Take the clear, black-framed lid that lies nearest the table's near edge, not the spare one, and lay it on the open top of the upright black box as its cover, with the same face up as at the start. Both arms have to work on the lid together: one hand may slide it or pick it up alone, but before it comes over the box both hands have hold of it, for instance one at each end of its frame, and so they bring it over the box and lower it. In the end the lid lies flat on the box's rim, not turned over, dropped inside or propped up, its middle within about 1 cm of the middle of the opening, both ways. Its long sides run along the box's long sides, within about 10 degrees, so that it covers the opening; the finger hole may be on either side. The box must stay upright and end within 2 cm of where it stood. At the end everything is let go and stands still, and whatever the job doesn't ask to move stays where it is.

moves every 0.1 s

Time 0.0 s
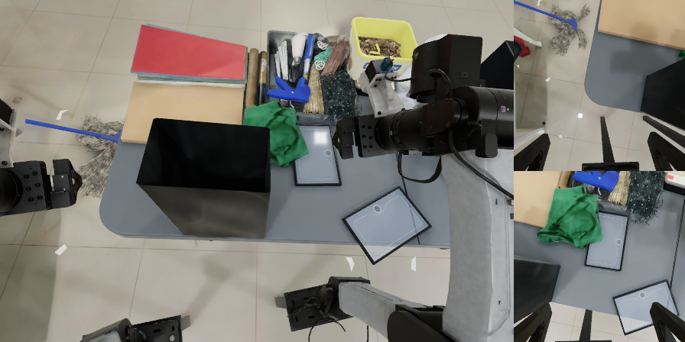C563 R554604324492587548598498521095 L420606294491589545598500518095

R508505498499500499495
R516509496498500497495
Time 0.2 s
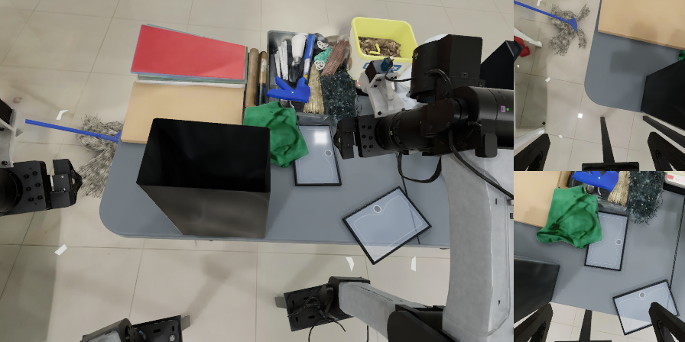C563 R555605324492588547598498520091 L420606294491589545598500518095

R536522489494500494485
R551530482492499492488
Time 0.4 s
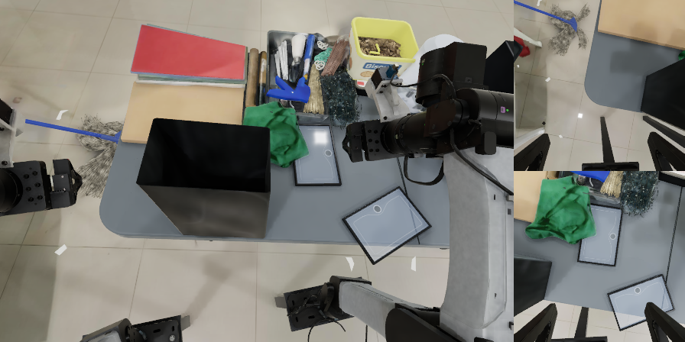C563 R562609323496590544598496517081 L420606294491589545598500518095

R559537471491497491480
R558539465490493492486
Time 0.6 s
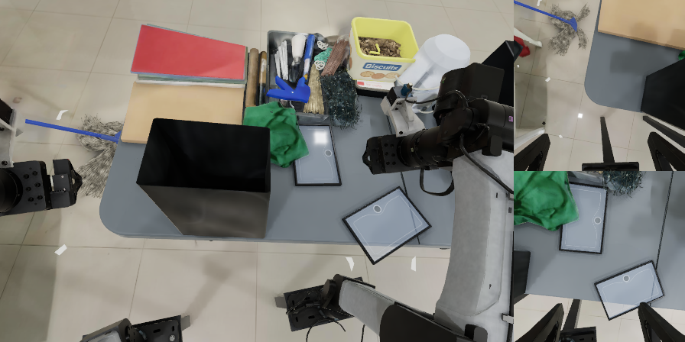C563 R573617318502593537599493514068 L420606294491589545598500518095

R552541459491491494479
R547542456491489496486
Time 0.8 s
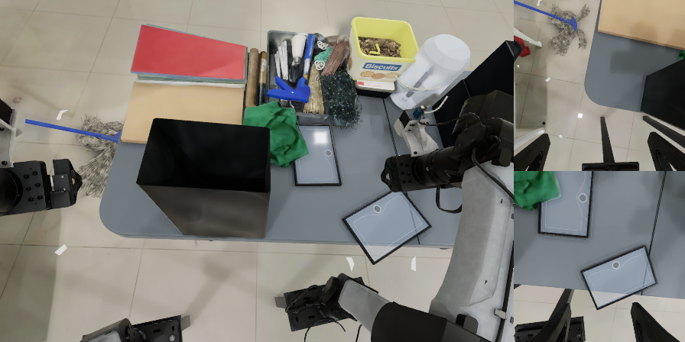C563 R584624311504595531599491514055 L420606294491589545598500518095

R538545452492488498479
R532546450493487500486
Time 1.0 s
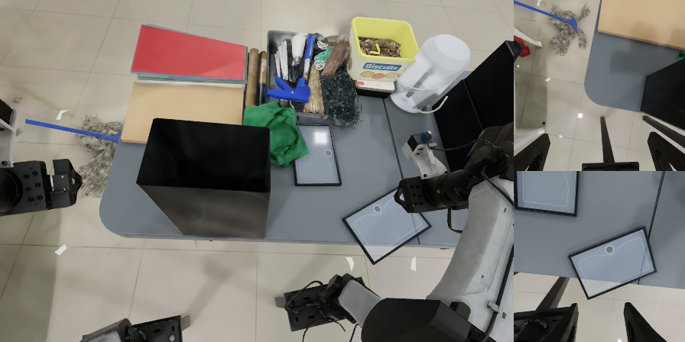C563 R591632302504597525599492515041 L420606294491589545598500518095

R523549447495487502479
R518551447496487503485
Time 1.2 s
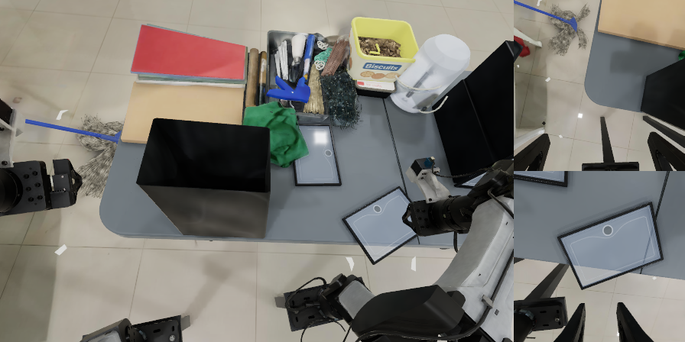C563 R596639295503598521598493516031 L420606294491589545598500518095

R508555450498487504480
R501557453500487504488
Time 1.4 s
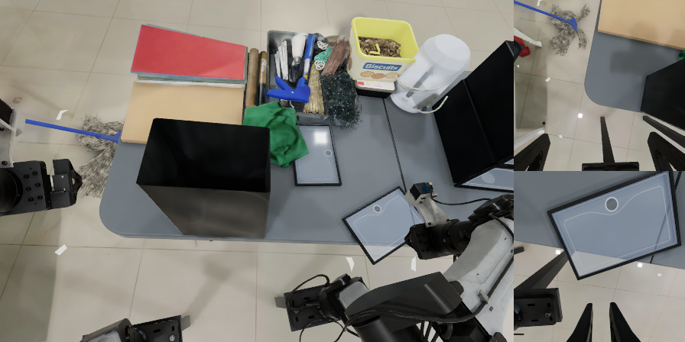C563 R599651283499599517598498518015 L420606294491589545598500518095

R494555463503488504490
R491551472504489502495
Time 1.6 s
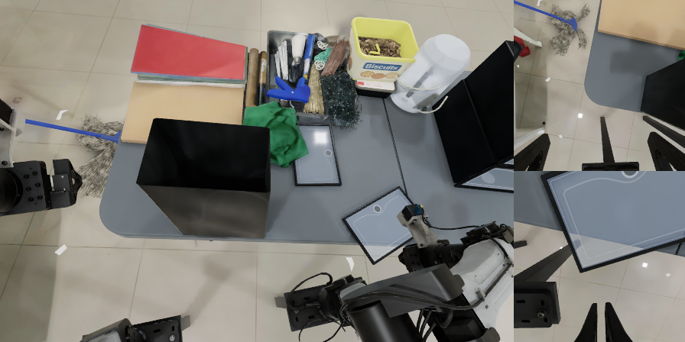C563 R598662275495599515598501520007 L420606294491589545598500518095

R491541486505490500500
R492535493505492500500
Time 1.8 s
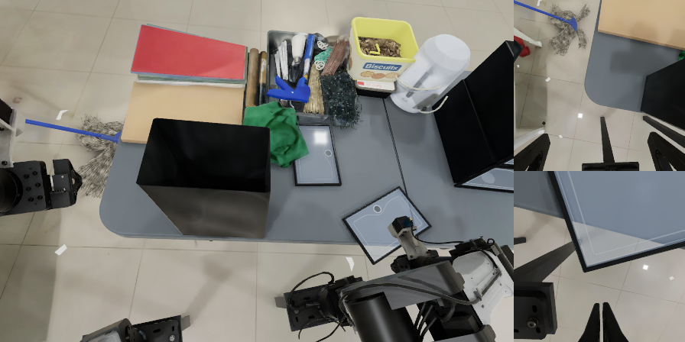C563 R596669272494599516597502524005 L420606294491589545598500518095

R495524499505494499500
R495517501504496500500
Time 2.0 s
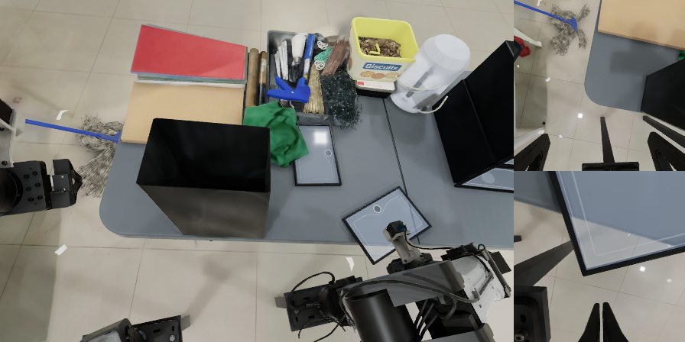C563 R596673271496598517597499526005 L420606294491589545598500518095

R495509503503497501500
R494504503503498503500
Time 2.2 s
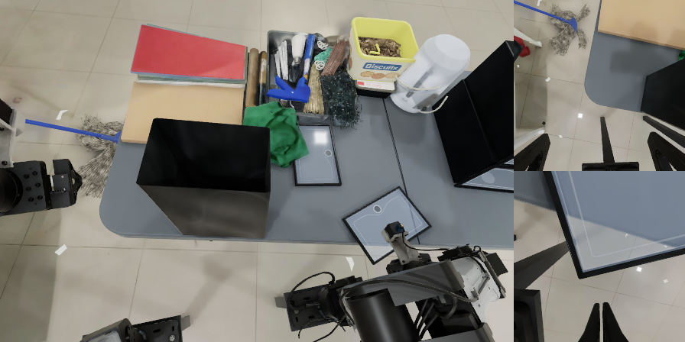C563 R597674271498598518596497527005 L420606294491589545598500518095

R492502503502498504500
R490502502502499505500
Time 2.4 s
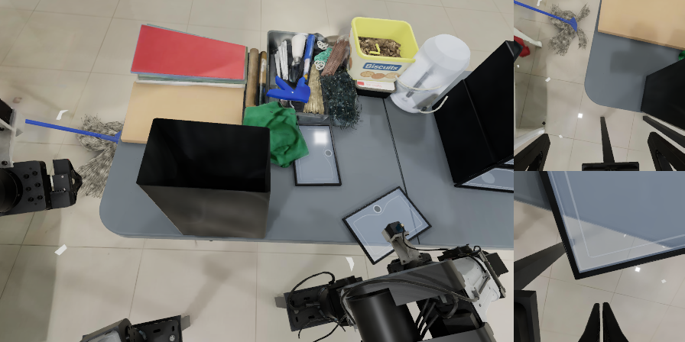C563 R598674271499598518596496527005 L420606294491589545598500518095

R489501502502499505500
R488501501502499506500
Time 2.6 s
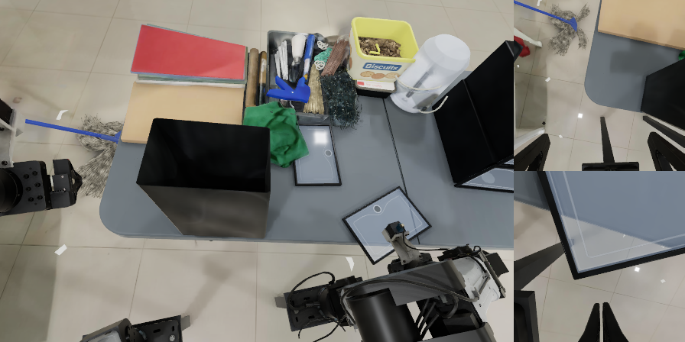C563 R598674272499598518596496527005 L420606294491589545598500518095

R488501501502499506500
R488501501502499506500
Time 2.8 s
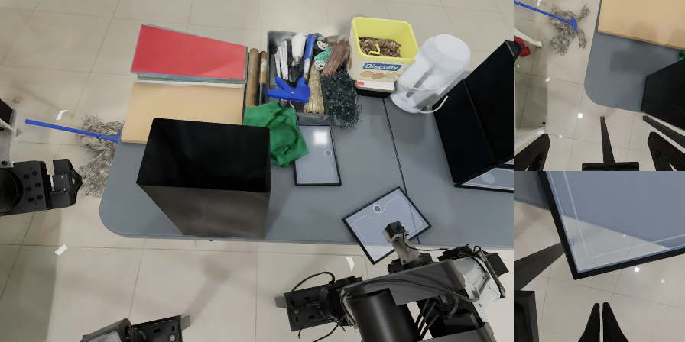C563 R598674272499598518596496527005 L420606294491589545598500518095

R488501501501499506500
R488501501501499506500
R488501501501499506500
R488501501502499506500
R488501501502499506500
R490510500502501506500
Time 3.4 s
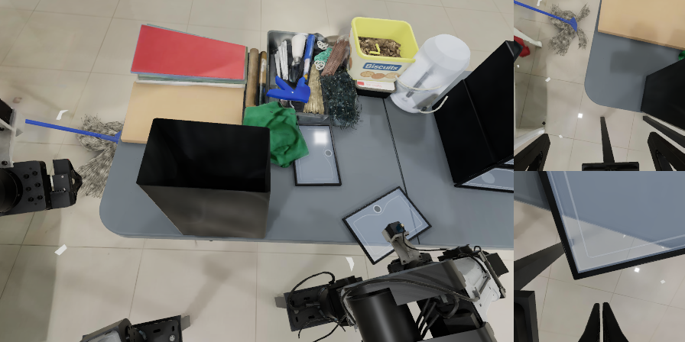C563 R598674272499598518596496528005 L420606294491589545598500518095

R492519498501503506500
R491523500501503506500
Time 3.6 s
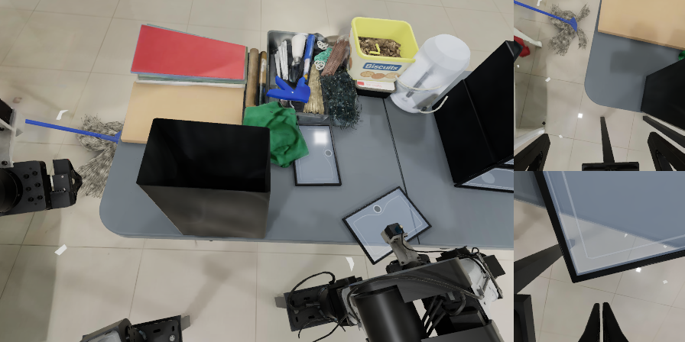C563 R598678271497598518596498527005 L420606294491589545598500518095

R490520503502502505500
R491511508502502503500
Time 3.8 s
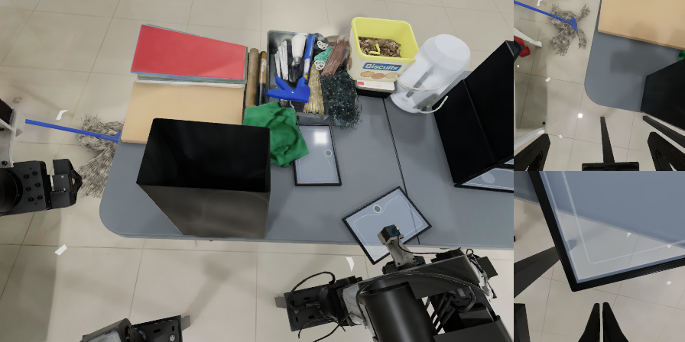C563 R597681271497598518597498526005 L420606294491589545598500518095

R489505511502502503500
R483502516502501504500
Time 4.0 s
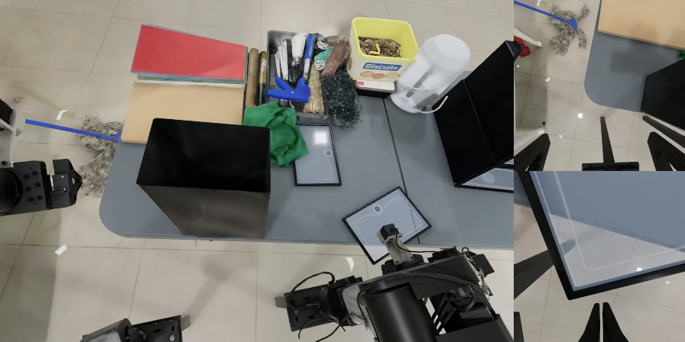C563 R597681273498598518597497526005 L420606294491589545598500518095

R477501520502501504500
R473500521501502505500
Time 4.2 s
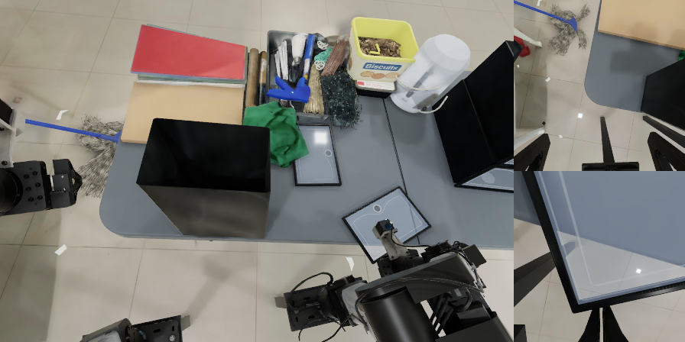C563 R596682275498598518596497527005 L420606294491589545598500518095

R472499522501503505500
R473499521501505505500
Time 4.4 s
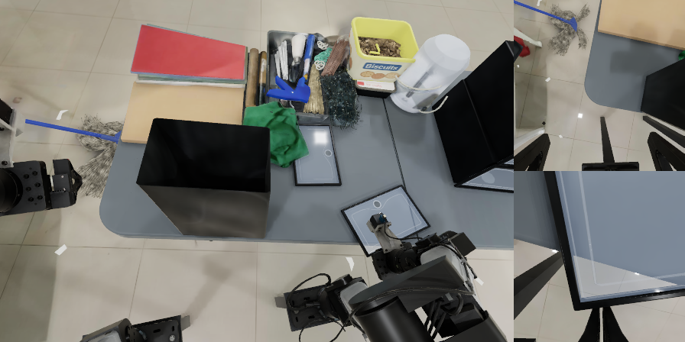C563 R592681280498598519596496529005 L420606294491589545598500518095

R473500519500505505500
R476500517500506505500
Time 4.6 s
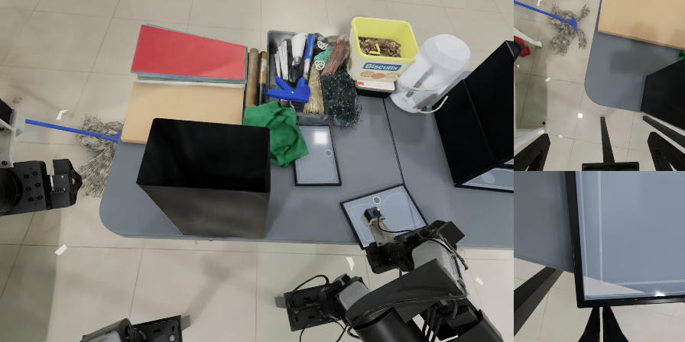C563 R589681283497598520596497529005 L420606294491589545598500518095

R480500514499506504500
R484501508499506504500
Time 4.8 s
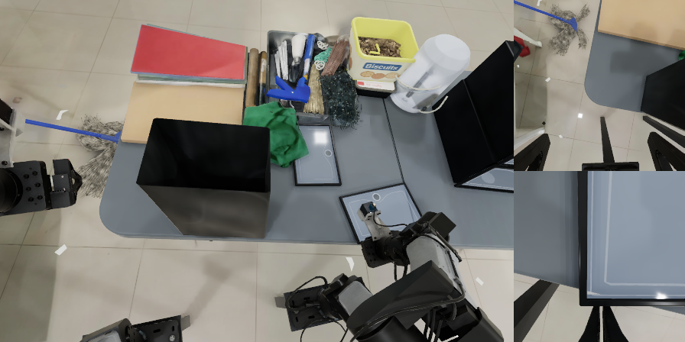C563 R587681287497598520596497528005 L420606294491589545598500518095

R487501504499505504500
R490487499499504504500
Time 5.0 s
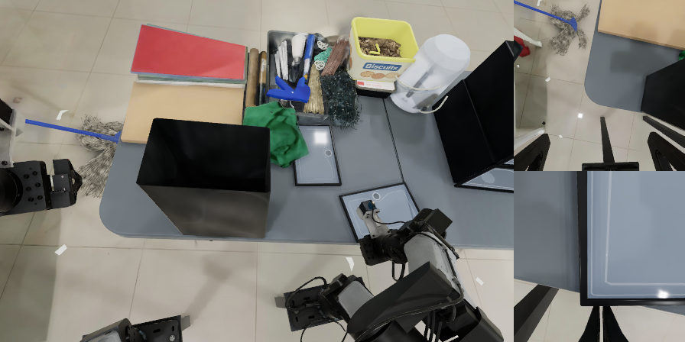C563 R586681287498598520597497525005 L420606294491589545598500518095

R490473496499502504500
R495463505500501504500
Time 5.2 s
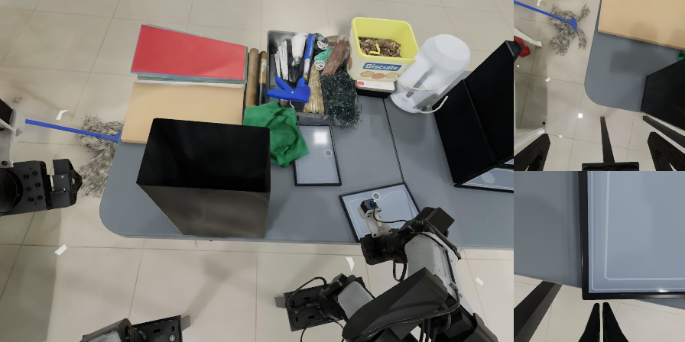C563 R587677288499598521597496525005 L420606294491589545598500518095

R500459513500500504500
R506471531499500506517
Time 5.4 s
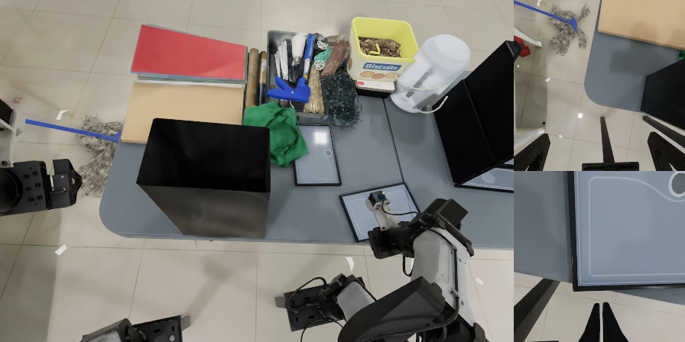C563 R589670292501597523597493525009 L420606294491589545598500518095

R511483544498501508517
R518494556498501508524
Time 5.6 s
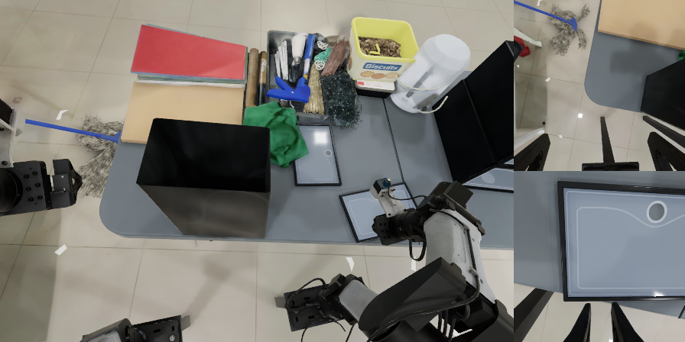C563 R591668297499598522596495527021 L420606294491589545598500518095

R523497561500503506515
R527498565503503504524
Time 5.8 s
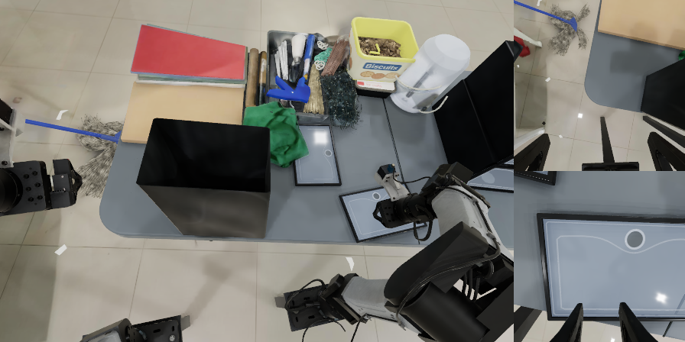C563 R597668309496598520596499526039 L420606294491589545598500518095

R528499566504503503517
R526503563503502504522
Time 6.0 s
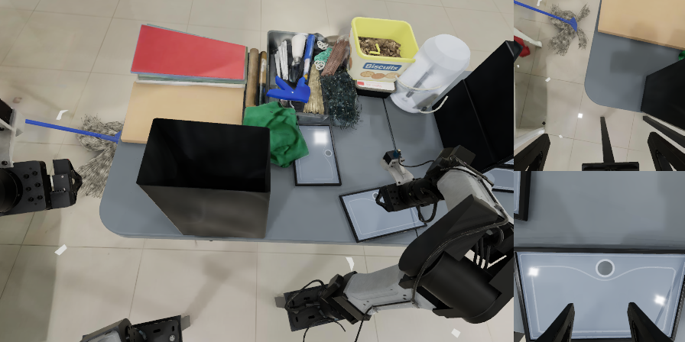C563 R603669320496598522597498526055 L420606294491589545598500518095

R523506559503502504513
R517509547502501504511
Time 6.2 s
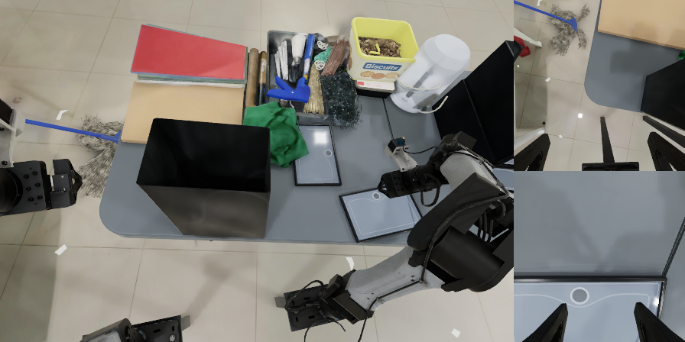C563 R608670330497597523597497525066 L420606294491589545598500518095

R511511538501501505505
R504509525500501505500
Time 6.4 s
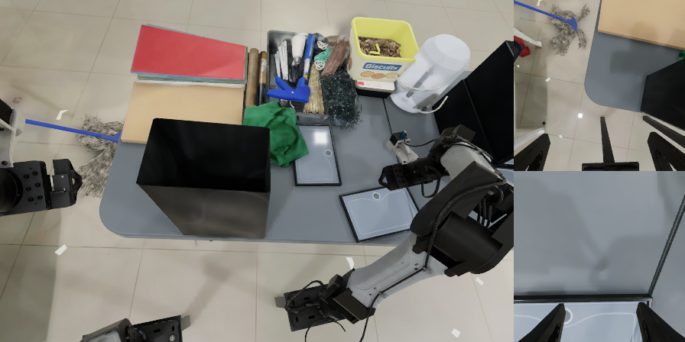C563 R611672336497597524597497525069 L420606294491589545598500518095

R500508518500500505500
R495504508499500505500
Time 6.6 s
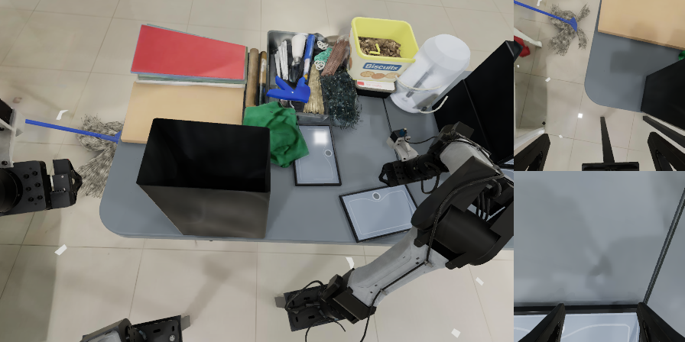C563 R612673338497597524597497524069 L420606294491589545598500518095

R493502505500500504500
R492501503499500504500
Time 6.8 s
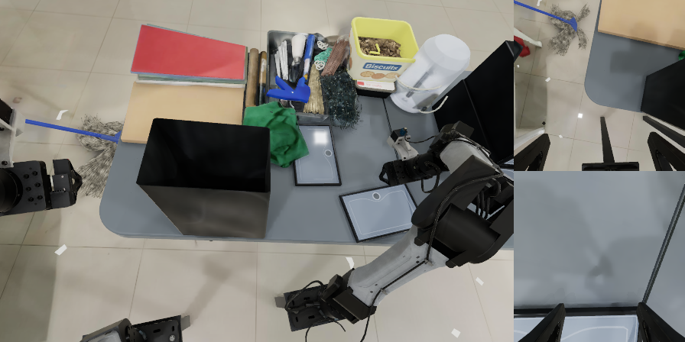C563 R613673339497597524597497524069 L420606294491589545598500518095

R491501502499500504500
R491501502499500504500
R492501501499500504500
R492501501499500504500
R492501501499500504500
R492501501499500504500
R493501501499500504500
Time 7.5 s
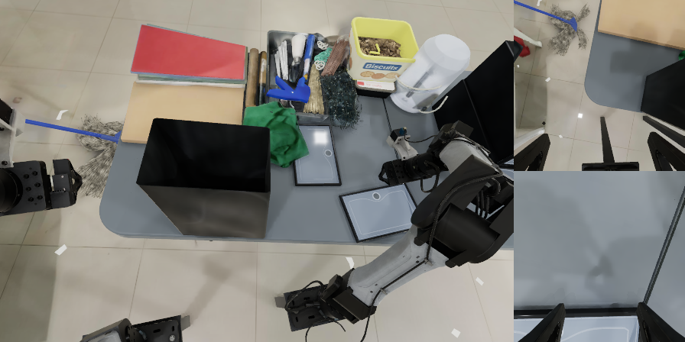C563 R612673339497597524597497524069 L420606294491589545598500518095

R492501501499500504500
R493501501500499504500
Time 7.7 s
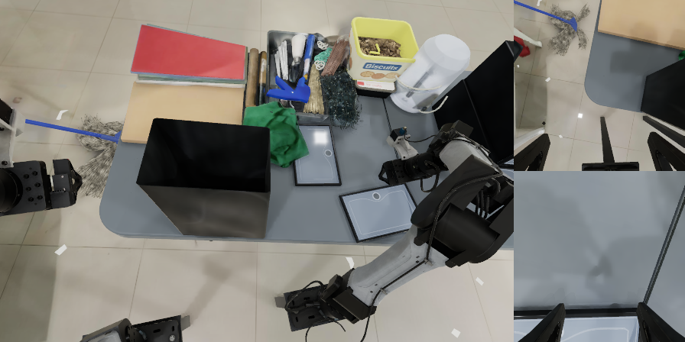C563 R612673339496597525597497524069 L420606294491589545598500518095

R494501501500499504500
R494502501499499504500
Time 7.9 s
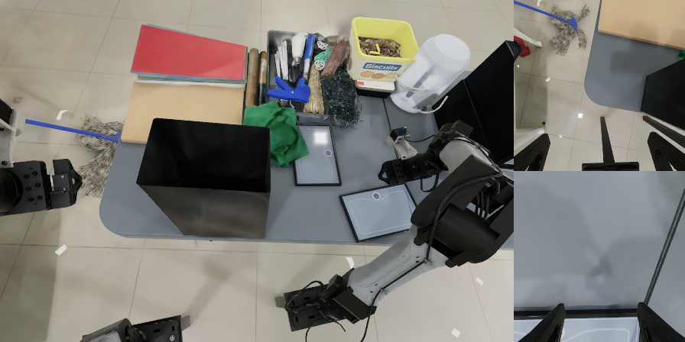C563 R612673339496597525597498524069 L420606294491589545598500518095

R494502500499500503500
R495502500499500503500
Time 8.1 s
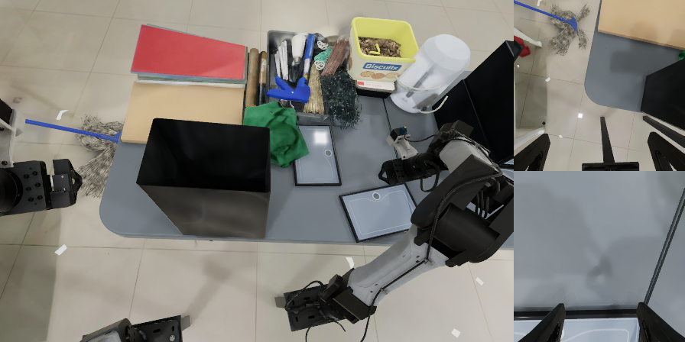C563 R612673339496597525597498524069 L420606294491589545598500518095

R494502499499500503500
R494502499499500503500
R494502499499499503500
R497512501499501503500
R500522502499502503500
R500526501499502503500
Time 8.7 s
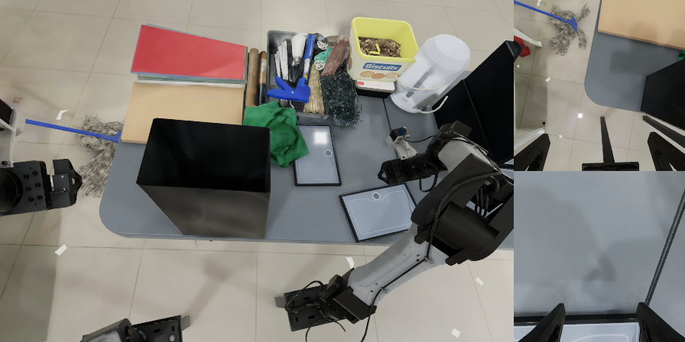C563 R613675340496597525597498523069 L420606294491589545598500518095

R499526497498502503500
R498518490498501503500
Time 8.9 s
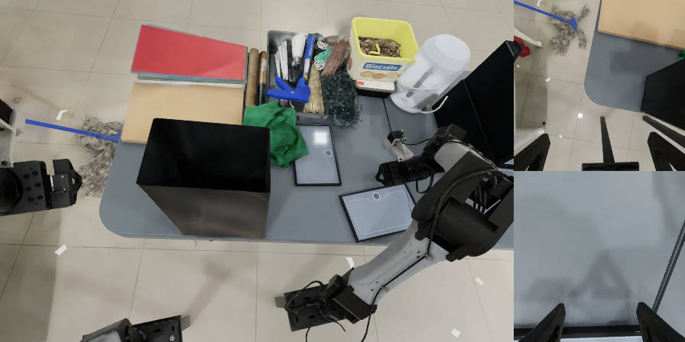C563 R613678340496597525597498523069 L420606294491589545598500518095

R499510486499501503500
R504507478499505503500
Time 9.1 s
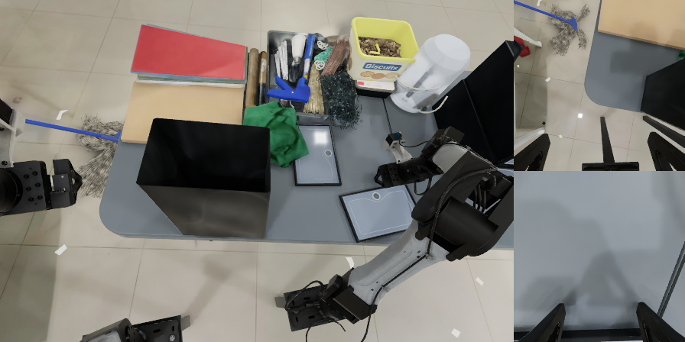C563 R613680339495597525597499522069 L420606294491589545598500518095

R511504471499509503500
R516503463498513502500
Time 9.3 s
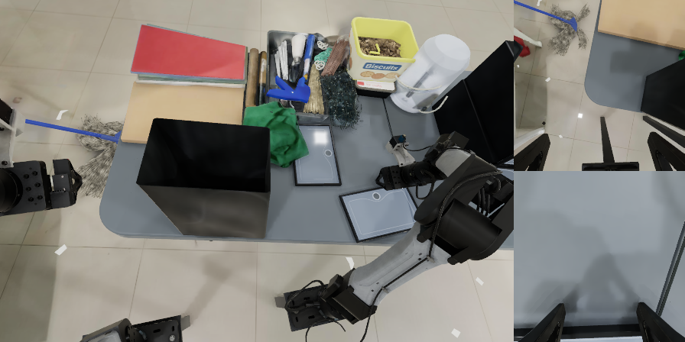C563 R614680337494596528598501518069 L420606294491589545598500518095

R519502457497516500500
R517502458496516500500
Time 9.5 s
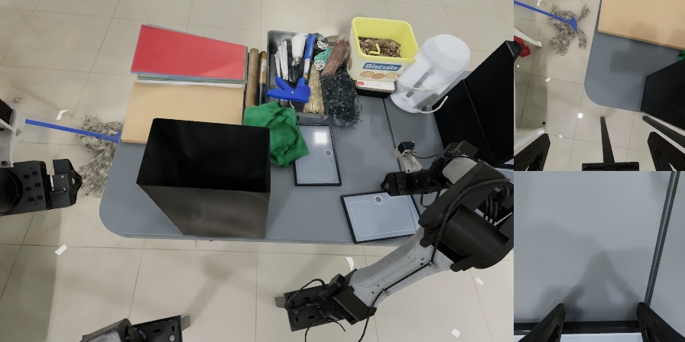C563 R618680332496596529599501511069 L420606294491589545598500518095

R514502460496515500500
R509502469496512500500
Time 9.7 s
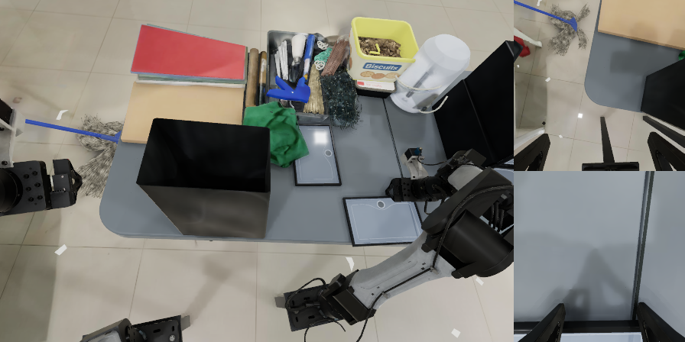C563 R620680327498596529600501504069 L420606294491589545598500518095

R505502475496509500500
R502494481496507501500
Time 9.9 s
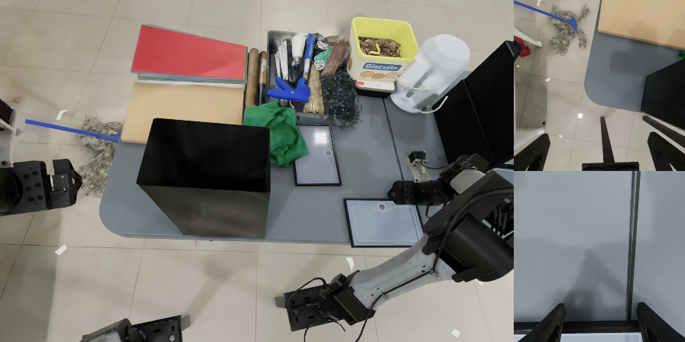C563 R621680325499596529600501500069 L420606294491589545598500518095

R500486484497506502500
R501471474502512512491
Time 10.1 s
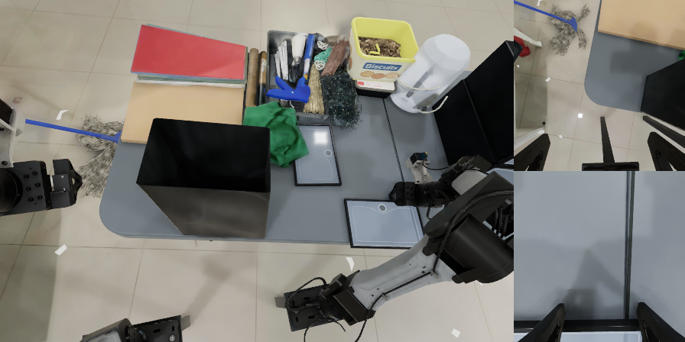C563 R622679323498596528600502497067 L420606294491589545598500518095

R502457466507518521491
R504458457513525531483
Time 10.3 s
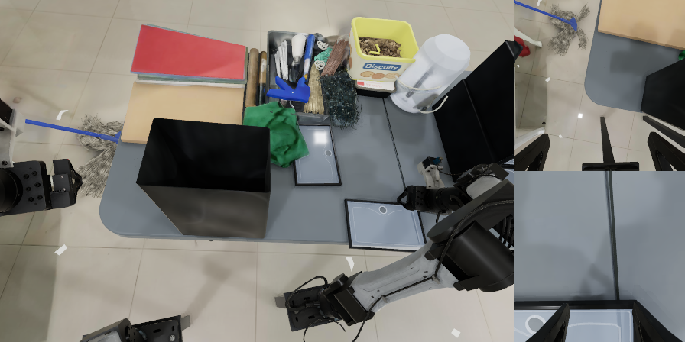C563 R624676319495596529599508491061 L420606294491589545598500518095

R500465453517528537488
R491478451520528542485
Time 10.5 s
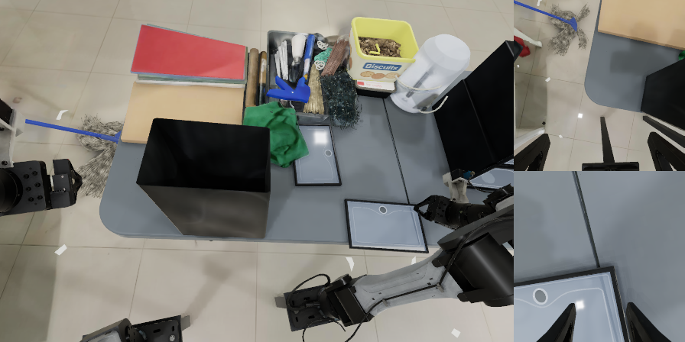C563 R629670308486590540592527472047 L420606294491589545598500518095

R487484452522528545491
R488488452523528546495
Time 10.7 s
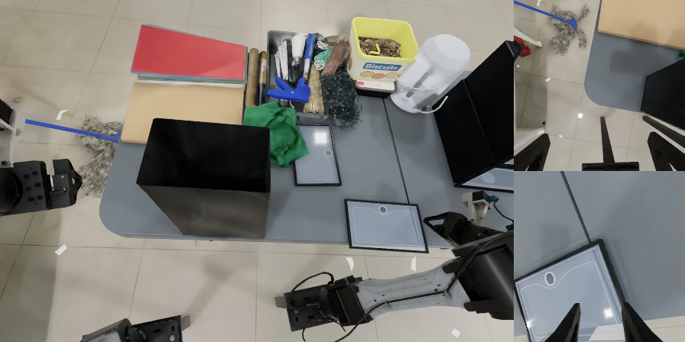C563 R630669298477582552579547461041 L420606294491589545598500518095

R489488451524527546500
R490489452525527544500
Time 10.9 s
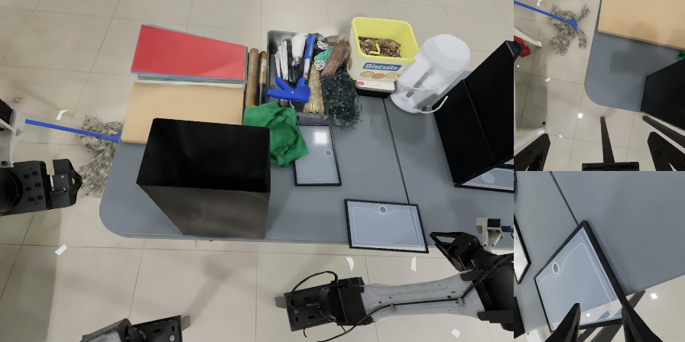C563 R631670288470571563560565454041 L420606294491589545598500518095

R491490453526527543500
R490502467523522536500
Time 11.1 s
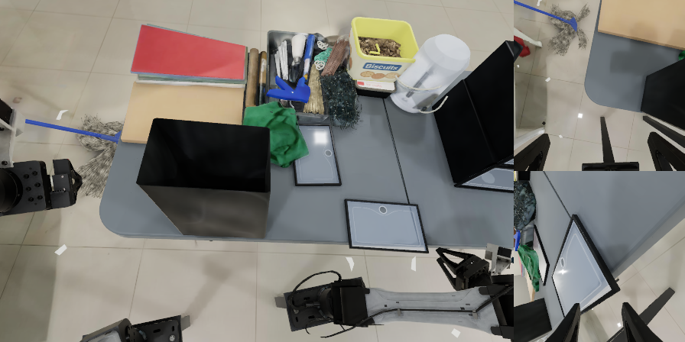C563 R632672279469558575539580454041 L420606294491589545598500518095

R490513481520518530500
R490514501515511521500
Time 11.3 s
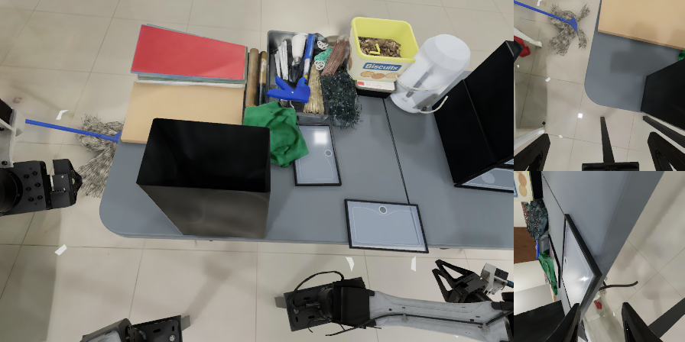C563 R631676274469550581526586456041 L420606294491589545598500518095

R493512515512507515500
R496502518509505509500
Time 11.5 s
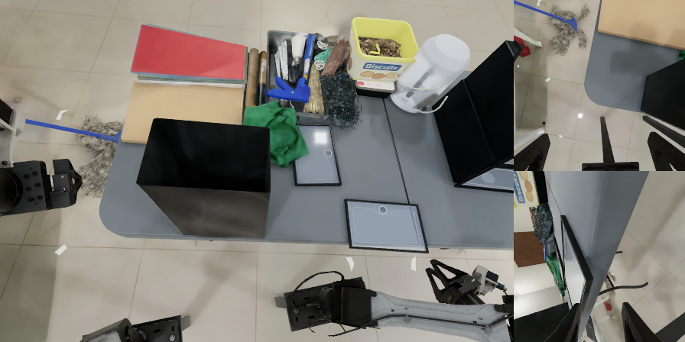C563 R630680275469544584518590460041 L420606294491589545598500518095

R498497518507504506500
R497495514505503506500
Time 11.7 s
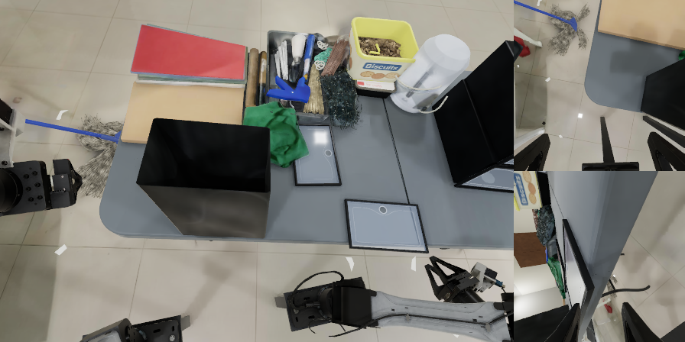C563 R631680278469542586518591462041 L420606294491589545598500518095

R495495509504503507500
R494495506503502507500
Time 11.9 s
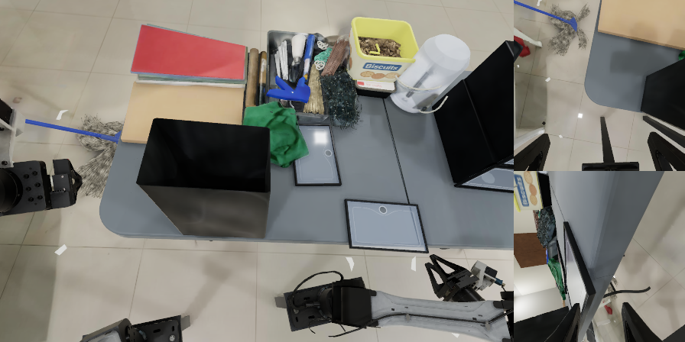C563 R631680279470542586518591462041 L420606294491589545598500518095

R493495505503502507500
R493495505503502507500
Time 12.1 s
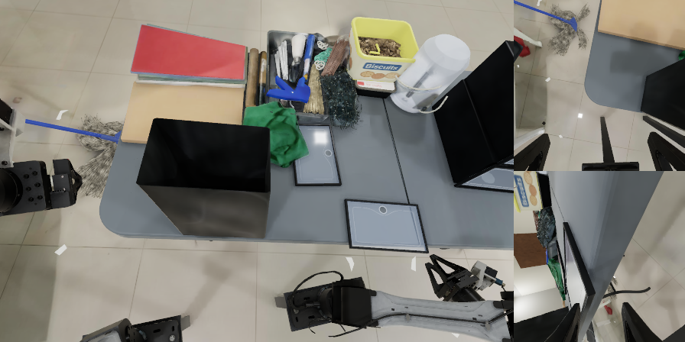C563 R631680279470542586518591462041 L420606294491589545598500518095

R493494505503502507500
R492494505503502507500
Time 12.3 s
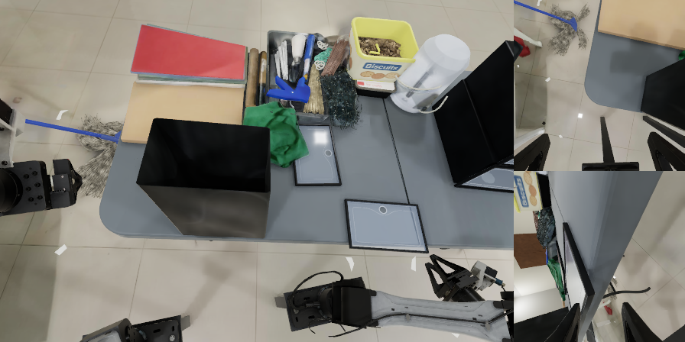C563 R631681279470542586518591462041 L420606294491589545598500518095

R492494505503502507500
R492494505503502507500
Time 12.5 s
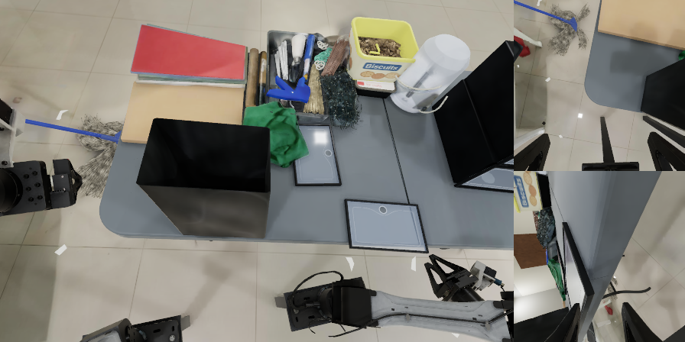C563 R631681279470542586518591462041 L420606294491589545598500518095

R493493505503501507500
R494493504503501507500
R493493504503501507500
R493493504503501507500
R489493512505502507500
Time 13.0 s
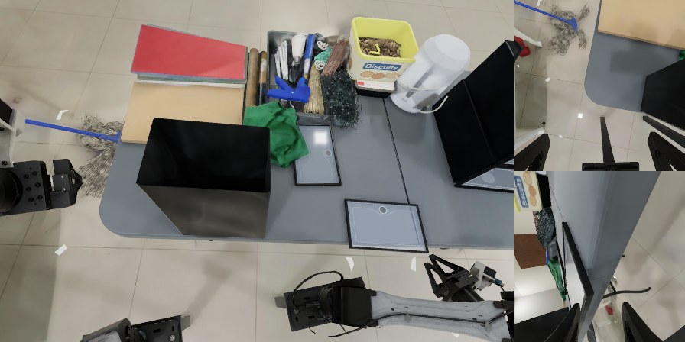C563 R631681279470541586517591462041 L420606294491589545598500518095

R485493519507503508500
R481494524509504508500
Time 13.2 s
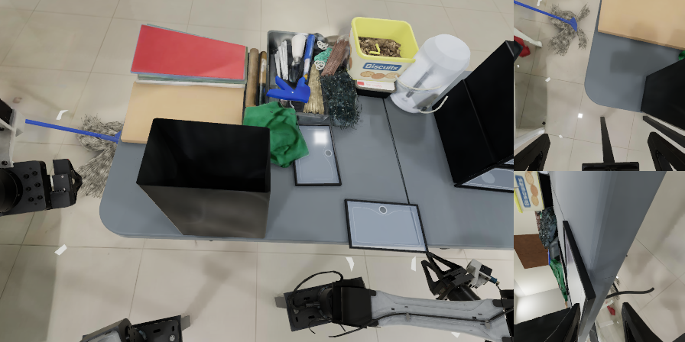C563 R629681281470539587515592464041 L420606294491589545598500518095

R483493525509505507500
R490491519507505505500
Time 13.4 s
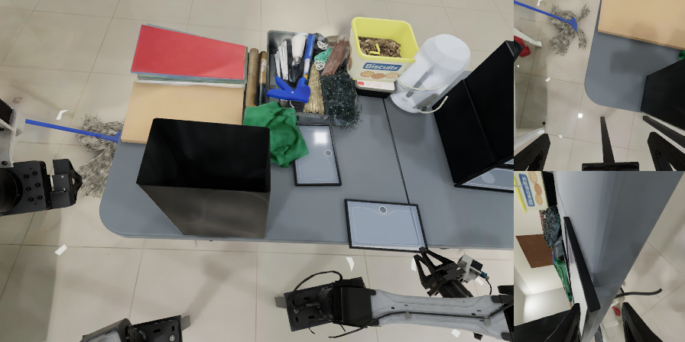C563 R625682285469535588512594467041 L420606294491589545598500518095

R495489514506505504500
R500488508504504503493
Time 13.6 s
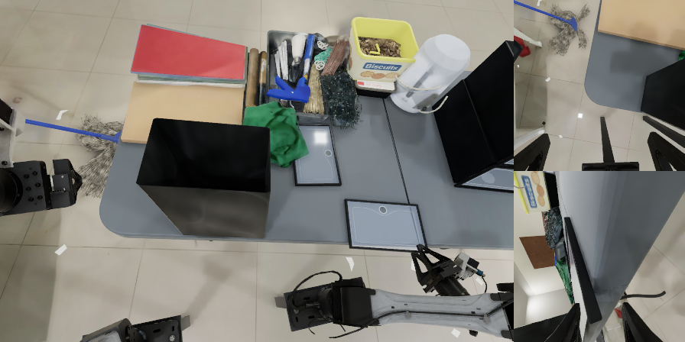C563 R625683286470534589512594468039 L420606294491589545598500518095

R500487504503503503493
R499487503503502503462
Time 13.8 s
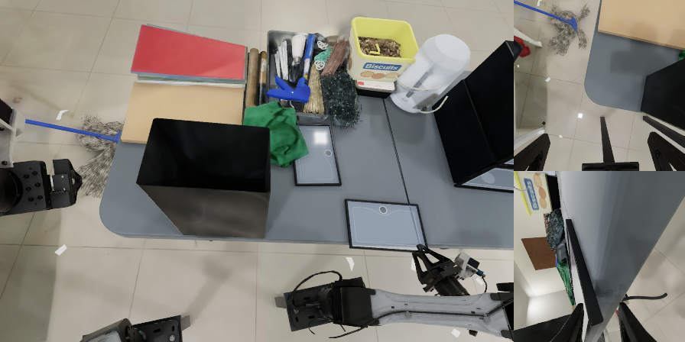C563 R625682287471533590511594469034 L420606294491589545598500518095

R498488503502501503465
R498495500500499500485
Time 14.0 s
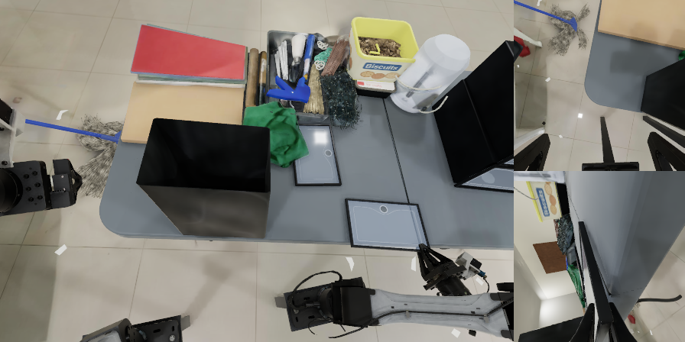C563 R625679288473528592504596472014 L420606294491589545598500518095

R499502499499497496486
R499503498498497495487
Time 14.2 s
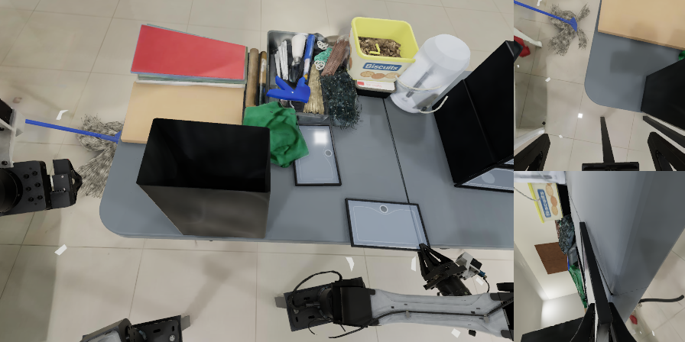C563 R625678288473527592502596472013 L420606294491589545598500518095

R499504498498497494487
R499497499498498495490
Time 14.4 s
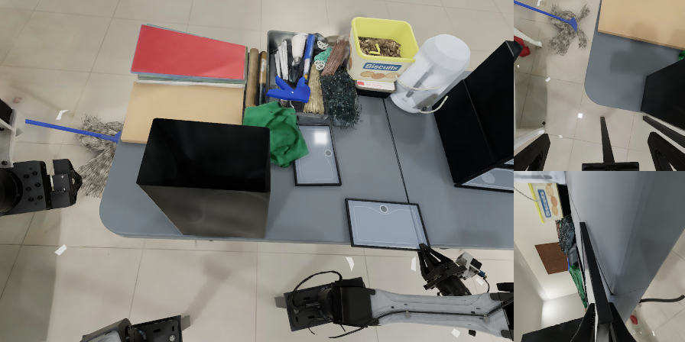C563 R625678288473527592502596472013 L420606294491589545598500518095

R499491499498499496490
R500472503498503498490
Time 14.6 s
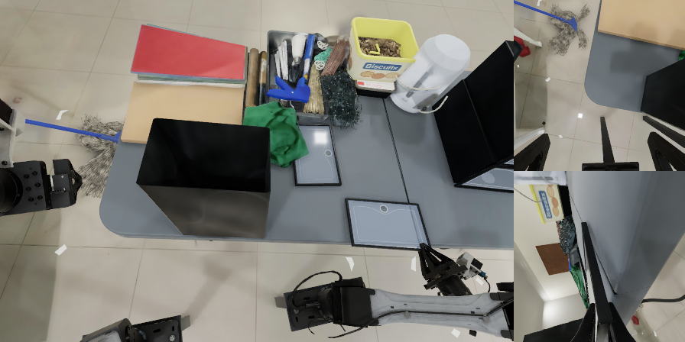C563 R625677288474527593501596472012 L420606294491589545598500518095

R501455507497506500490
R502440514496507501490 L502493506503498501500
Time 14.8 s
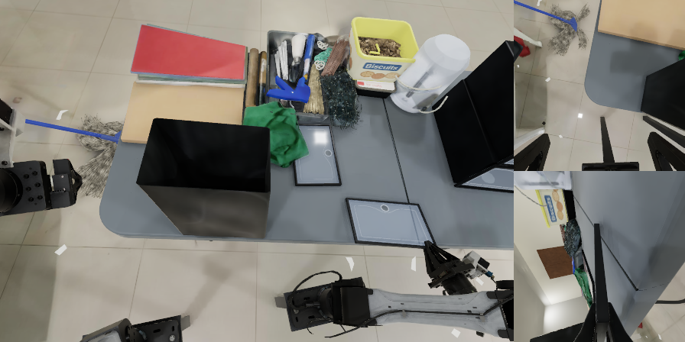C563 R626670289477529593501596471009 L420606294491589545598500519095

R502433519495507502491 L503485513506497502500
R498431525497508506491 L511469531514493503490
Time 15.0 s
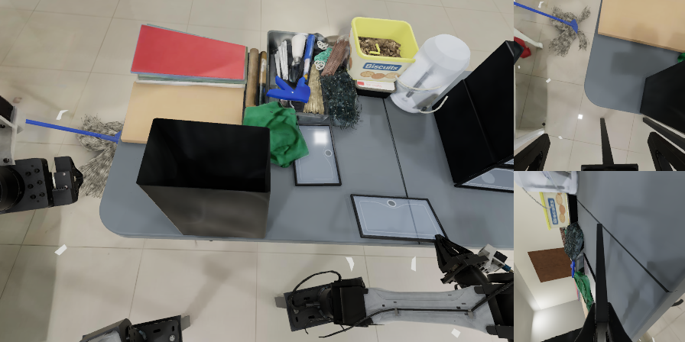C563 R627663291480533592506594467009 L421605294491588546598501519095

R493431528498509510492 L517455548521489503490
R489433531501509511492 L529450560527485499488
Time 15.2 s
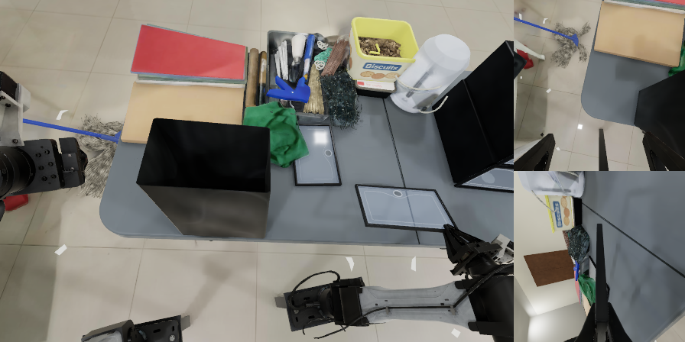C563 R627652295482537591506593464009 L424600301488584553598501520085

R487434532503509511492 L533450565530482496493
R482433532505508510492 L542455563532481490490
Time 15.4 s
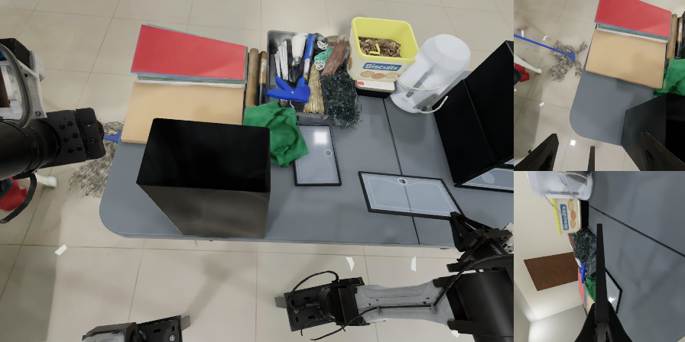C563 R624641301485538591504592462009 L434592313487574566597496524077

R480433532507506509492 L547456562533481486493
R475432532509505508492 L555458555534482481490
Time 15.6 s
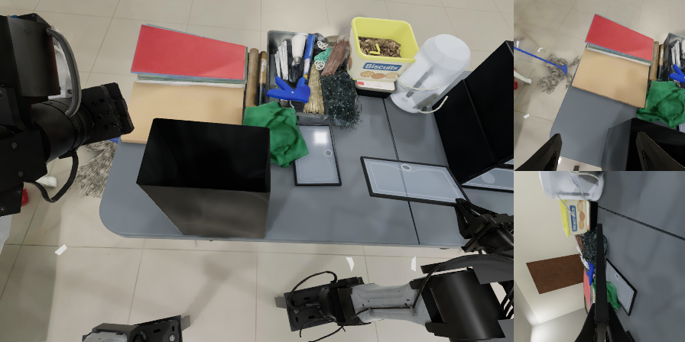C563 R622633305487538592503592462009 L441588320487568572596490526072

R471433531510503508492 L560459550534482477494
R464432529512501507492 L567463540533484473492
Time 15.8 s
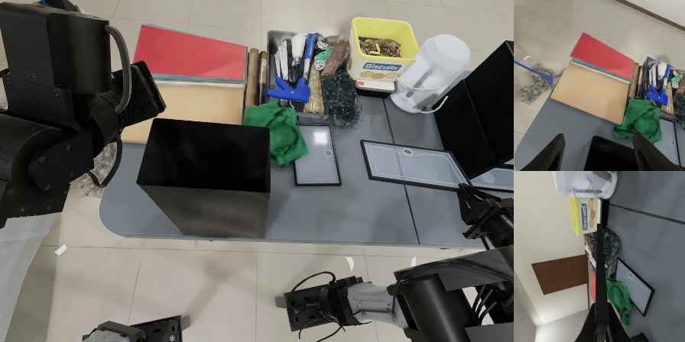C563 R617621311488535593502594465009 L456582328490554583592473528065

R461431528513499506492 L570469532531485470494
R454431525515496506492 L573475521528487466492
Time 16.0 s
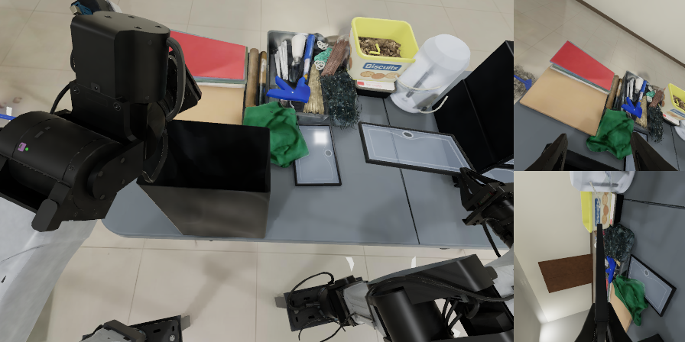C563 R610612315488530595501595470009 L470579332494544590587458526060

R450431522516494505492 L574477513526489464495
R446434517517491505492 L572481502524490462493
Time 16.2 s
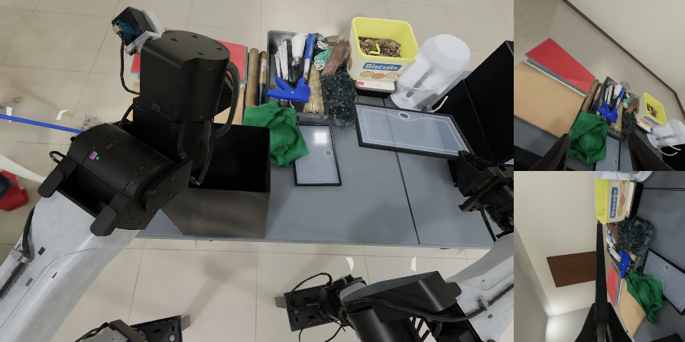C563 R602602319485523596501597477009 L484578333499534594578442522056

R443436513517489505492 L571483494522491460495
R444443508516488504492 L568489484519493459493
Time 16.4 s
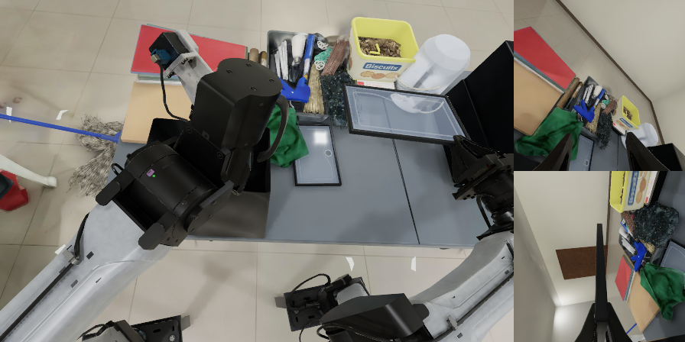C563 R593593321480515597500599484009 L497577331504525597567427516051

R447449504514487503492 L566491477517494457495
R456458500512489502492 L558495470513495458494
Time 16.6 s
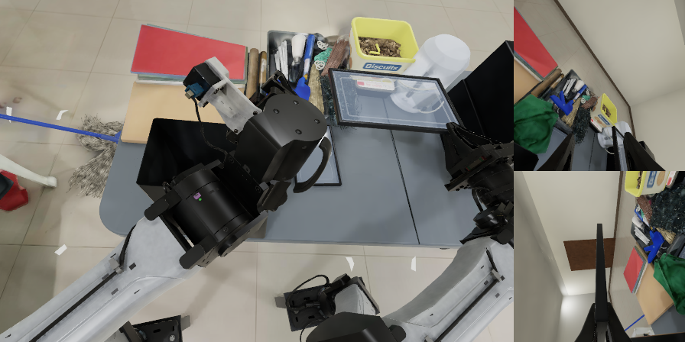C563 R585586322473509596499600491009 L510577326508517598552415511047

R462466498511490501492 L552497467511496459500
R473477497508492500492 L541500467508496462495
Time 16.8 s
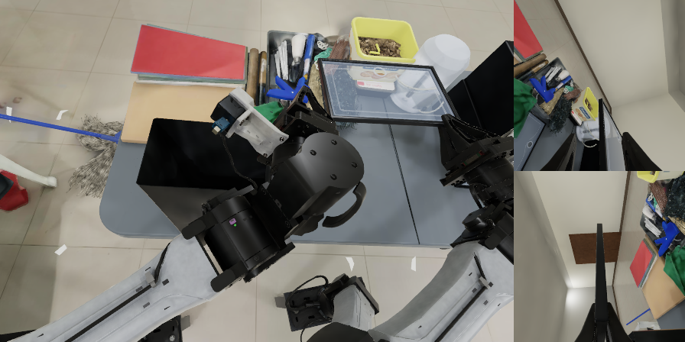C563 R580582322469504595498600495009 L520578320512511599536407506044

R480482497506494500492 L533503469506496466500
R488487498505497499492 L523503474504496471500
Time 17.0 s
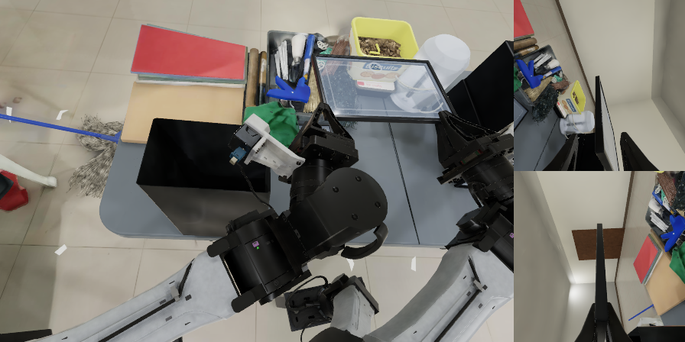C563 R577580322466502594497600497009 L526578315513506599521402503042

R492491498504498498492 L517504478503497476500
R494493498503499497491 L510503485502497482500
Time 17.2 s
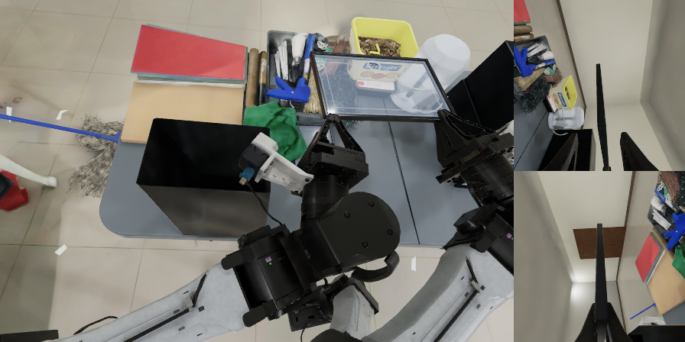C563 R577580322465501594496600497009 L529579311513503599510401502042

R496494498503499497492 L506504490501498488500
R496494498503499497492 L503504496500498493500
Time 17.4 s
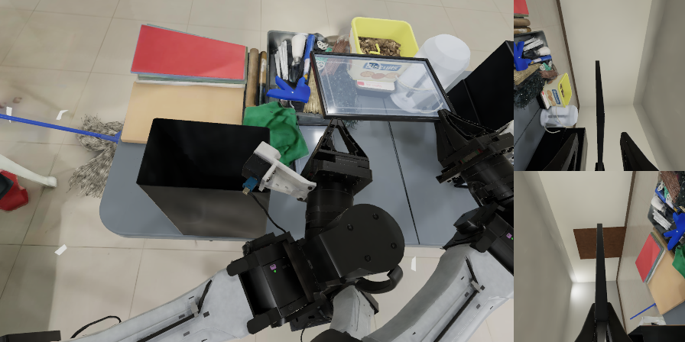C563 R577580322465501594496600498009 L530578309513501599503400501042

R496494498503499497492 L502505498500498496500
R496495498503499497491 L502506500
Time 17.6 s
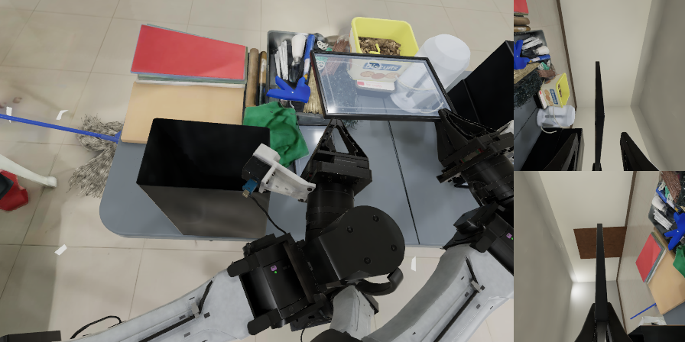C563 R577579322465501594496600498009 L530578309512501599501400500042

R496496498502499497492 L502507500
R496496498502499497492 L503508500
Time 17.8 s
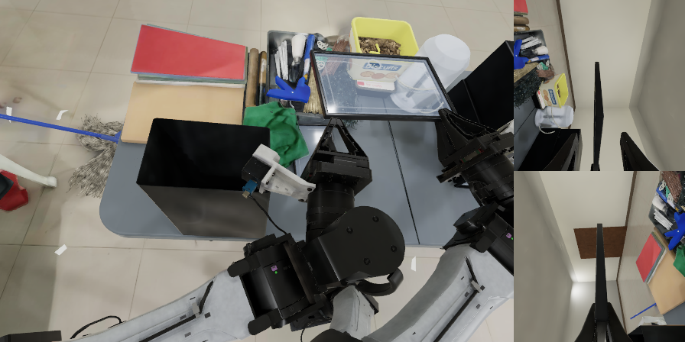C563 R577579322465500594496600498009 L530577309512500599500400500042

R496496498502500497492 L503508499
R496496498502500497492 L503508499
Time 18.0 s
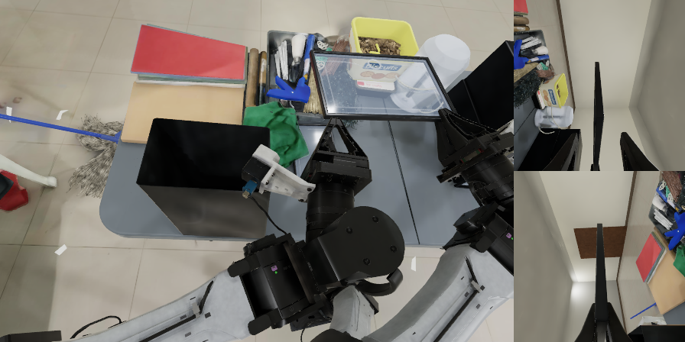C563 R576579322465500594496600498009 L530578309511500599499400500042

R496496498502500497492 L503508499
R496496498502500497492 L504508500
R496496498502500497492 L504508500
R497497498502500497492 L504508500
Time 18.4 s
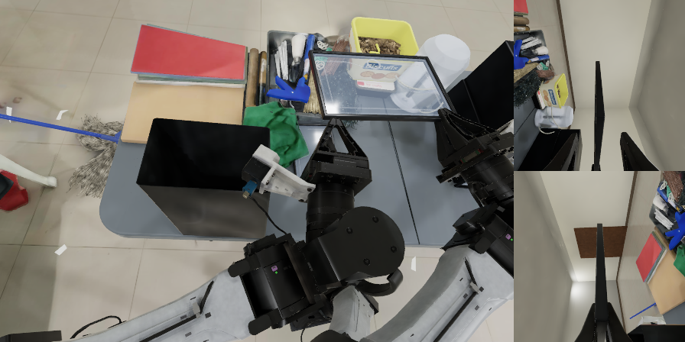C563 R576579321465500594496600498009 L530578309511500599499400500042

R499498499 L503507499
L503507500
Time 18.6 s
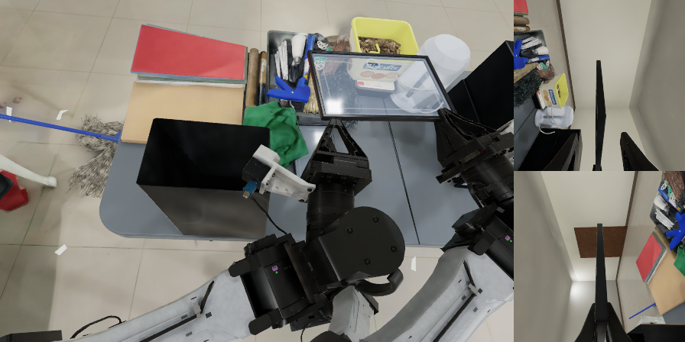C563 R575578321465500594497600499009 L530578309511500599500400500042

L503507500
L503506500
L503506500
L502506499
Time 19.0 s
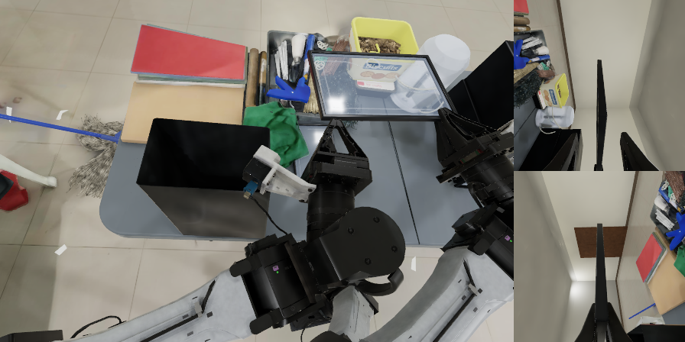C563 R575578321465500594498600500009 L530578309511500599500400500042

L502505499
L502505499
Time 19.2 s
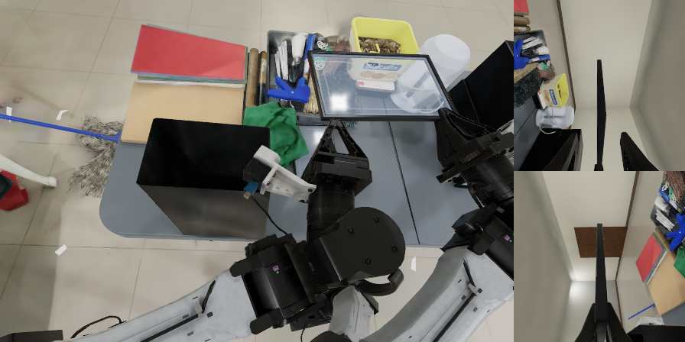C563 R575578321465500594498600500009 L530578309511500599500400500042

L502505499
L502505500
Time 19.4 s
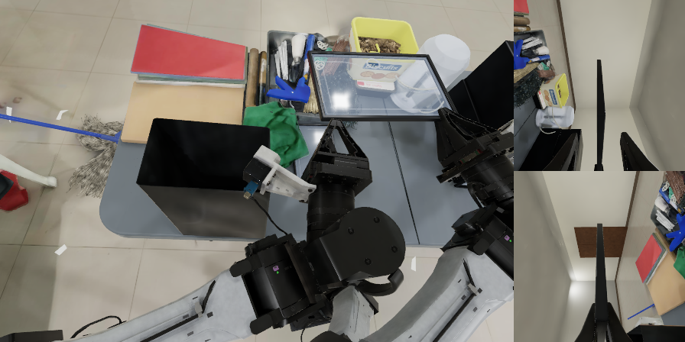C563 R576578321465500594499600500009 L530578309511500599500400500042

L502505499
L502505500
L502505499
L502505499
L502505500
L503503507499499502500
L504501514499498502500
L504499519499497503500
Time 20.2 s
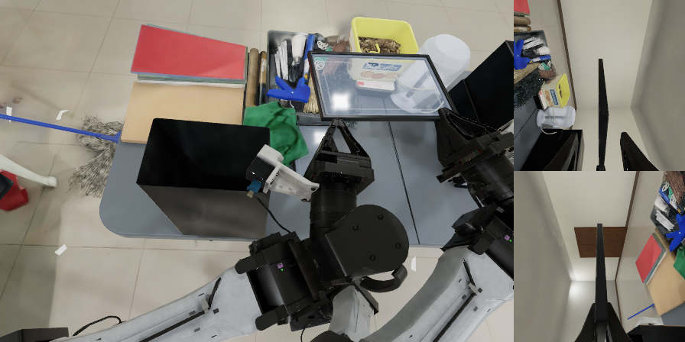C563 R576578321465500594499600500009 L531579311510501599501400501042

L502496521500496502500
L500495516500497502500
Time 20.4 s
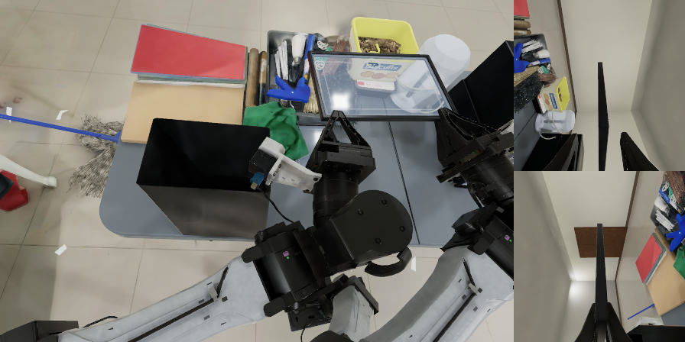C563 R576578321465500594499600500009 L531579314508501600501400501042

L501496511
L501497506500499502489
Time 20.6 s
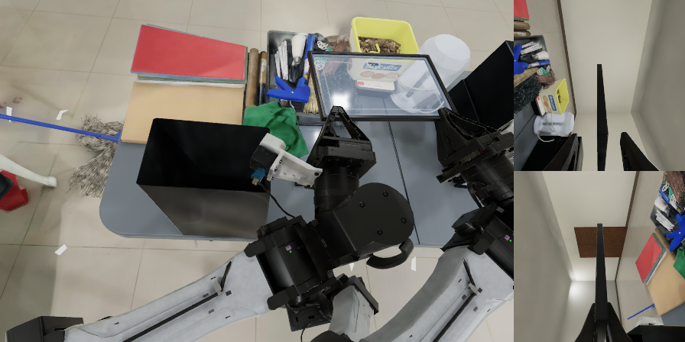C563 R576578321465500594499600500009 L531578315507501600501400501039

L501497503500500502489
L500498502500500503485
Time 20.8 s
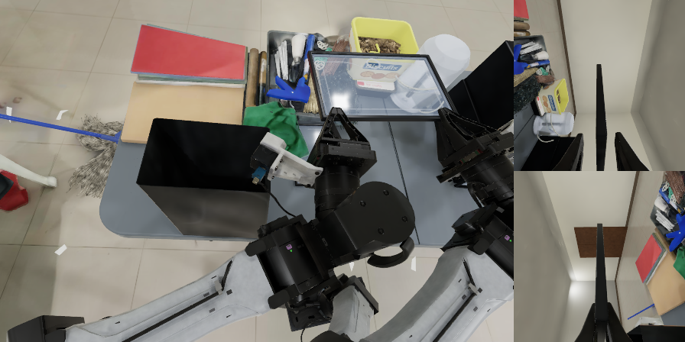C563 R576578321465500594499600500009 L531578315507501600501400501029

L500499501500500503490
L500498501500500502473
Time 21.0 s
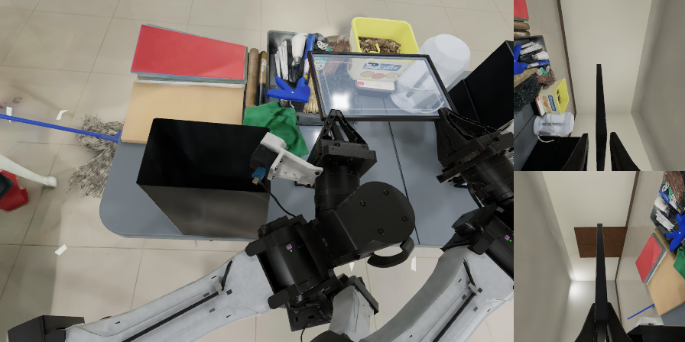C563 R576578321465500594499600500009 L531578315507501600501400501016

L500499501500500502478
L500499501499500502492
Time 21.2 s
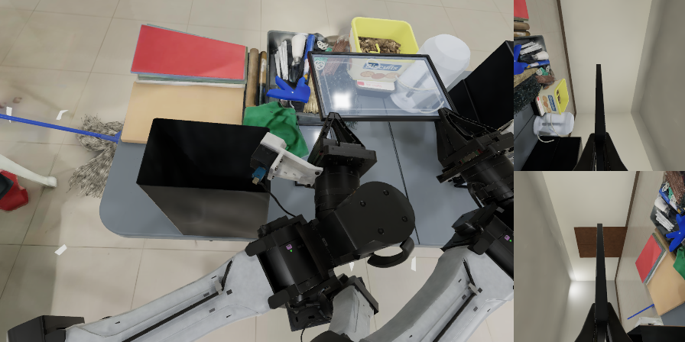C563 R576578321465500594499600500009 L531578315507501600501400501009

L500499501499500502492
L500499501500500502492
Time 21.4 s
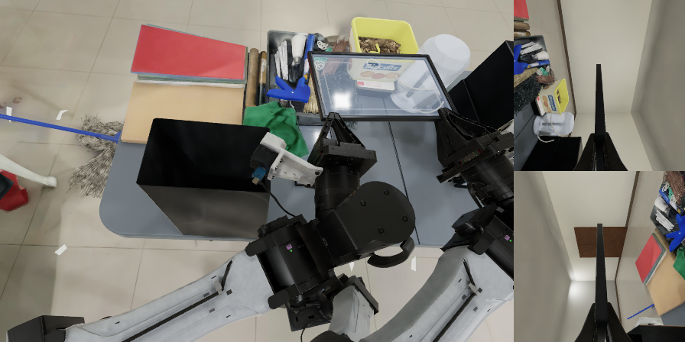C563 R576578321465500594499600500009 L531578315507501600501400501009

hold
hold
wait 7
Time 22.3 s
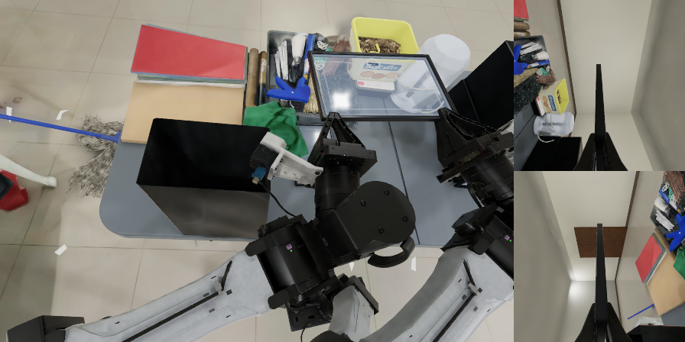C563 R576578321465500594499600500009 L531578315507501600501400501009

hold
hold
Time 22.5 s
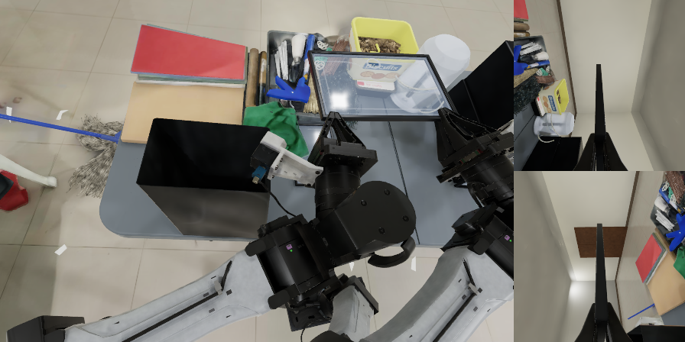C563 R576578321465500594499600500009 L531578315507501600501400501009

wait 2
R494499500 L495500501
R489499500 L489500501
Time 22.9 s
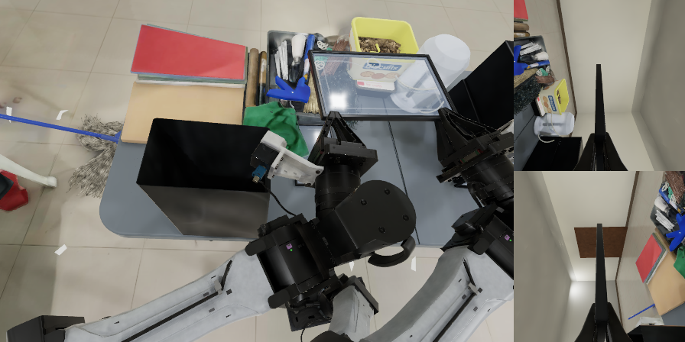C563 R576578321465500594498600500009 L531578316507501600502400501009

R473498500 L473499501499500500492
R458497499 L458498499
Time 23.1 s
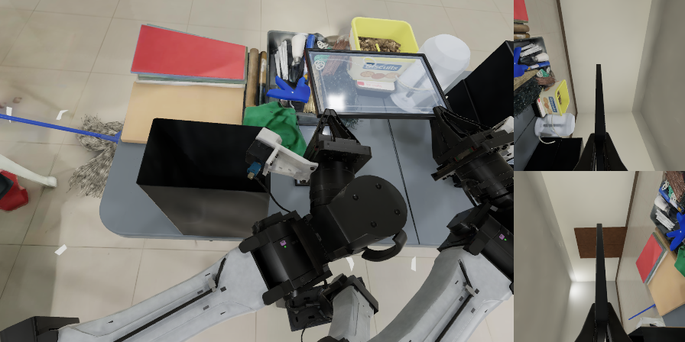C563 R574579322465500594498600500009 L530578317507501600502400501009

R442494495499500499492 L442497495499500499492
R437493492 L436497494
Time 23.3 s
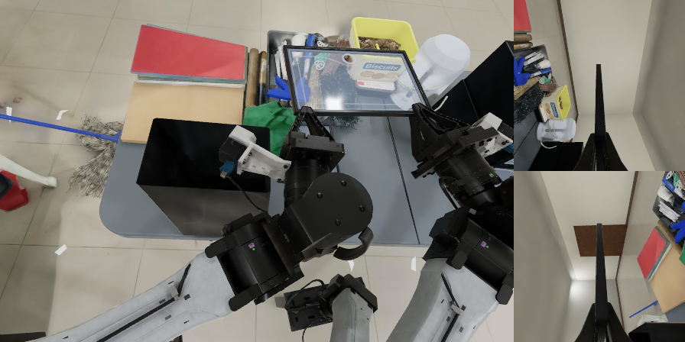C563 R562578322464500593498600499009 L518577316506501600503400501009

R439496490499502498492 L438499492499501497492
R444498489499503497492 L442502492498502497492
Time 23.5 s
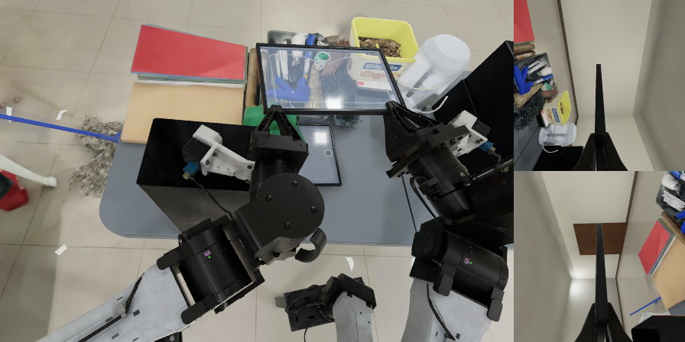C563 R551577321463500593497600499009 L507576315505502600503400502009

R451500487498503497492 L449504491498502497492
R457500486498503496492 L455505490498503496492
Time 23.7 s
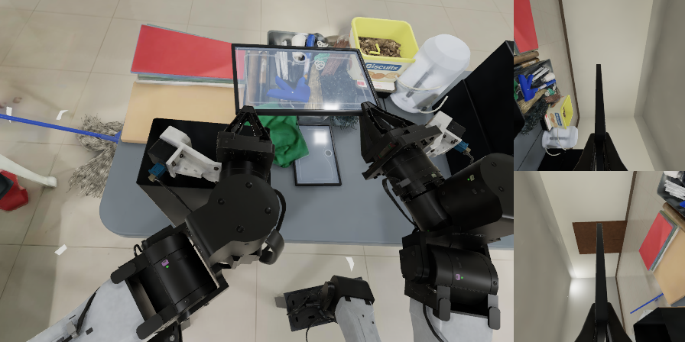C563 R542577320463501593497600498009 L497576313505503600503400503009

R462500484499504496492 L460506488499503496492
R465501482499504495492 L462506487499503495492
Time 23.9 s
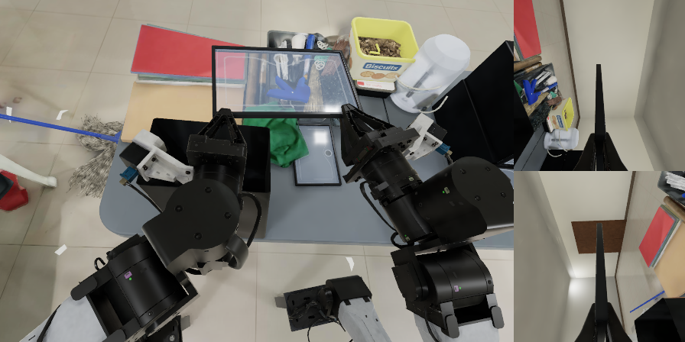C563 R534577318463502593498600497009 L490576312505503600503400503009

R466503480499504495492 L463509485499503495492
R466505479499504495492 L464511485499503495492
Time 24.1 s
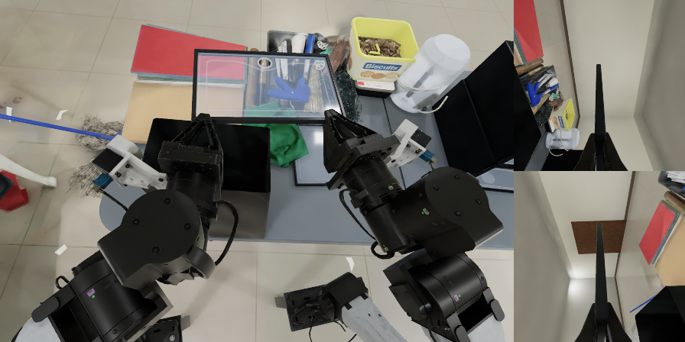C563 R527577315464502593498600497009 L483576309506503600502400503009

R463509476500503495492 L460517482498502495492
R459514475499502495492 L456522479498502495492
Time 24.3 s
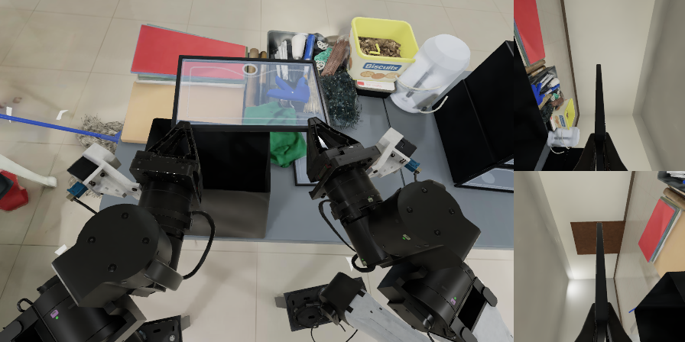C563 R522578312465502594499600497009 L478577307507503600501400503009

R459523475499502496492 L457530477497501495492
R462530475499502496492 L460536477497501496492
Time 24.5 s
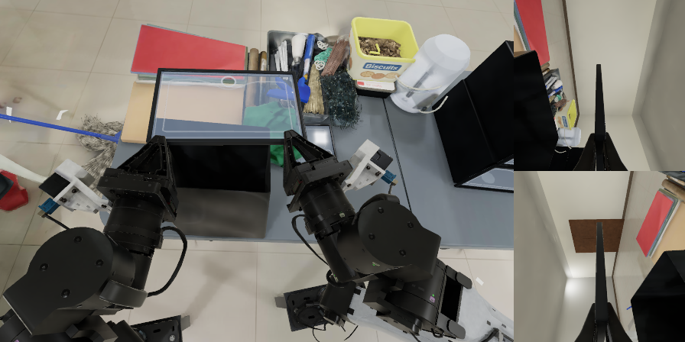C563 R512582307464503593500600496009 L468582301507504600500400504009

R474535480499503497492 L471539481498501496492
R484536484499503497492 L480538484499502495492
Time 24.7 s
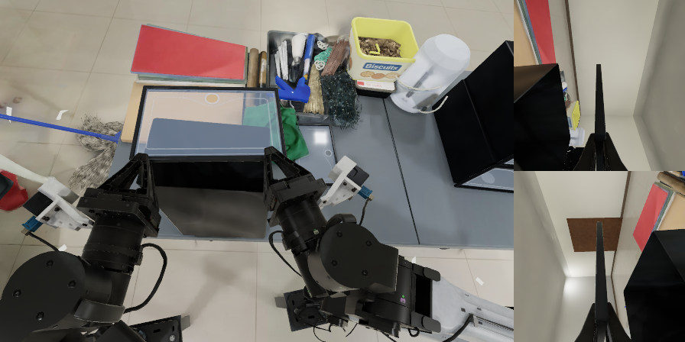C563 R508586304464504593500600496009 L463586298507505600500400505009

R494532491500503497492 L489534490500501495492
R498527495500503497492 L494529493500501495492
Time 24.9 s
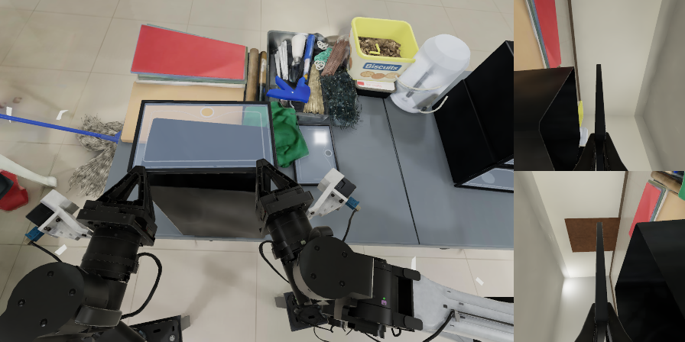C563 R505593301464506593501600494009 L461593296508506599500400506009

R501518497501502497492 L498520497501501496492
R503512498501502497492 L499514498501500496492
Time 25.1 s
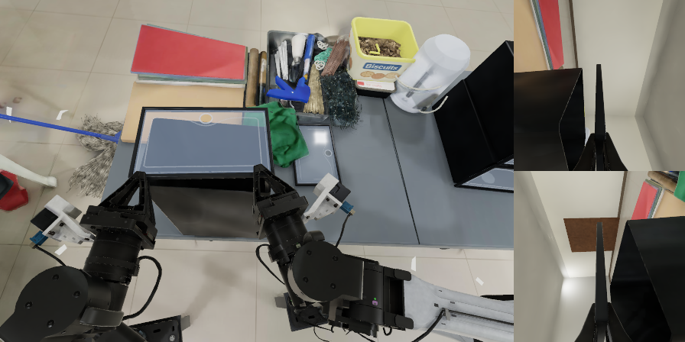C563 R505596301464506593501600494009 L460596296508507599499400507009

R504506499501502498492 L500508499501500496492
R504503500501502498492 L500504498502500496492
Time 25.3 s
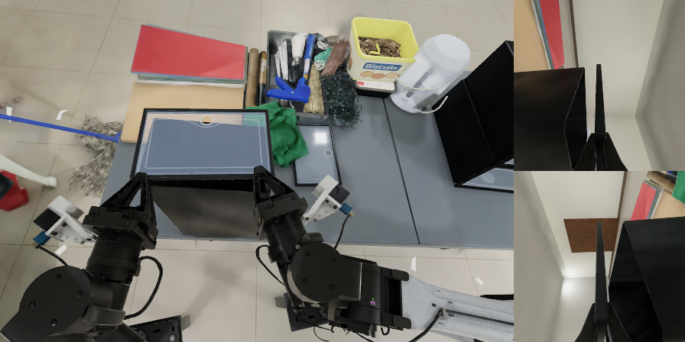C563 R505597301464506593501600494009 L460597296508507599499400507009

R503501500501501498492 L500503498502500496492
R503501500501501497492 L500503498501500496492
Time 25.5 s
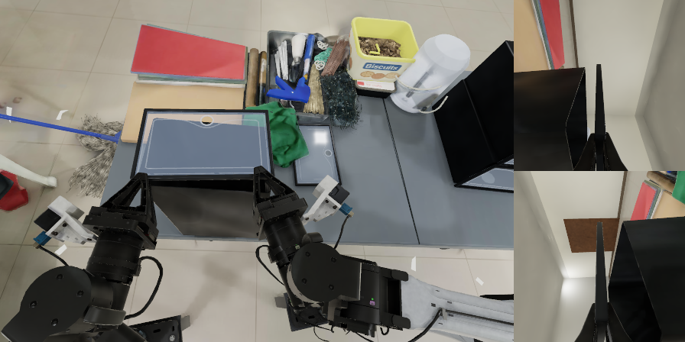C563 R505597301464506593501600494009 L460597296508507599499400507009

R503501500501501497492 L499502498501500496492
R503500500501501498492 L499501498502500496492
R503500500 L499501498502500496492
R503500500501501498492 L499502498502500496492
R503500500501501498492 L499502498501499496492
R503500500501501498492 L499502498501499496492
R503500500501501497492 L500501498502500496492
R502501500501501497492 L499501498501500496492
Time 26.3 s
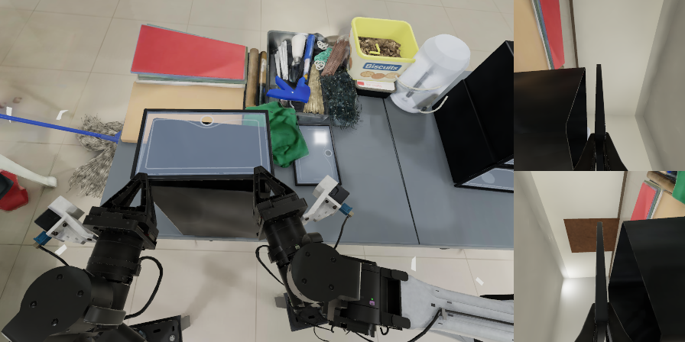C563 R505597301464506593501600494009 L460597296508507599499400507009

R502501500501501497492 L499501498501500496492
R502504499501501497492 L500505498501500496492
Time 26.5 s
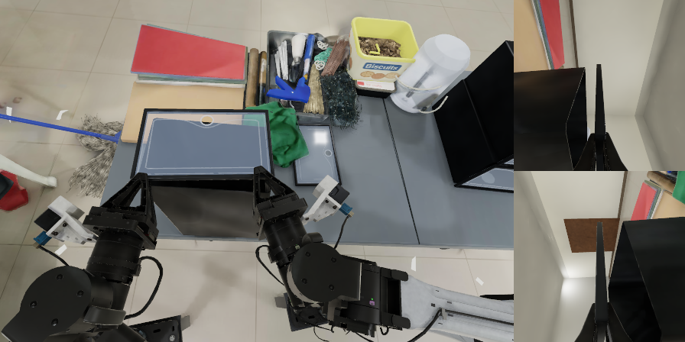C563 R505597301464506593501600494009 L460597296508507599499400507009

R502507498501501497492 L501509497501499496492
R502511498500500497492 L501514497501499496492
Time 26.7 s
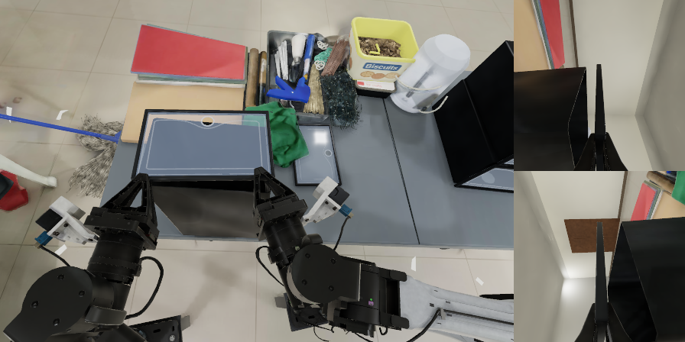C563 R505598301465505593501600494009 L461598296509507599500400507009

R502512498500499496492 L501516496501499496492
R501510498500499497492 L500515497500499497492
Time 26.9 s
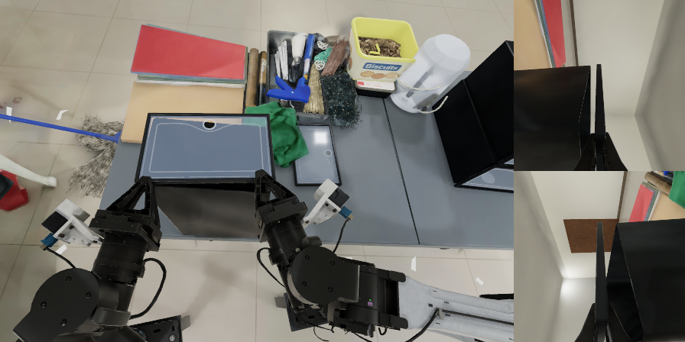C563 R506600301465506593502600494009 L461600296509507599499400507009

R501508497 L500513497500499497492
R500505498 L499509497
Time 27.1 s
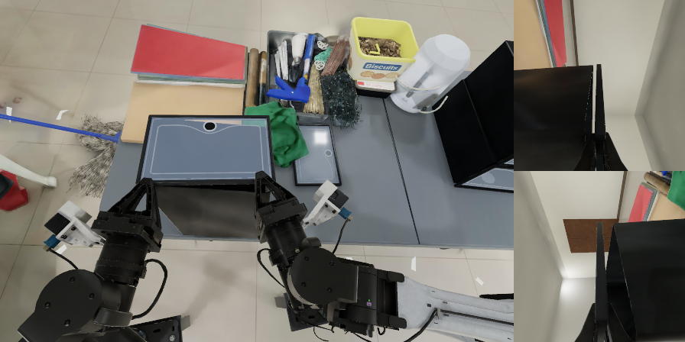C563 R506601300465506593502600494009 L461601296509507599499400507009

R500504498 L499508497
R499501498500499498514 L499507497
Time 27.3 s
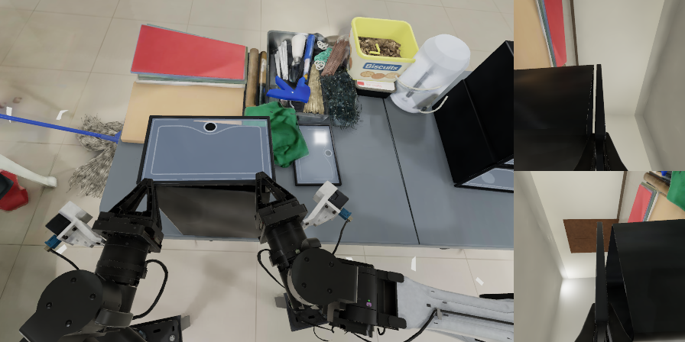C563 R506601300465506593502600494009 L461602295509507599499400507009

R499499499500499498511 L498506498
R501498493500499498513 L498506498
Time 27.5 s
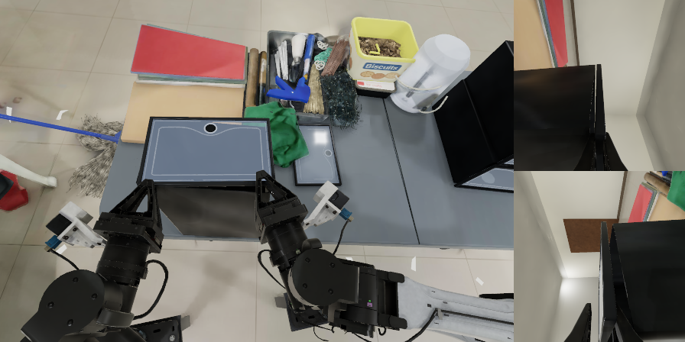C563 R506601300465506593502600495021 L462602295509507599500400507009

R504497488 L498504498501499496492
R507497479500496499507 L499505497501499499492
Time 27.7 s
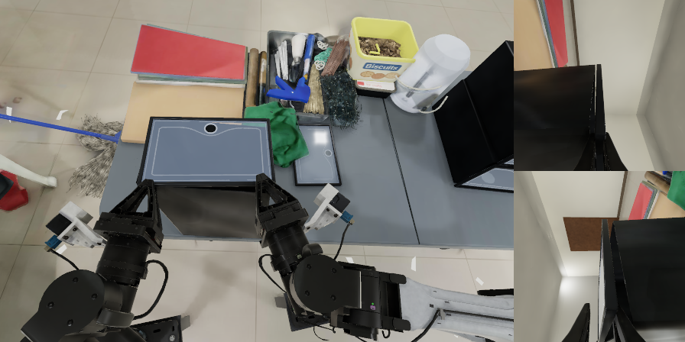C563 R506601298463506593503600495024 L462602295509507599501400507009

R510497476500494499505 L499505498501499501492
R516496477500492500515 L498506498501499503492
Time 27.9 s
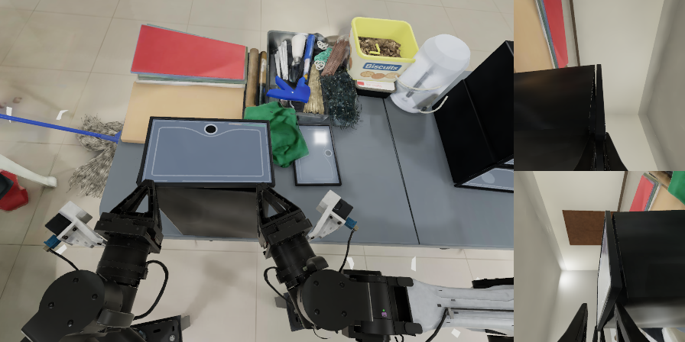C563 R507600293457505590504600496030 L462602295509507599504400507009

R520498480499490500512 L498506498500499504492
R522500484499489499517 L498506498
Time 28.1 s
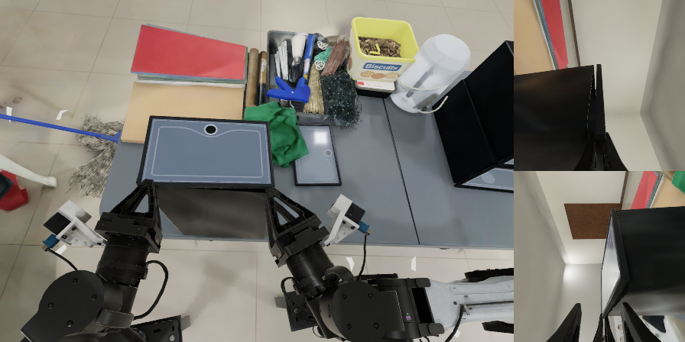C563 R510598290452504588501600496042 L462602295509507599506400506009

R519504487499487497511 L498507498
R513505491499489496506 L498508498
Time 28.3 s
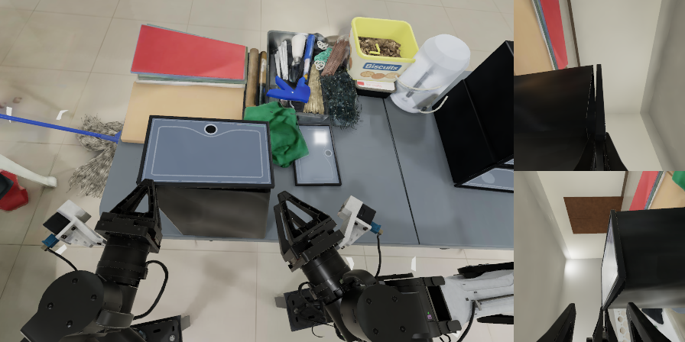C563 R514598288448503585500600496050 L462602295509507599506400506009

R508506493499490496500 L498508498
R501505494500492495500 L498508498
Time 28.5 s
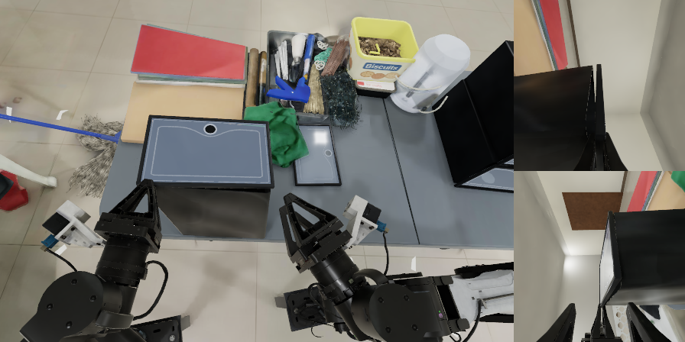C563 R516599288445504583502600496050 L461602295509506599506400506009

R499503495500494497500 L499508498
R498501496500496498500 L499508498
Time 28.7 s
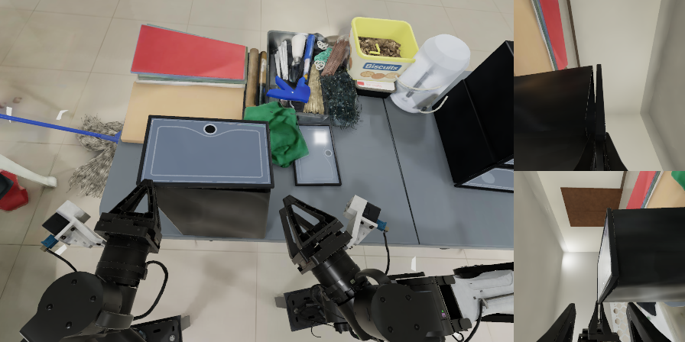C563 R516600287443505582503600496050 L461602295508506599506400506009

R498500497499497499500 L499508499
R499500497499497499500 L499508499
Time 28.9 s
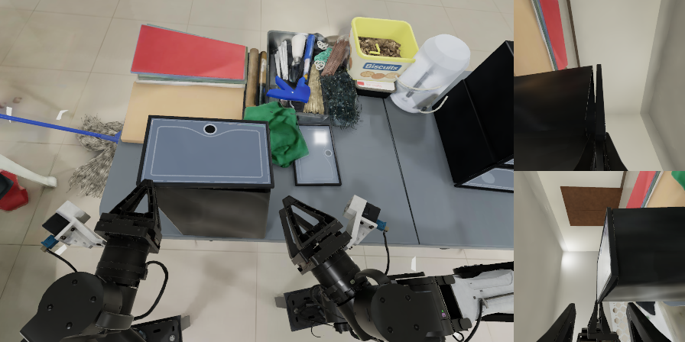C563 R515600287443505582504600497050 L461602295508506599506400506009

R499499498 L499508499
R499498498 L499509499
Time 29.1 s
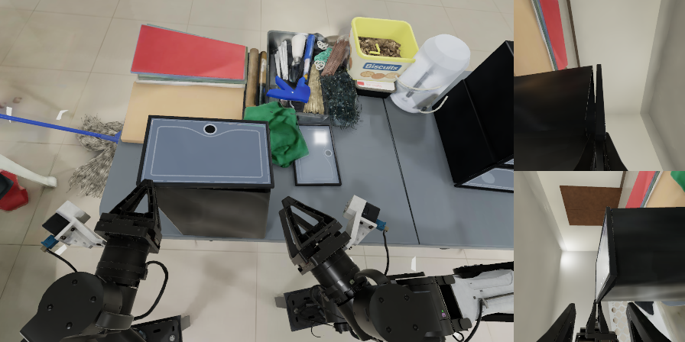C563 R515600287442506582505600497050 L461602295508506599506400506009

R499498498 L499508499
R500497498 L499508499
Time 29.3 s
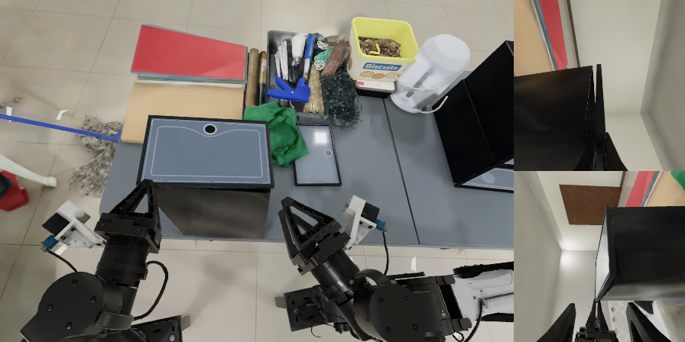C563 R515600287442506581505600497050 L461602295508506599506400506009

R500497499 L499508499
R500497499 L499508499
R500497499 L499508499
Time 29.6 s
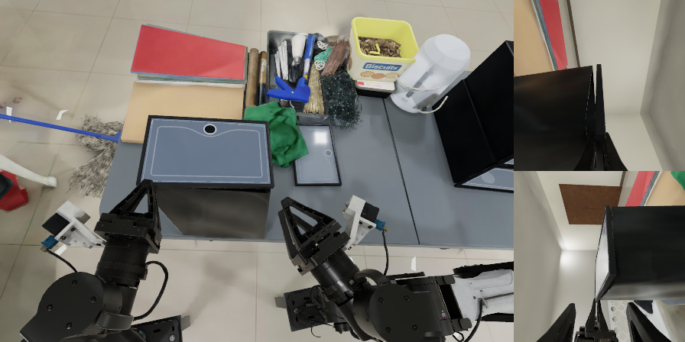C563 R515600287442506581505600497050 L461602295508506599506400506009

R500497498 L499508499
R500497498 L499508499
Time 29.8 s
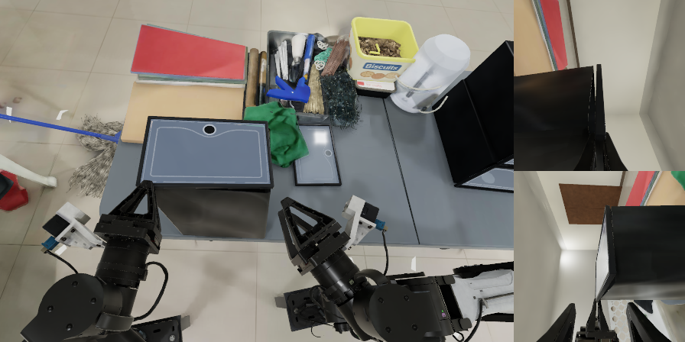C563 R515600287442506581505600497050 L461602295508506600505400506009

R500497499 L500506500
R501497499 L500506500
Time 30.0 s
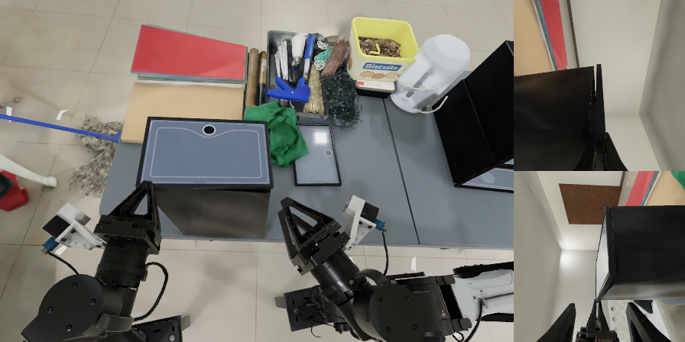C563 R515600287442506581505600497050 L461602295508506600505400505009

R501497499 L500506500
R501497499 L500506500
R501497499 L500506500
R501497499 L500506500
R501497499 L500506500
R501497499 L500505500
R501497499 L500505501
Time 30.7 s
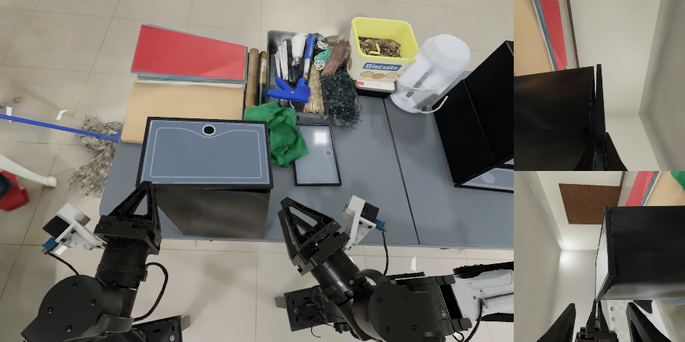C563 R515600287442506581506600497050 L461602295508506600505400505009

R501496499 L500505501
R500497499 L500505501
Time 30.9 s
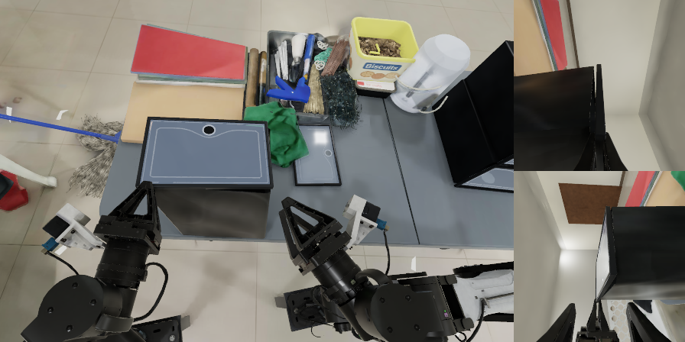C563 R515600287442506581506600497050 L461602295508506600505400505009

L501505500
L501505500
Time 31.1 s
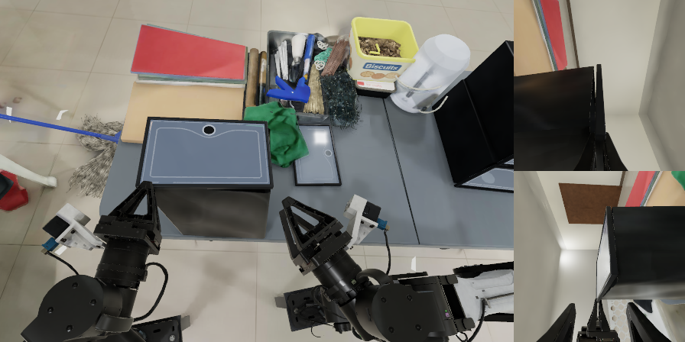C563 R515600287441506581506600497050 L461602295508506600505400505009

L500505501
L500505501498500501520
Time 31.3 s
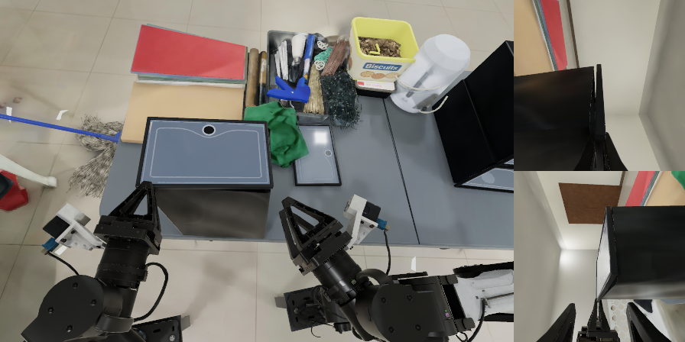C563 R515600287441506581506600497050 L461602295508506600505400505009

L500505501498500501520
L501506500498501502516
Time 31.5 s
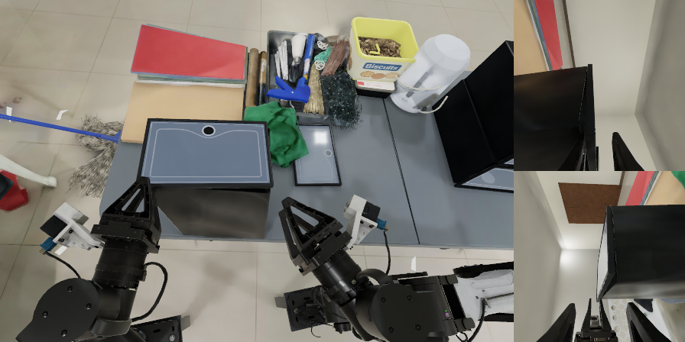C563 R515600287441506581505600496050 L461600295508502600504400502027

L501512500496501503500
L501512500496501502500
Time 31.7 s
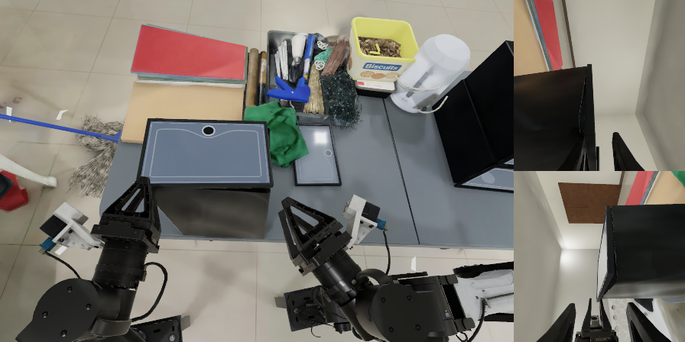C563 R515600287441506581505600496050 L461600295508502600504400502027

L501512501495500502500
L501511497495500502509
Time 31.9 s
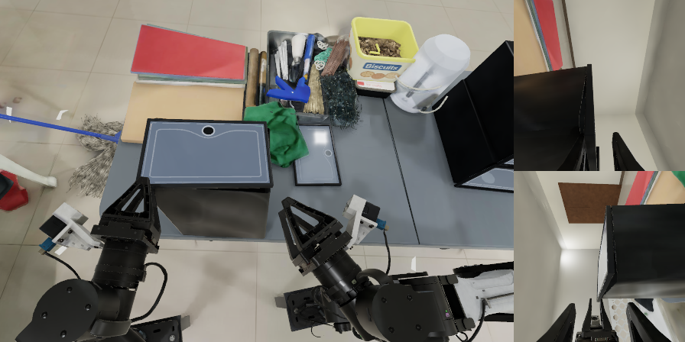C563 R515600287441506580505600496050 L461600294508502600504400502029

L501510493495500502509
L496509482495500502515
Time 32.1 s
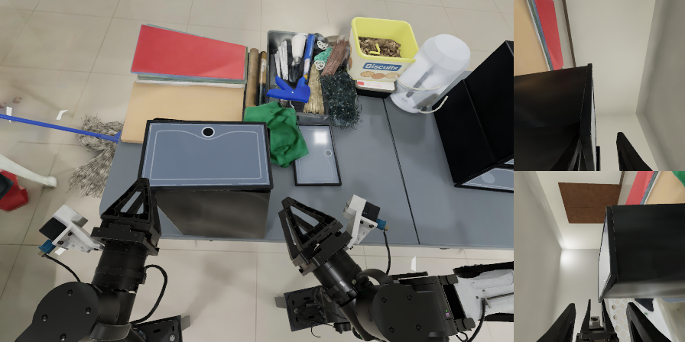C563 R515600287441506580505600496050 L461602293508506600507400505037

L491508473495500502511
L484490470501499497510
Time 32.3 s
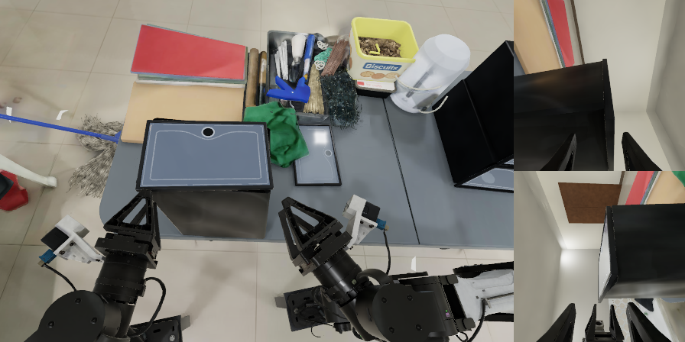C563 R515600287441506580505600496050 L461606289510510599511401509046

L479484474502498496505
L482483485502497495500
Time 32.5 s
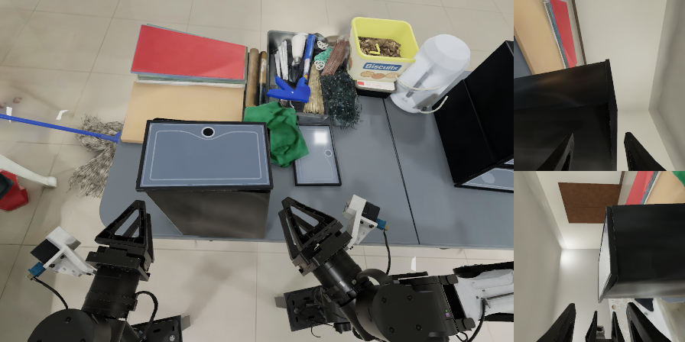C563 R515600287441506580505600496050 L459606285509511599513401510050

L488481491503497494500
L494481496504498493500
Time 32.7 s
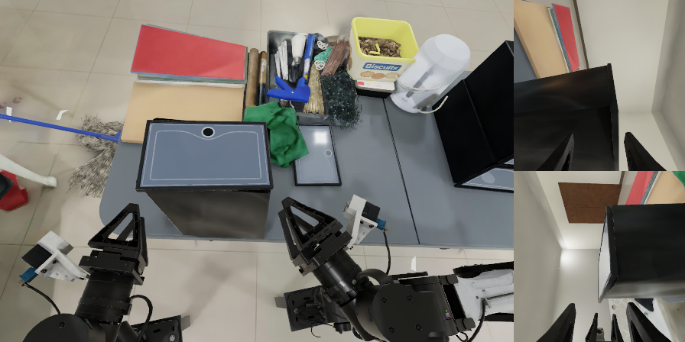C563 R515600287441506580505600496050 L457607284508513599514402512050

L496479497505499492500
L497477498506500490500
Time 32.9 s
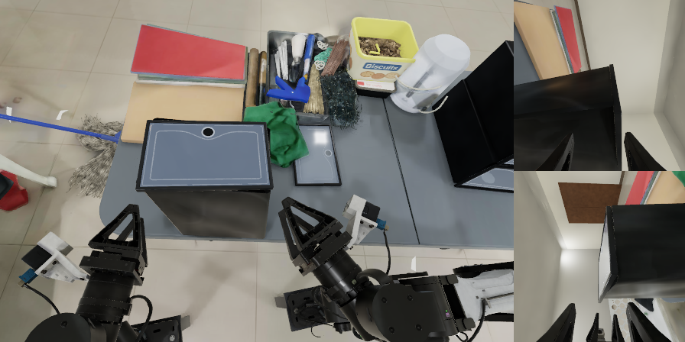C563 R515600287441506580505600496050 L457608284507513599515402512050

L498476498506500490500
L499476497506500490500
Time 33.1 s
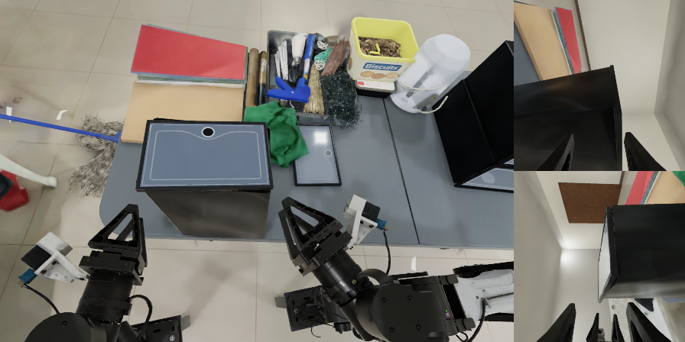C563 R515600287441506580505600496050 L456608284506513599515402512050

L499476497506501490500
L499476497506500490500
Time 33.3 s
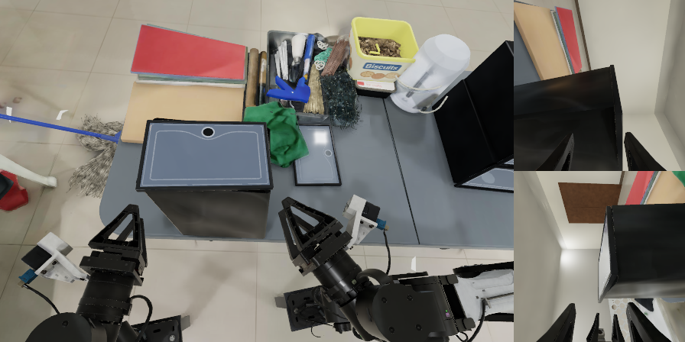C563 R515600287441506580505600496050 L457608284507514599515402513050

L499475498507500490500
L499475498507501490500
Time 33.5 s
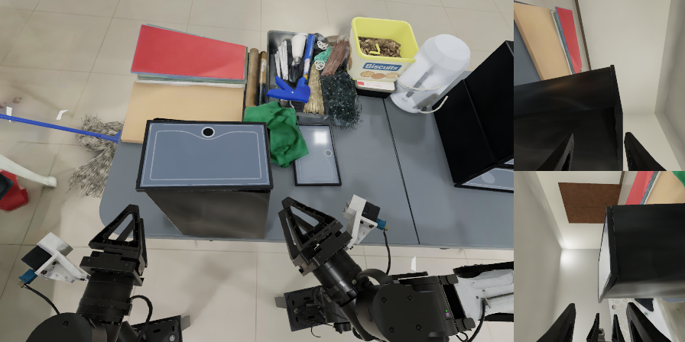C563 R515600287441506580505600496050 L457608284506514599515402513050

L498475498507500490500
L499475498507501490500
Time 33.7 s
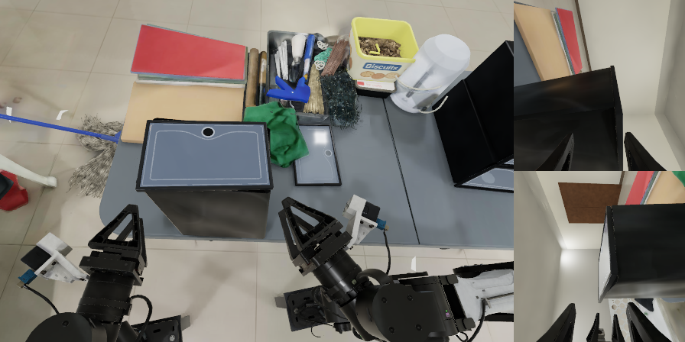C563 R515600287441506580505600496050 L456608284506514599515402513050

L500500500500500500500
hold
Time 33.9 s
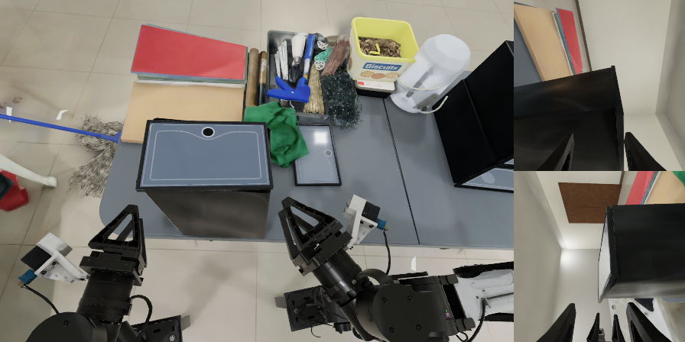C563 R515600287441506580505600496050 L456608284506514599516402513050

hold
L500491500502500497500
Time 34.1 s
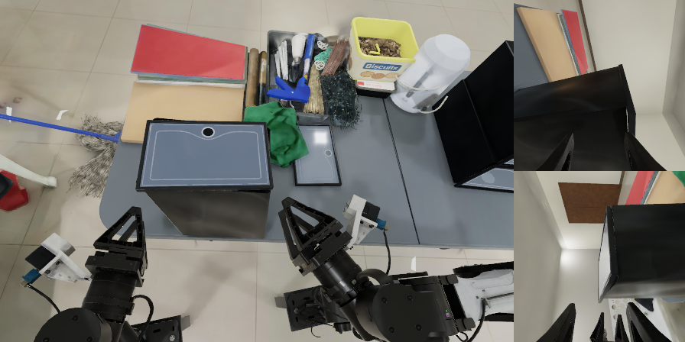C563 R515600287441506580505600496050 L456611284505517598519403516050

L500487500504500495500
L500486500504500495500
L500486500504500495500
L500486500504500495500
L501487500504500495500
L501486500504500495500
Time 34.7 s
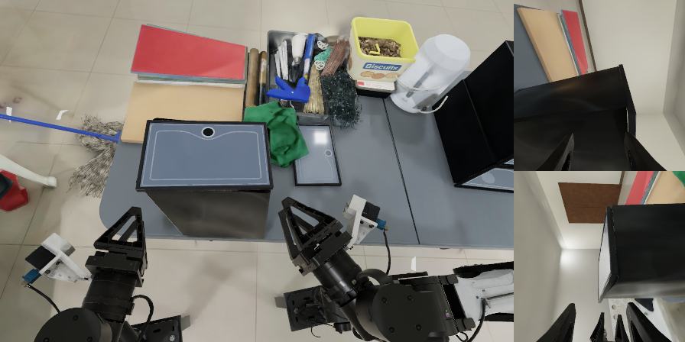C563 R515600287441506580505600496050 L456611284505517598520403516050

L500486500504500495500
L500487500504500494500
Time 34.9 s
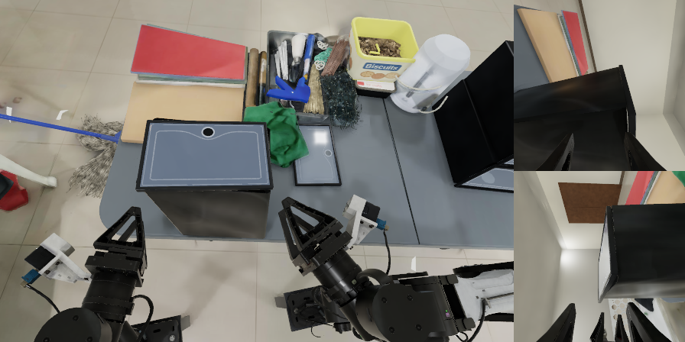C563 R515600287441506580505600496050 L456611284505517598520403516050

L500487500504500494500
L501487500504500494500
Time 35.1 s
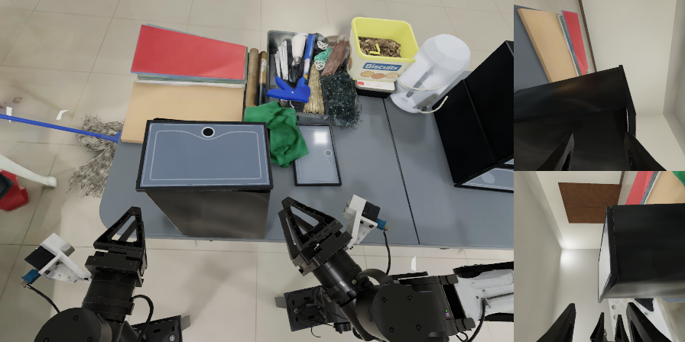C563 R515600287441506580505600496050 L456611284505517598520403516050

L501487500504501494500
L501487500504500494500
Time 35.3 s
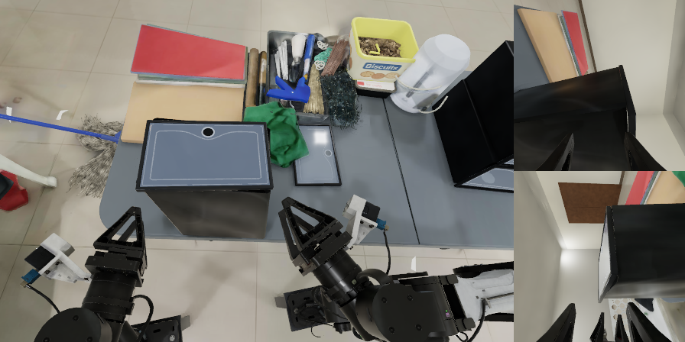C563 R515600287441506580505600496050 L456611284505517598520403516050

L501487500504500494500
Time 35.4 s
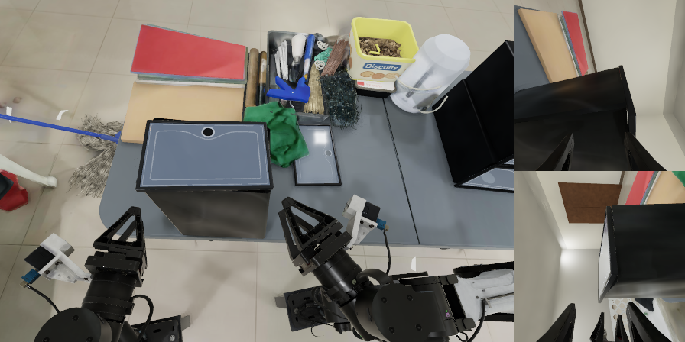C563 R515600287441506580505600496050 L456611284505517598520403516050

done
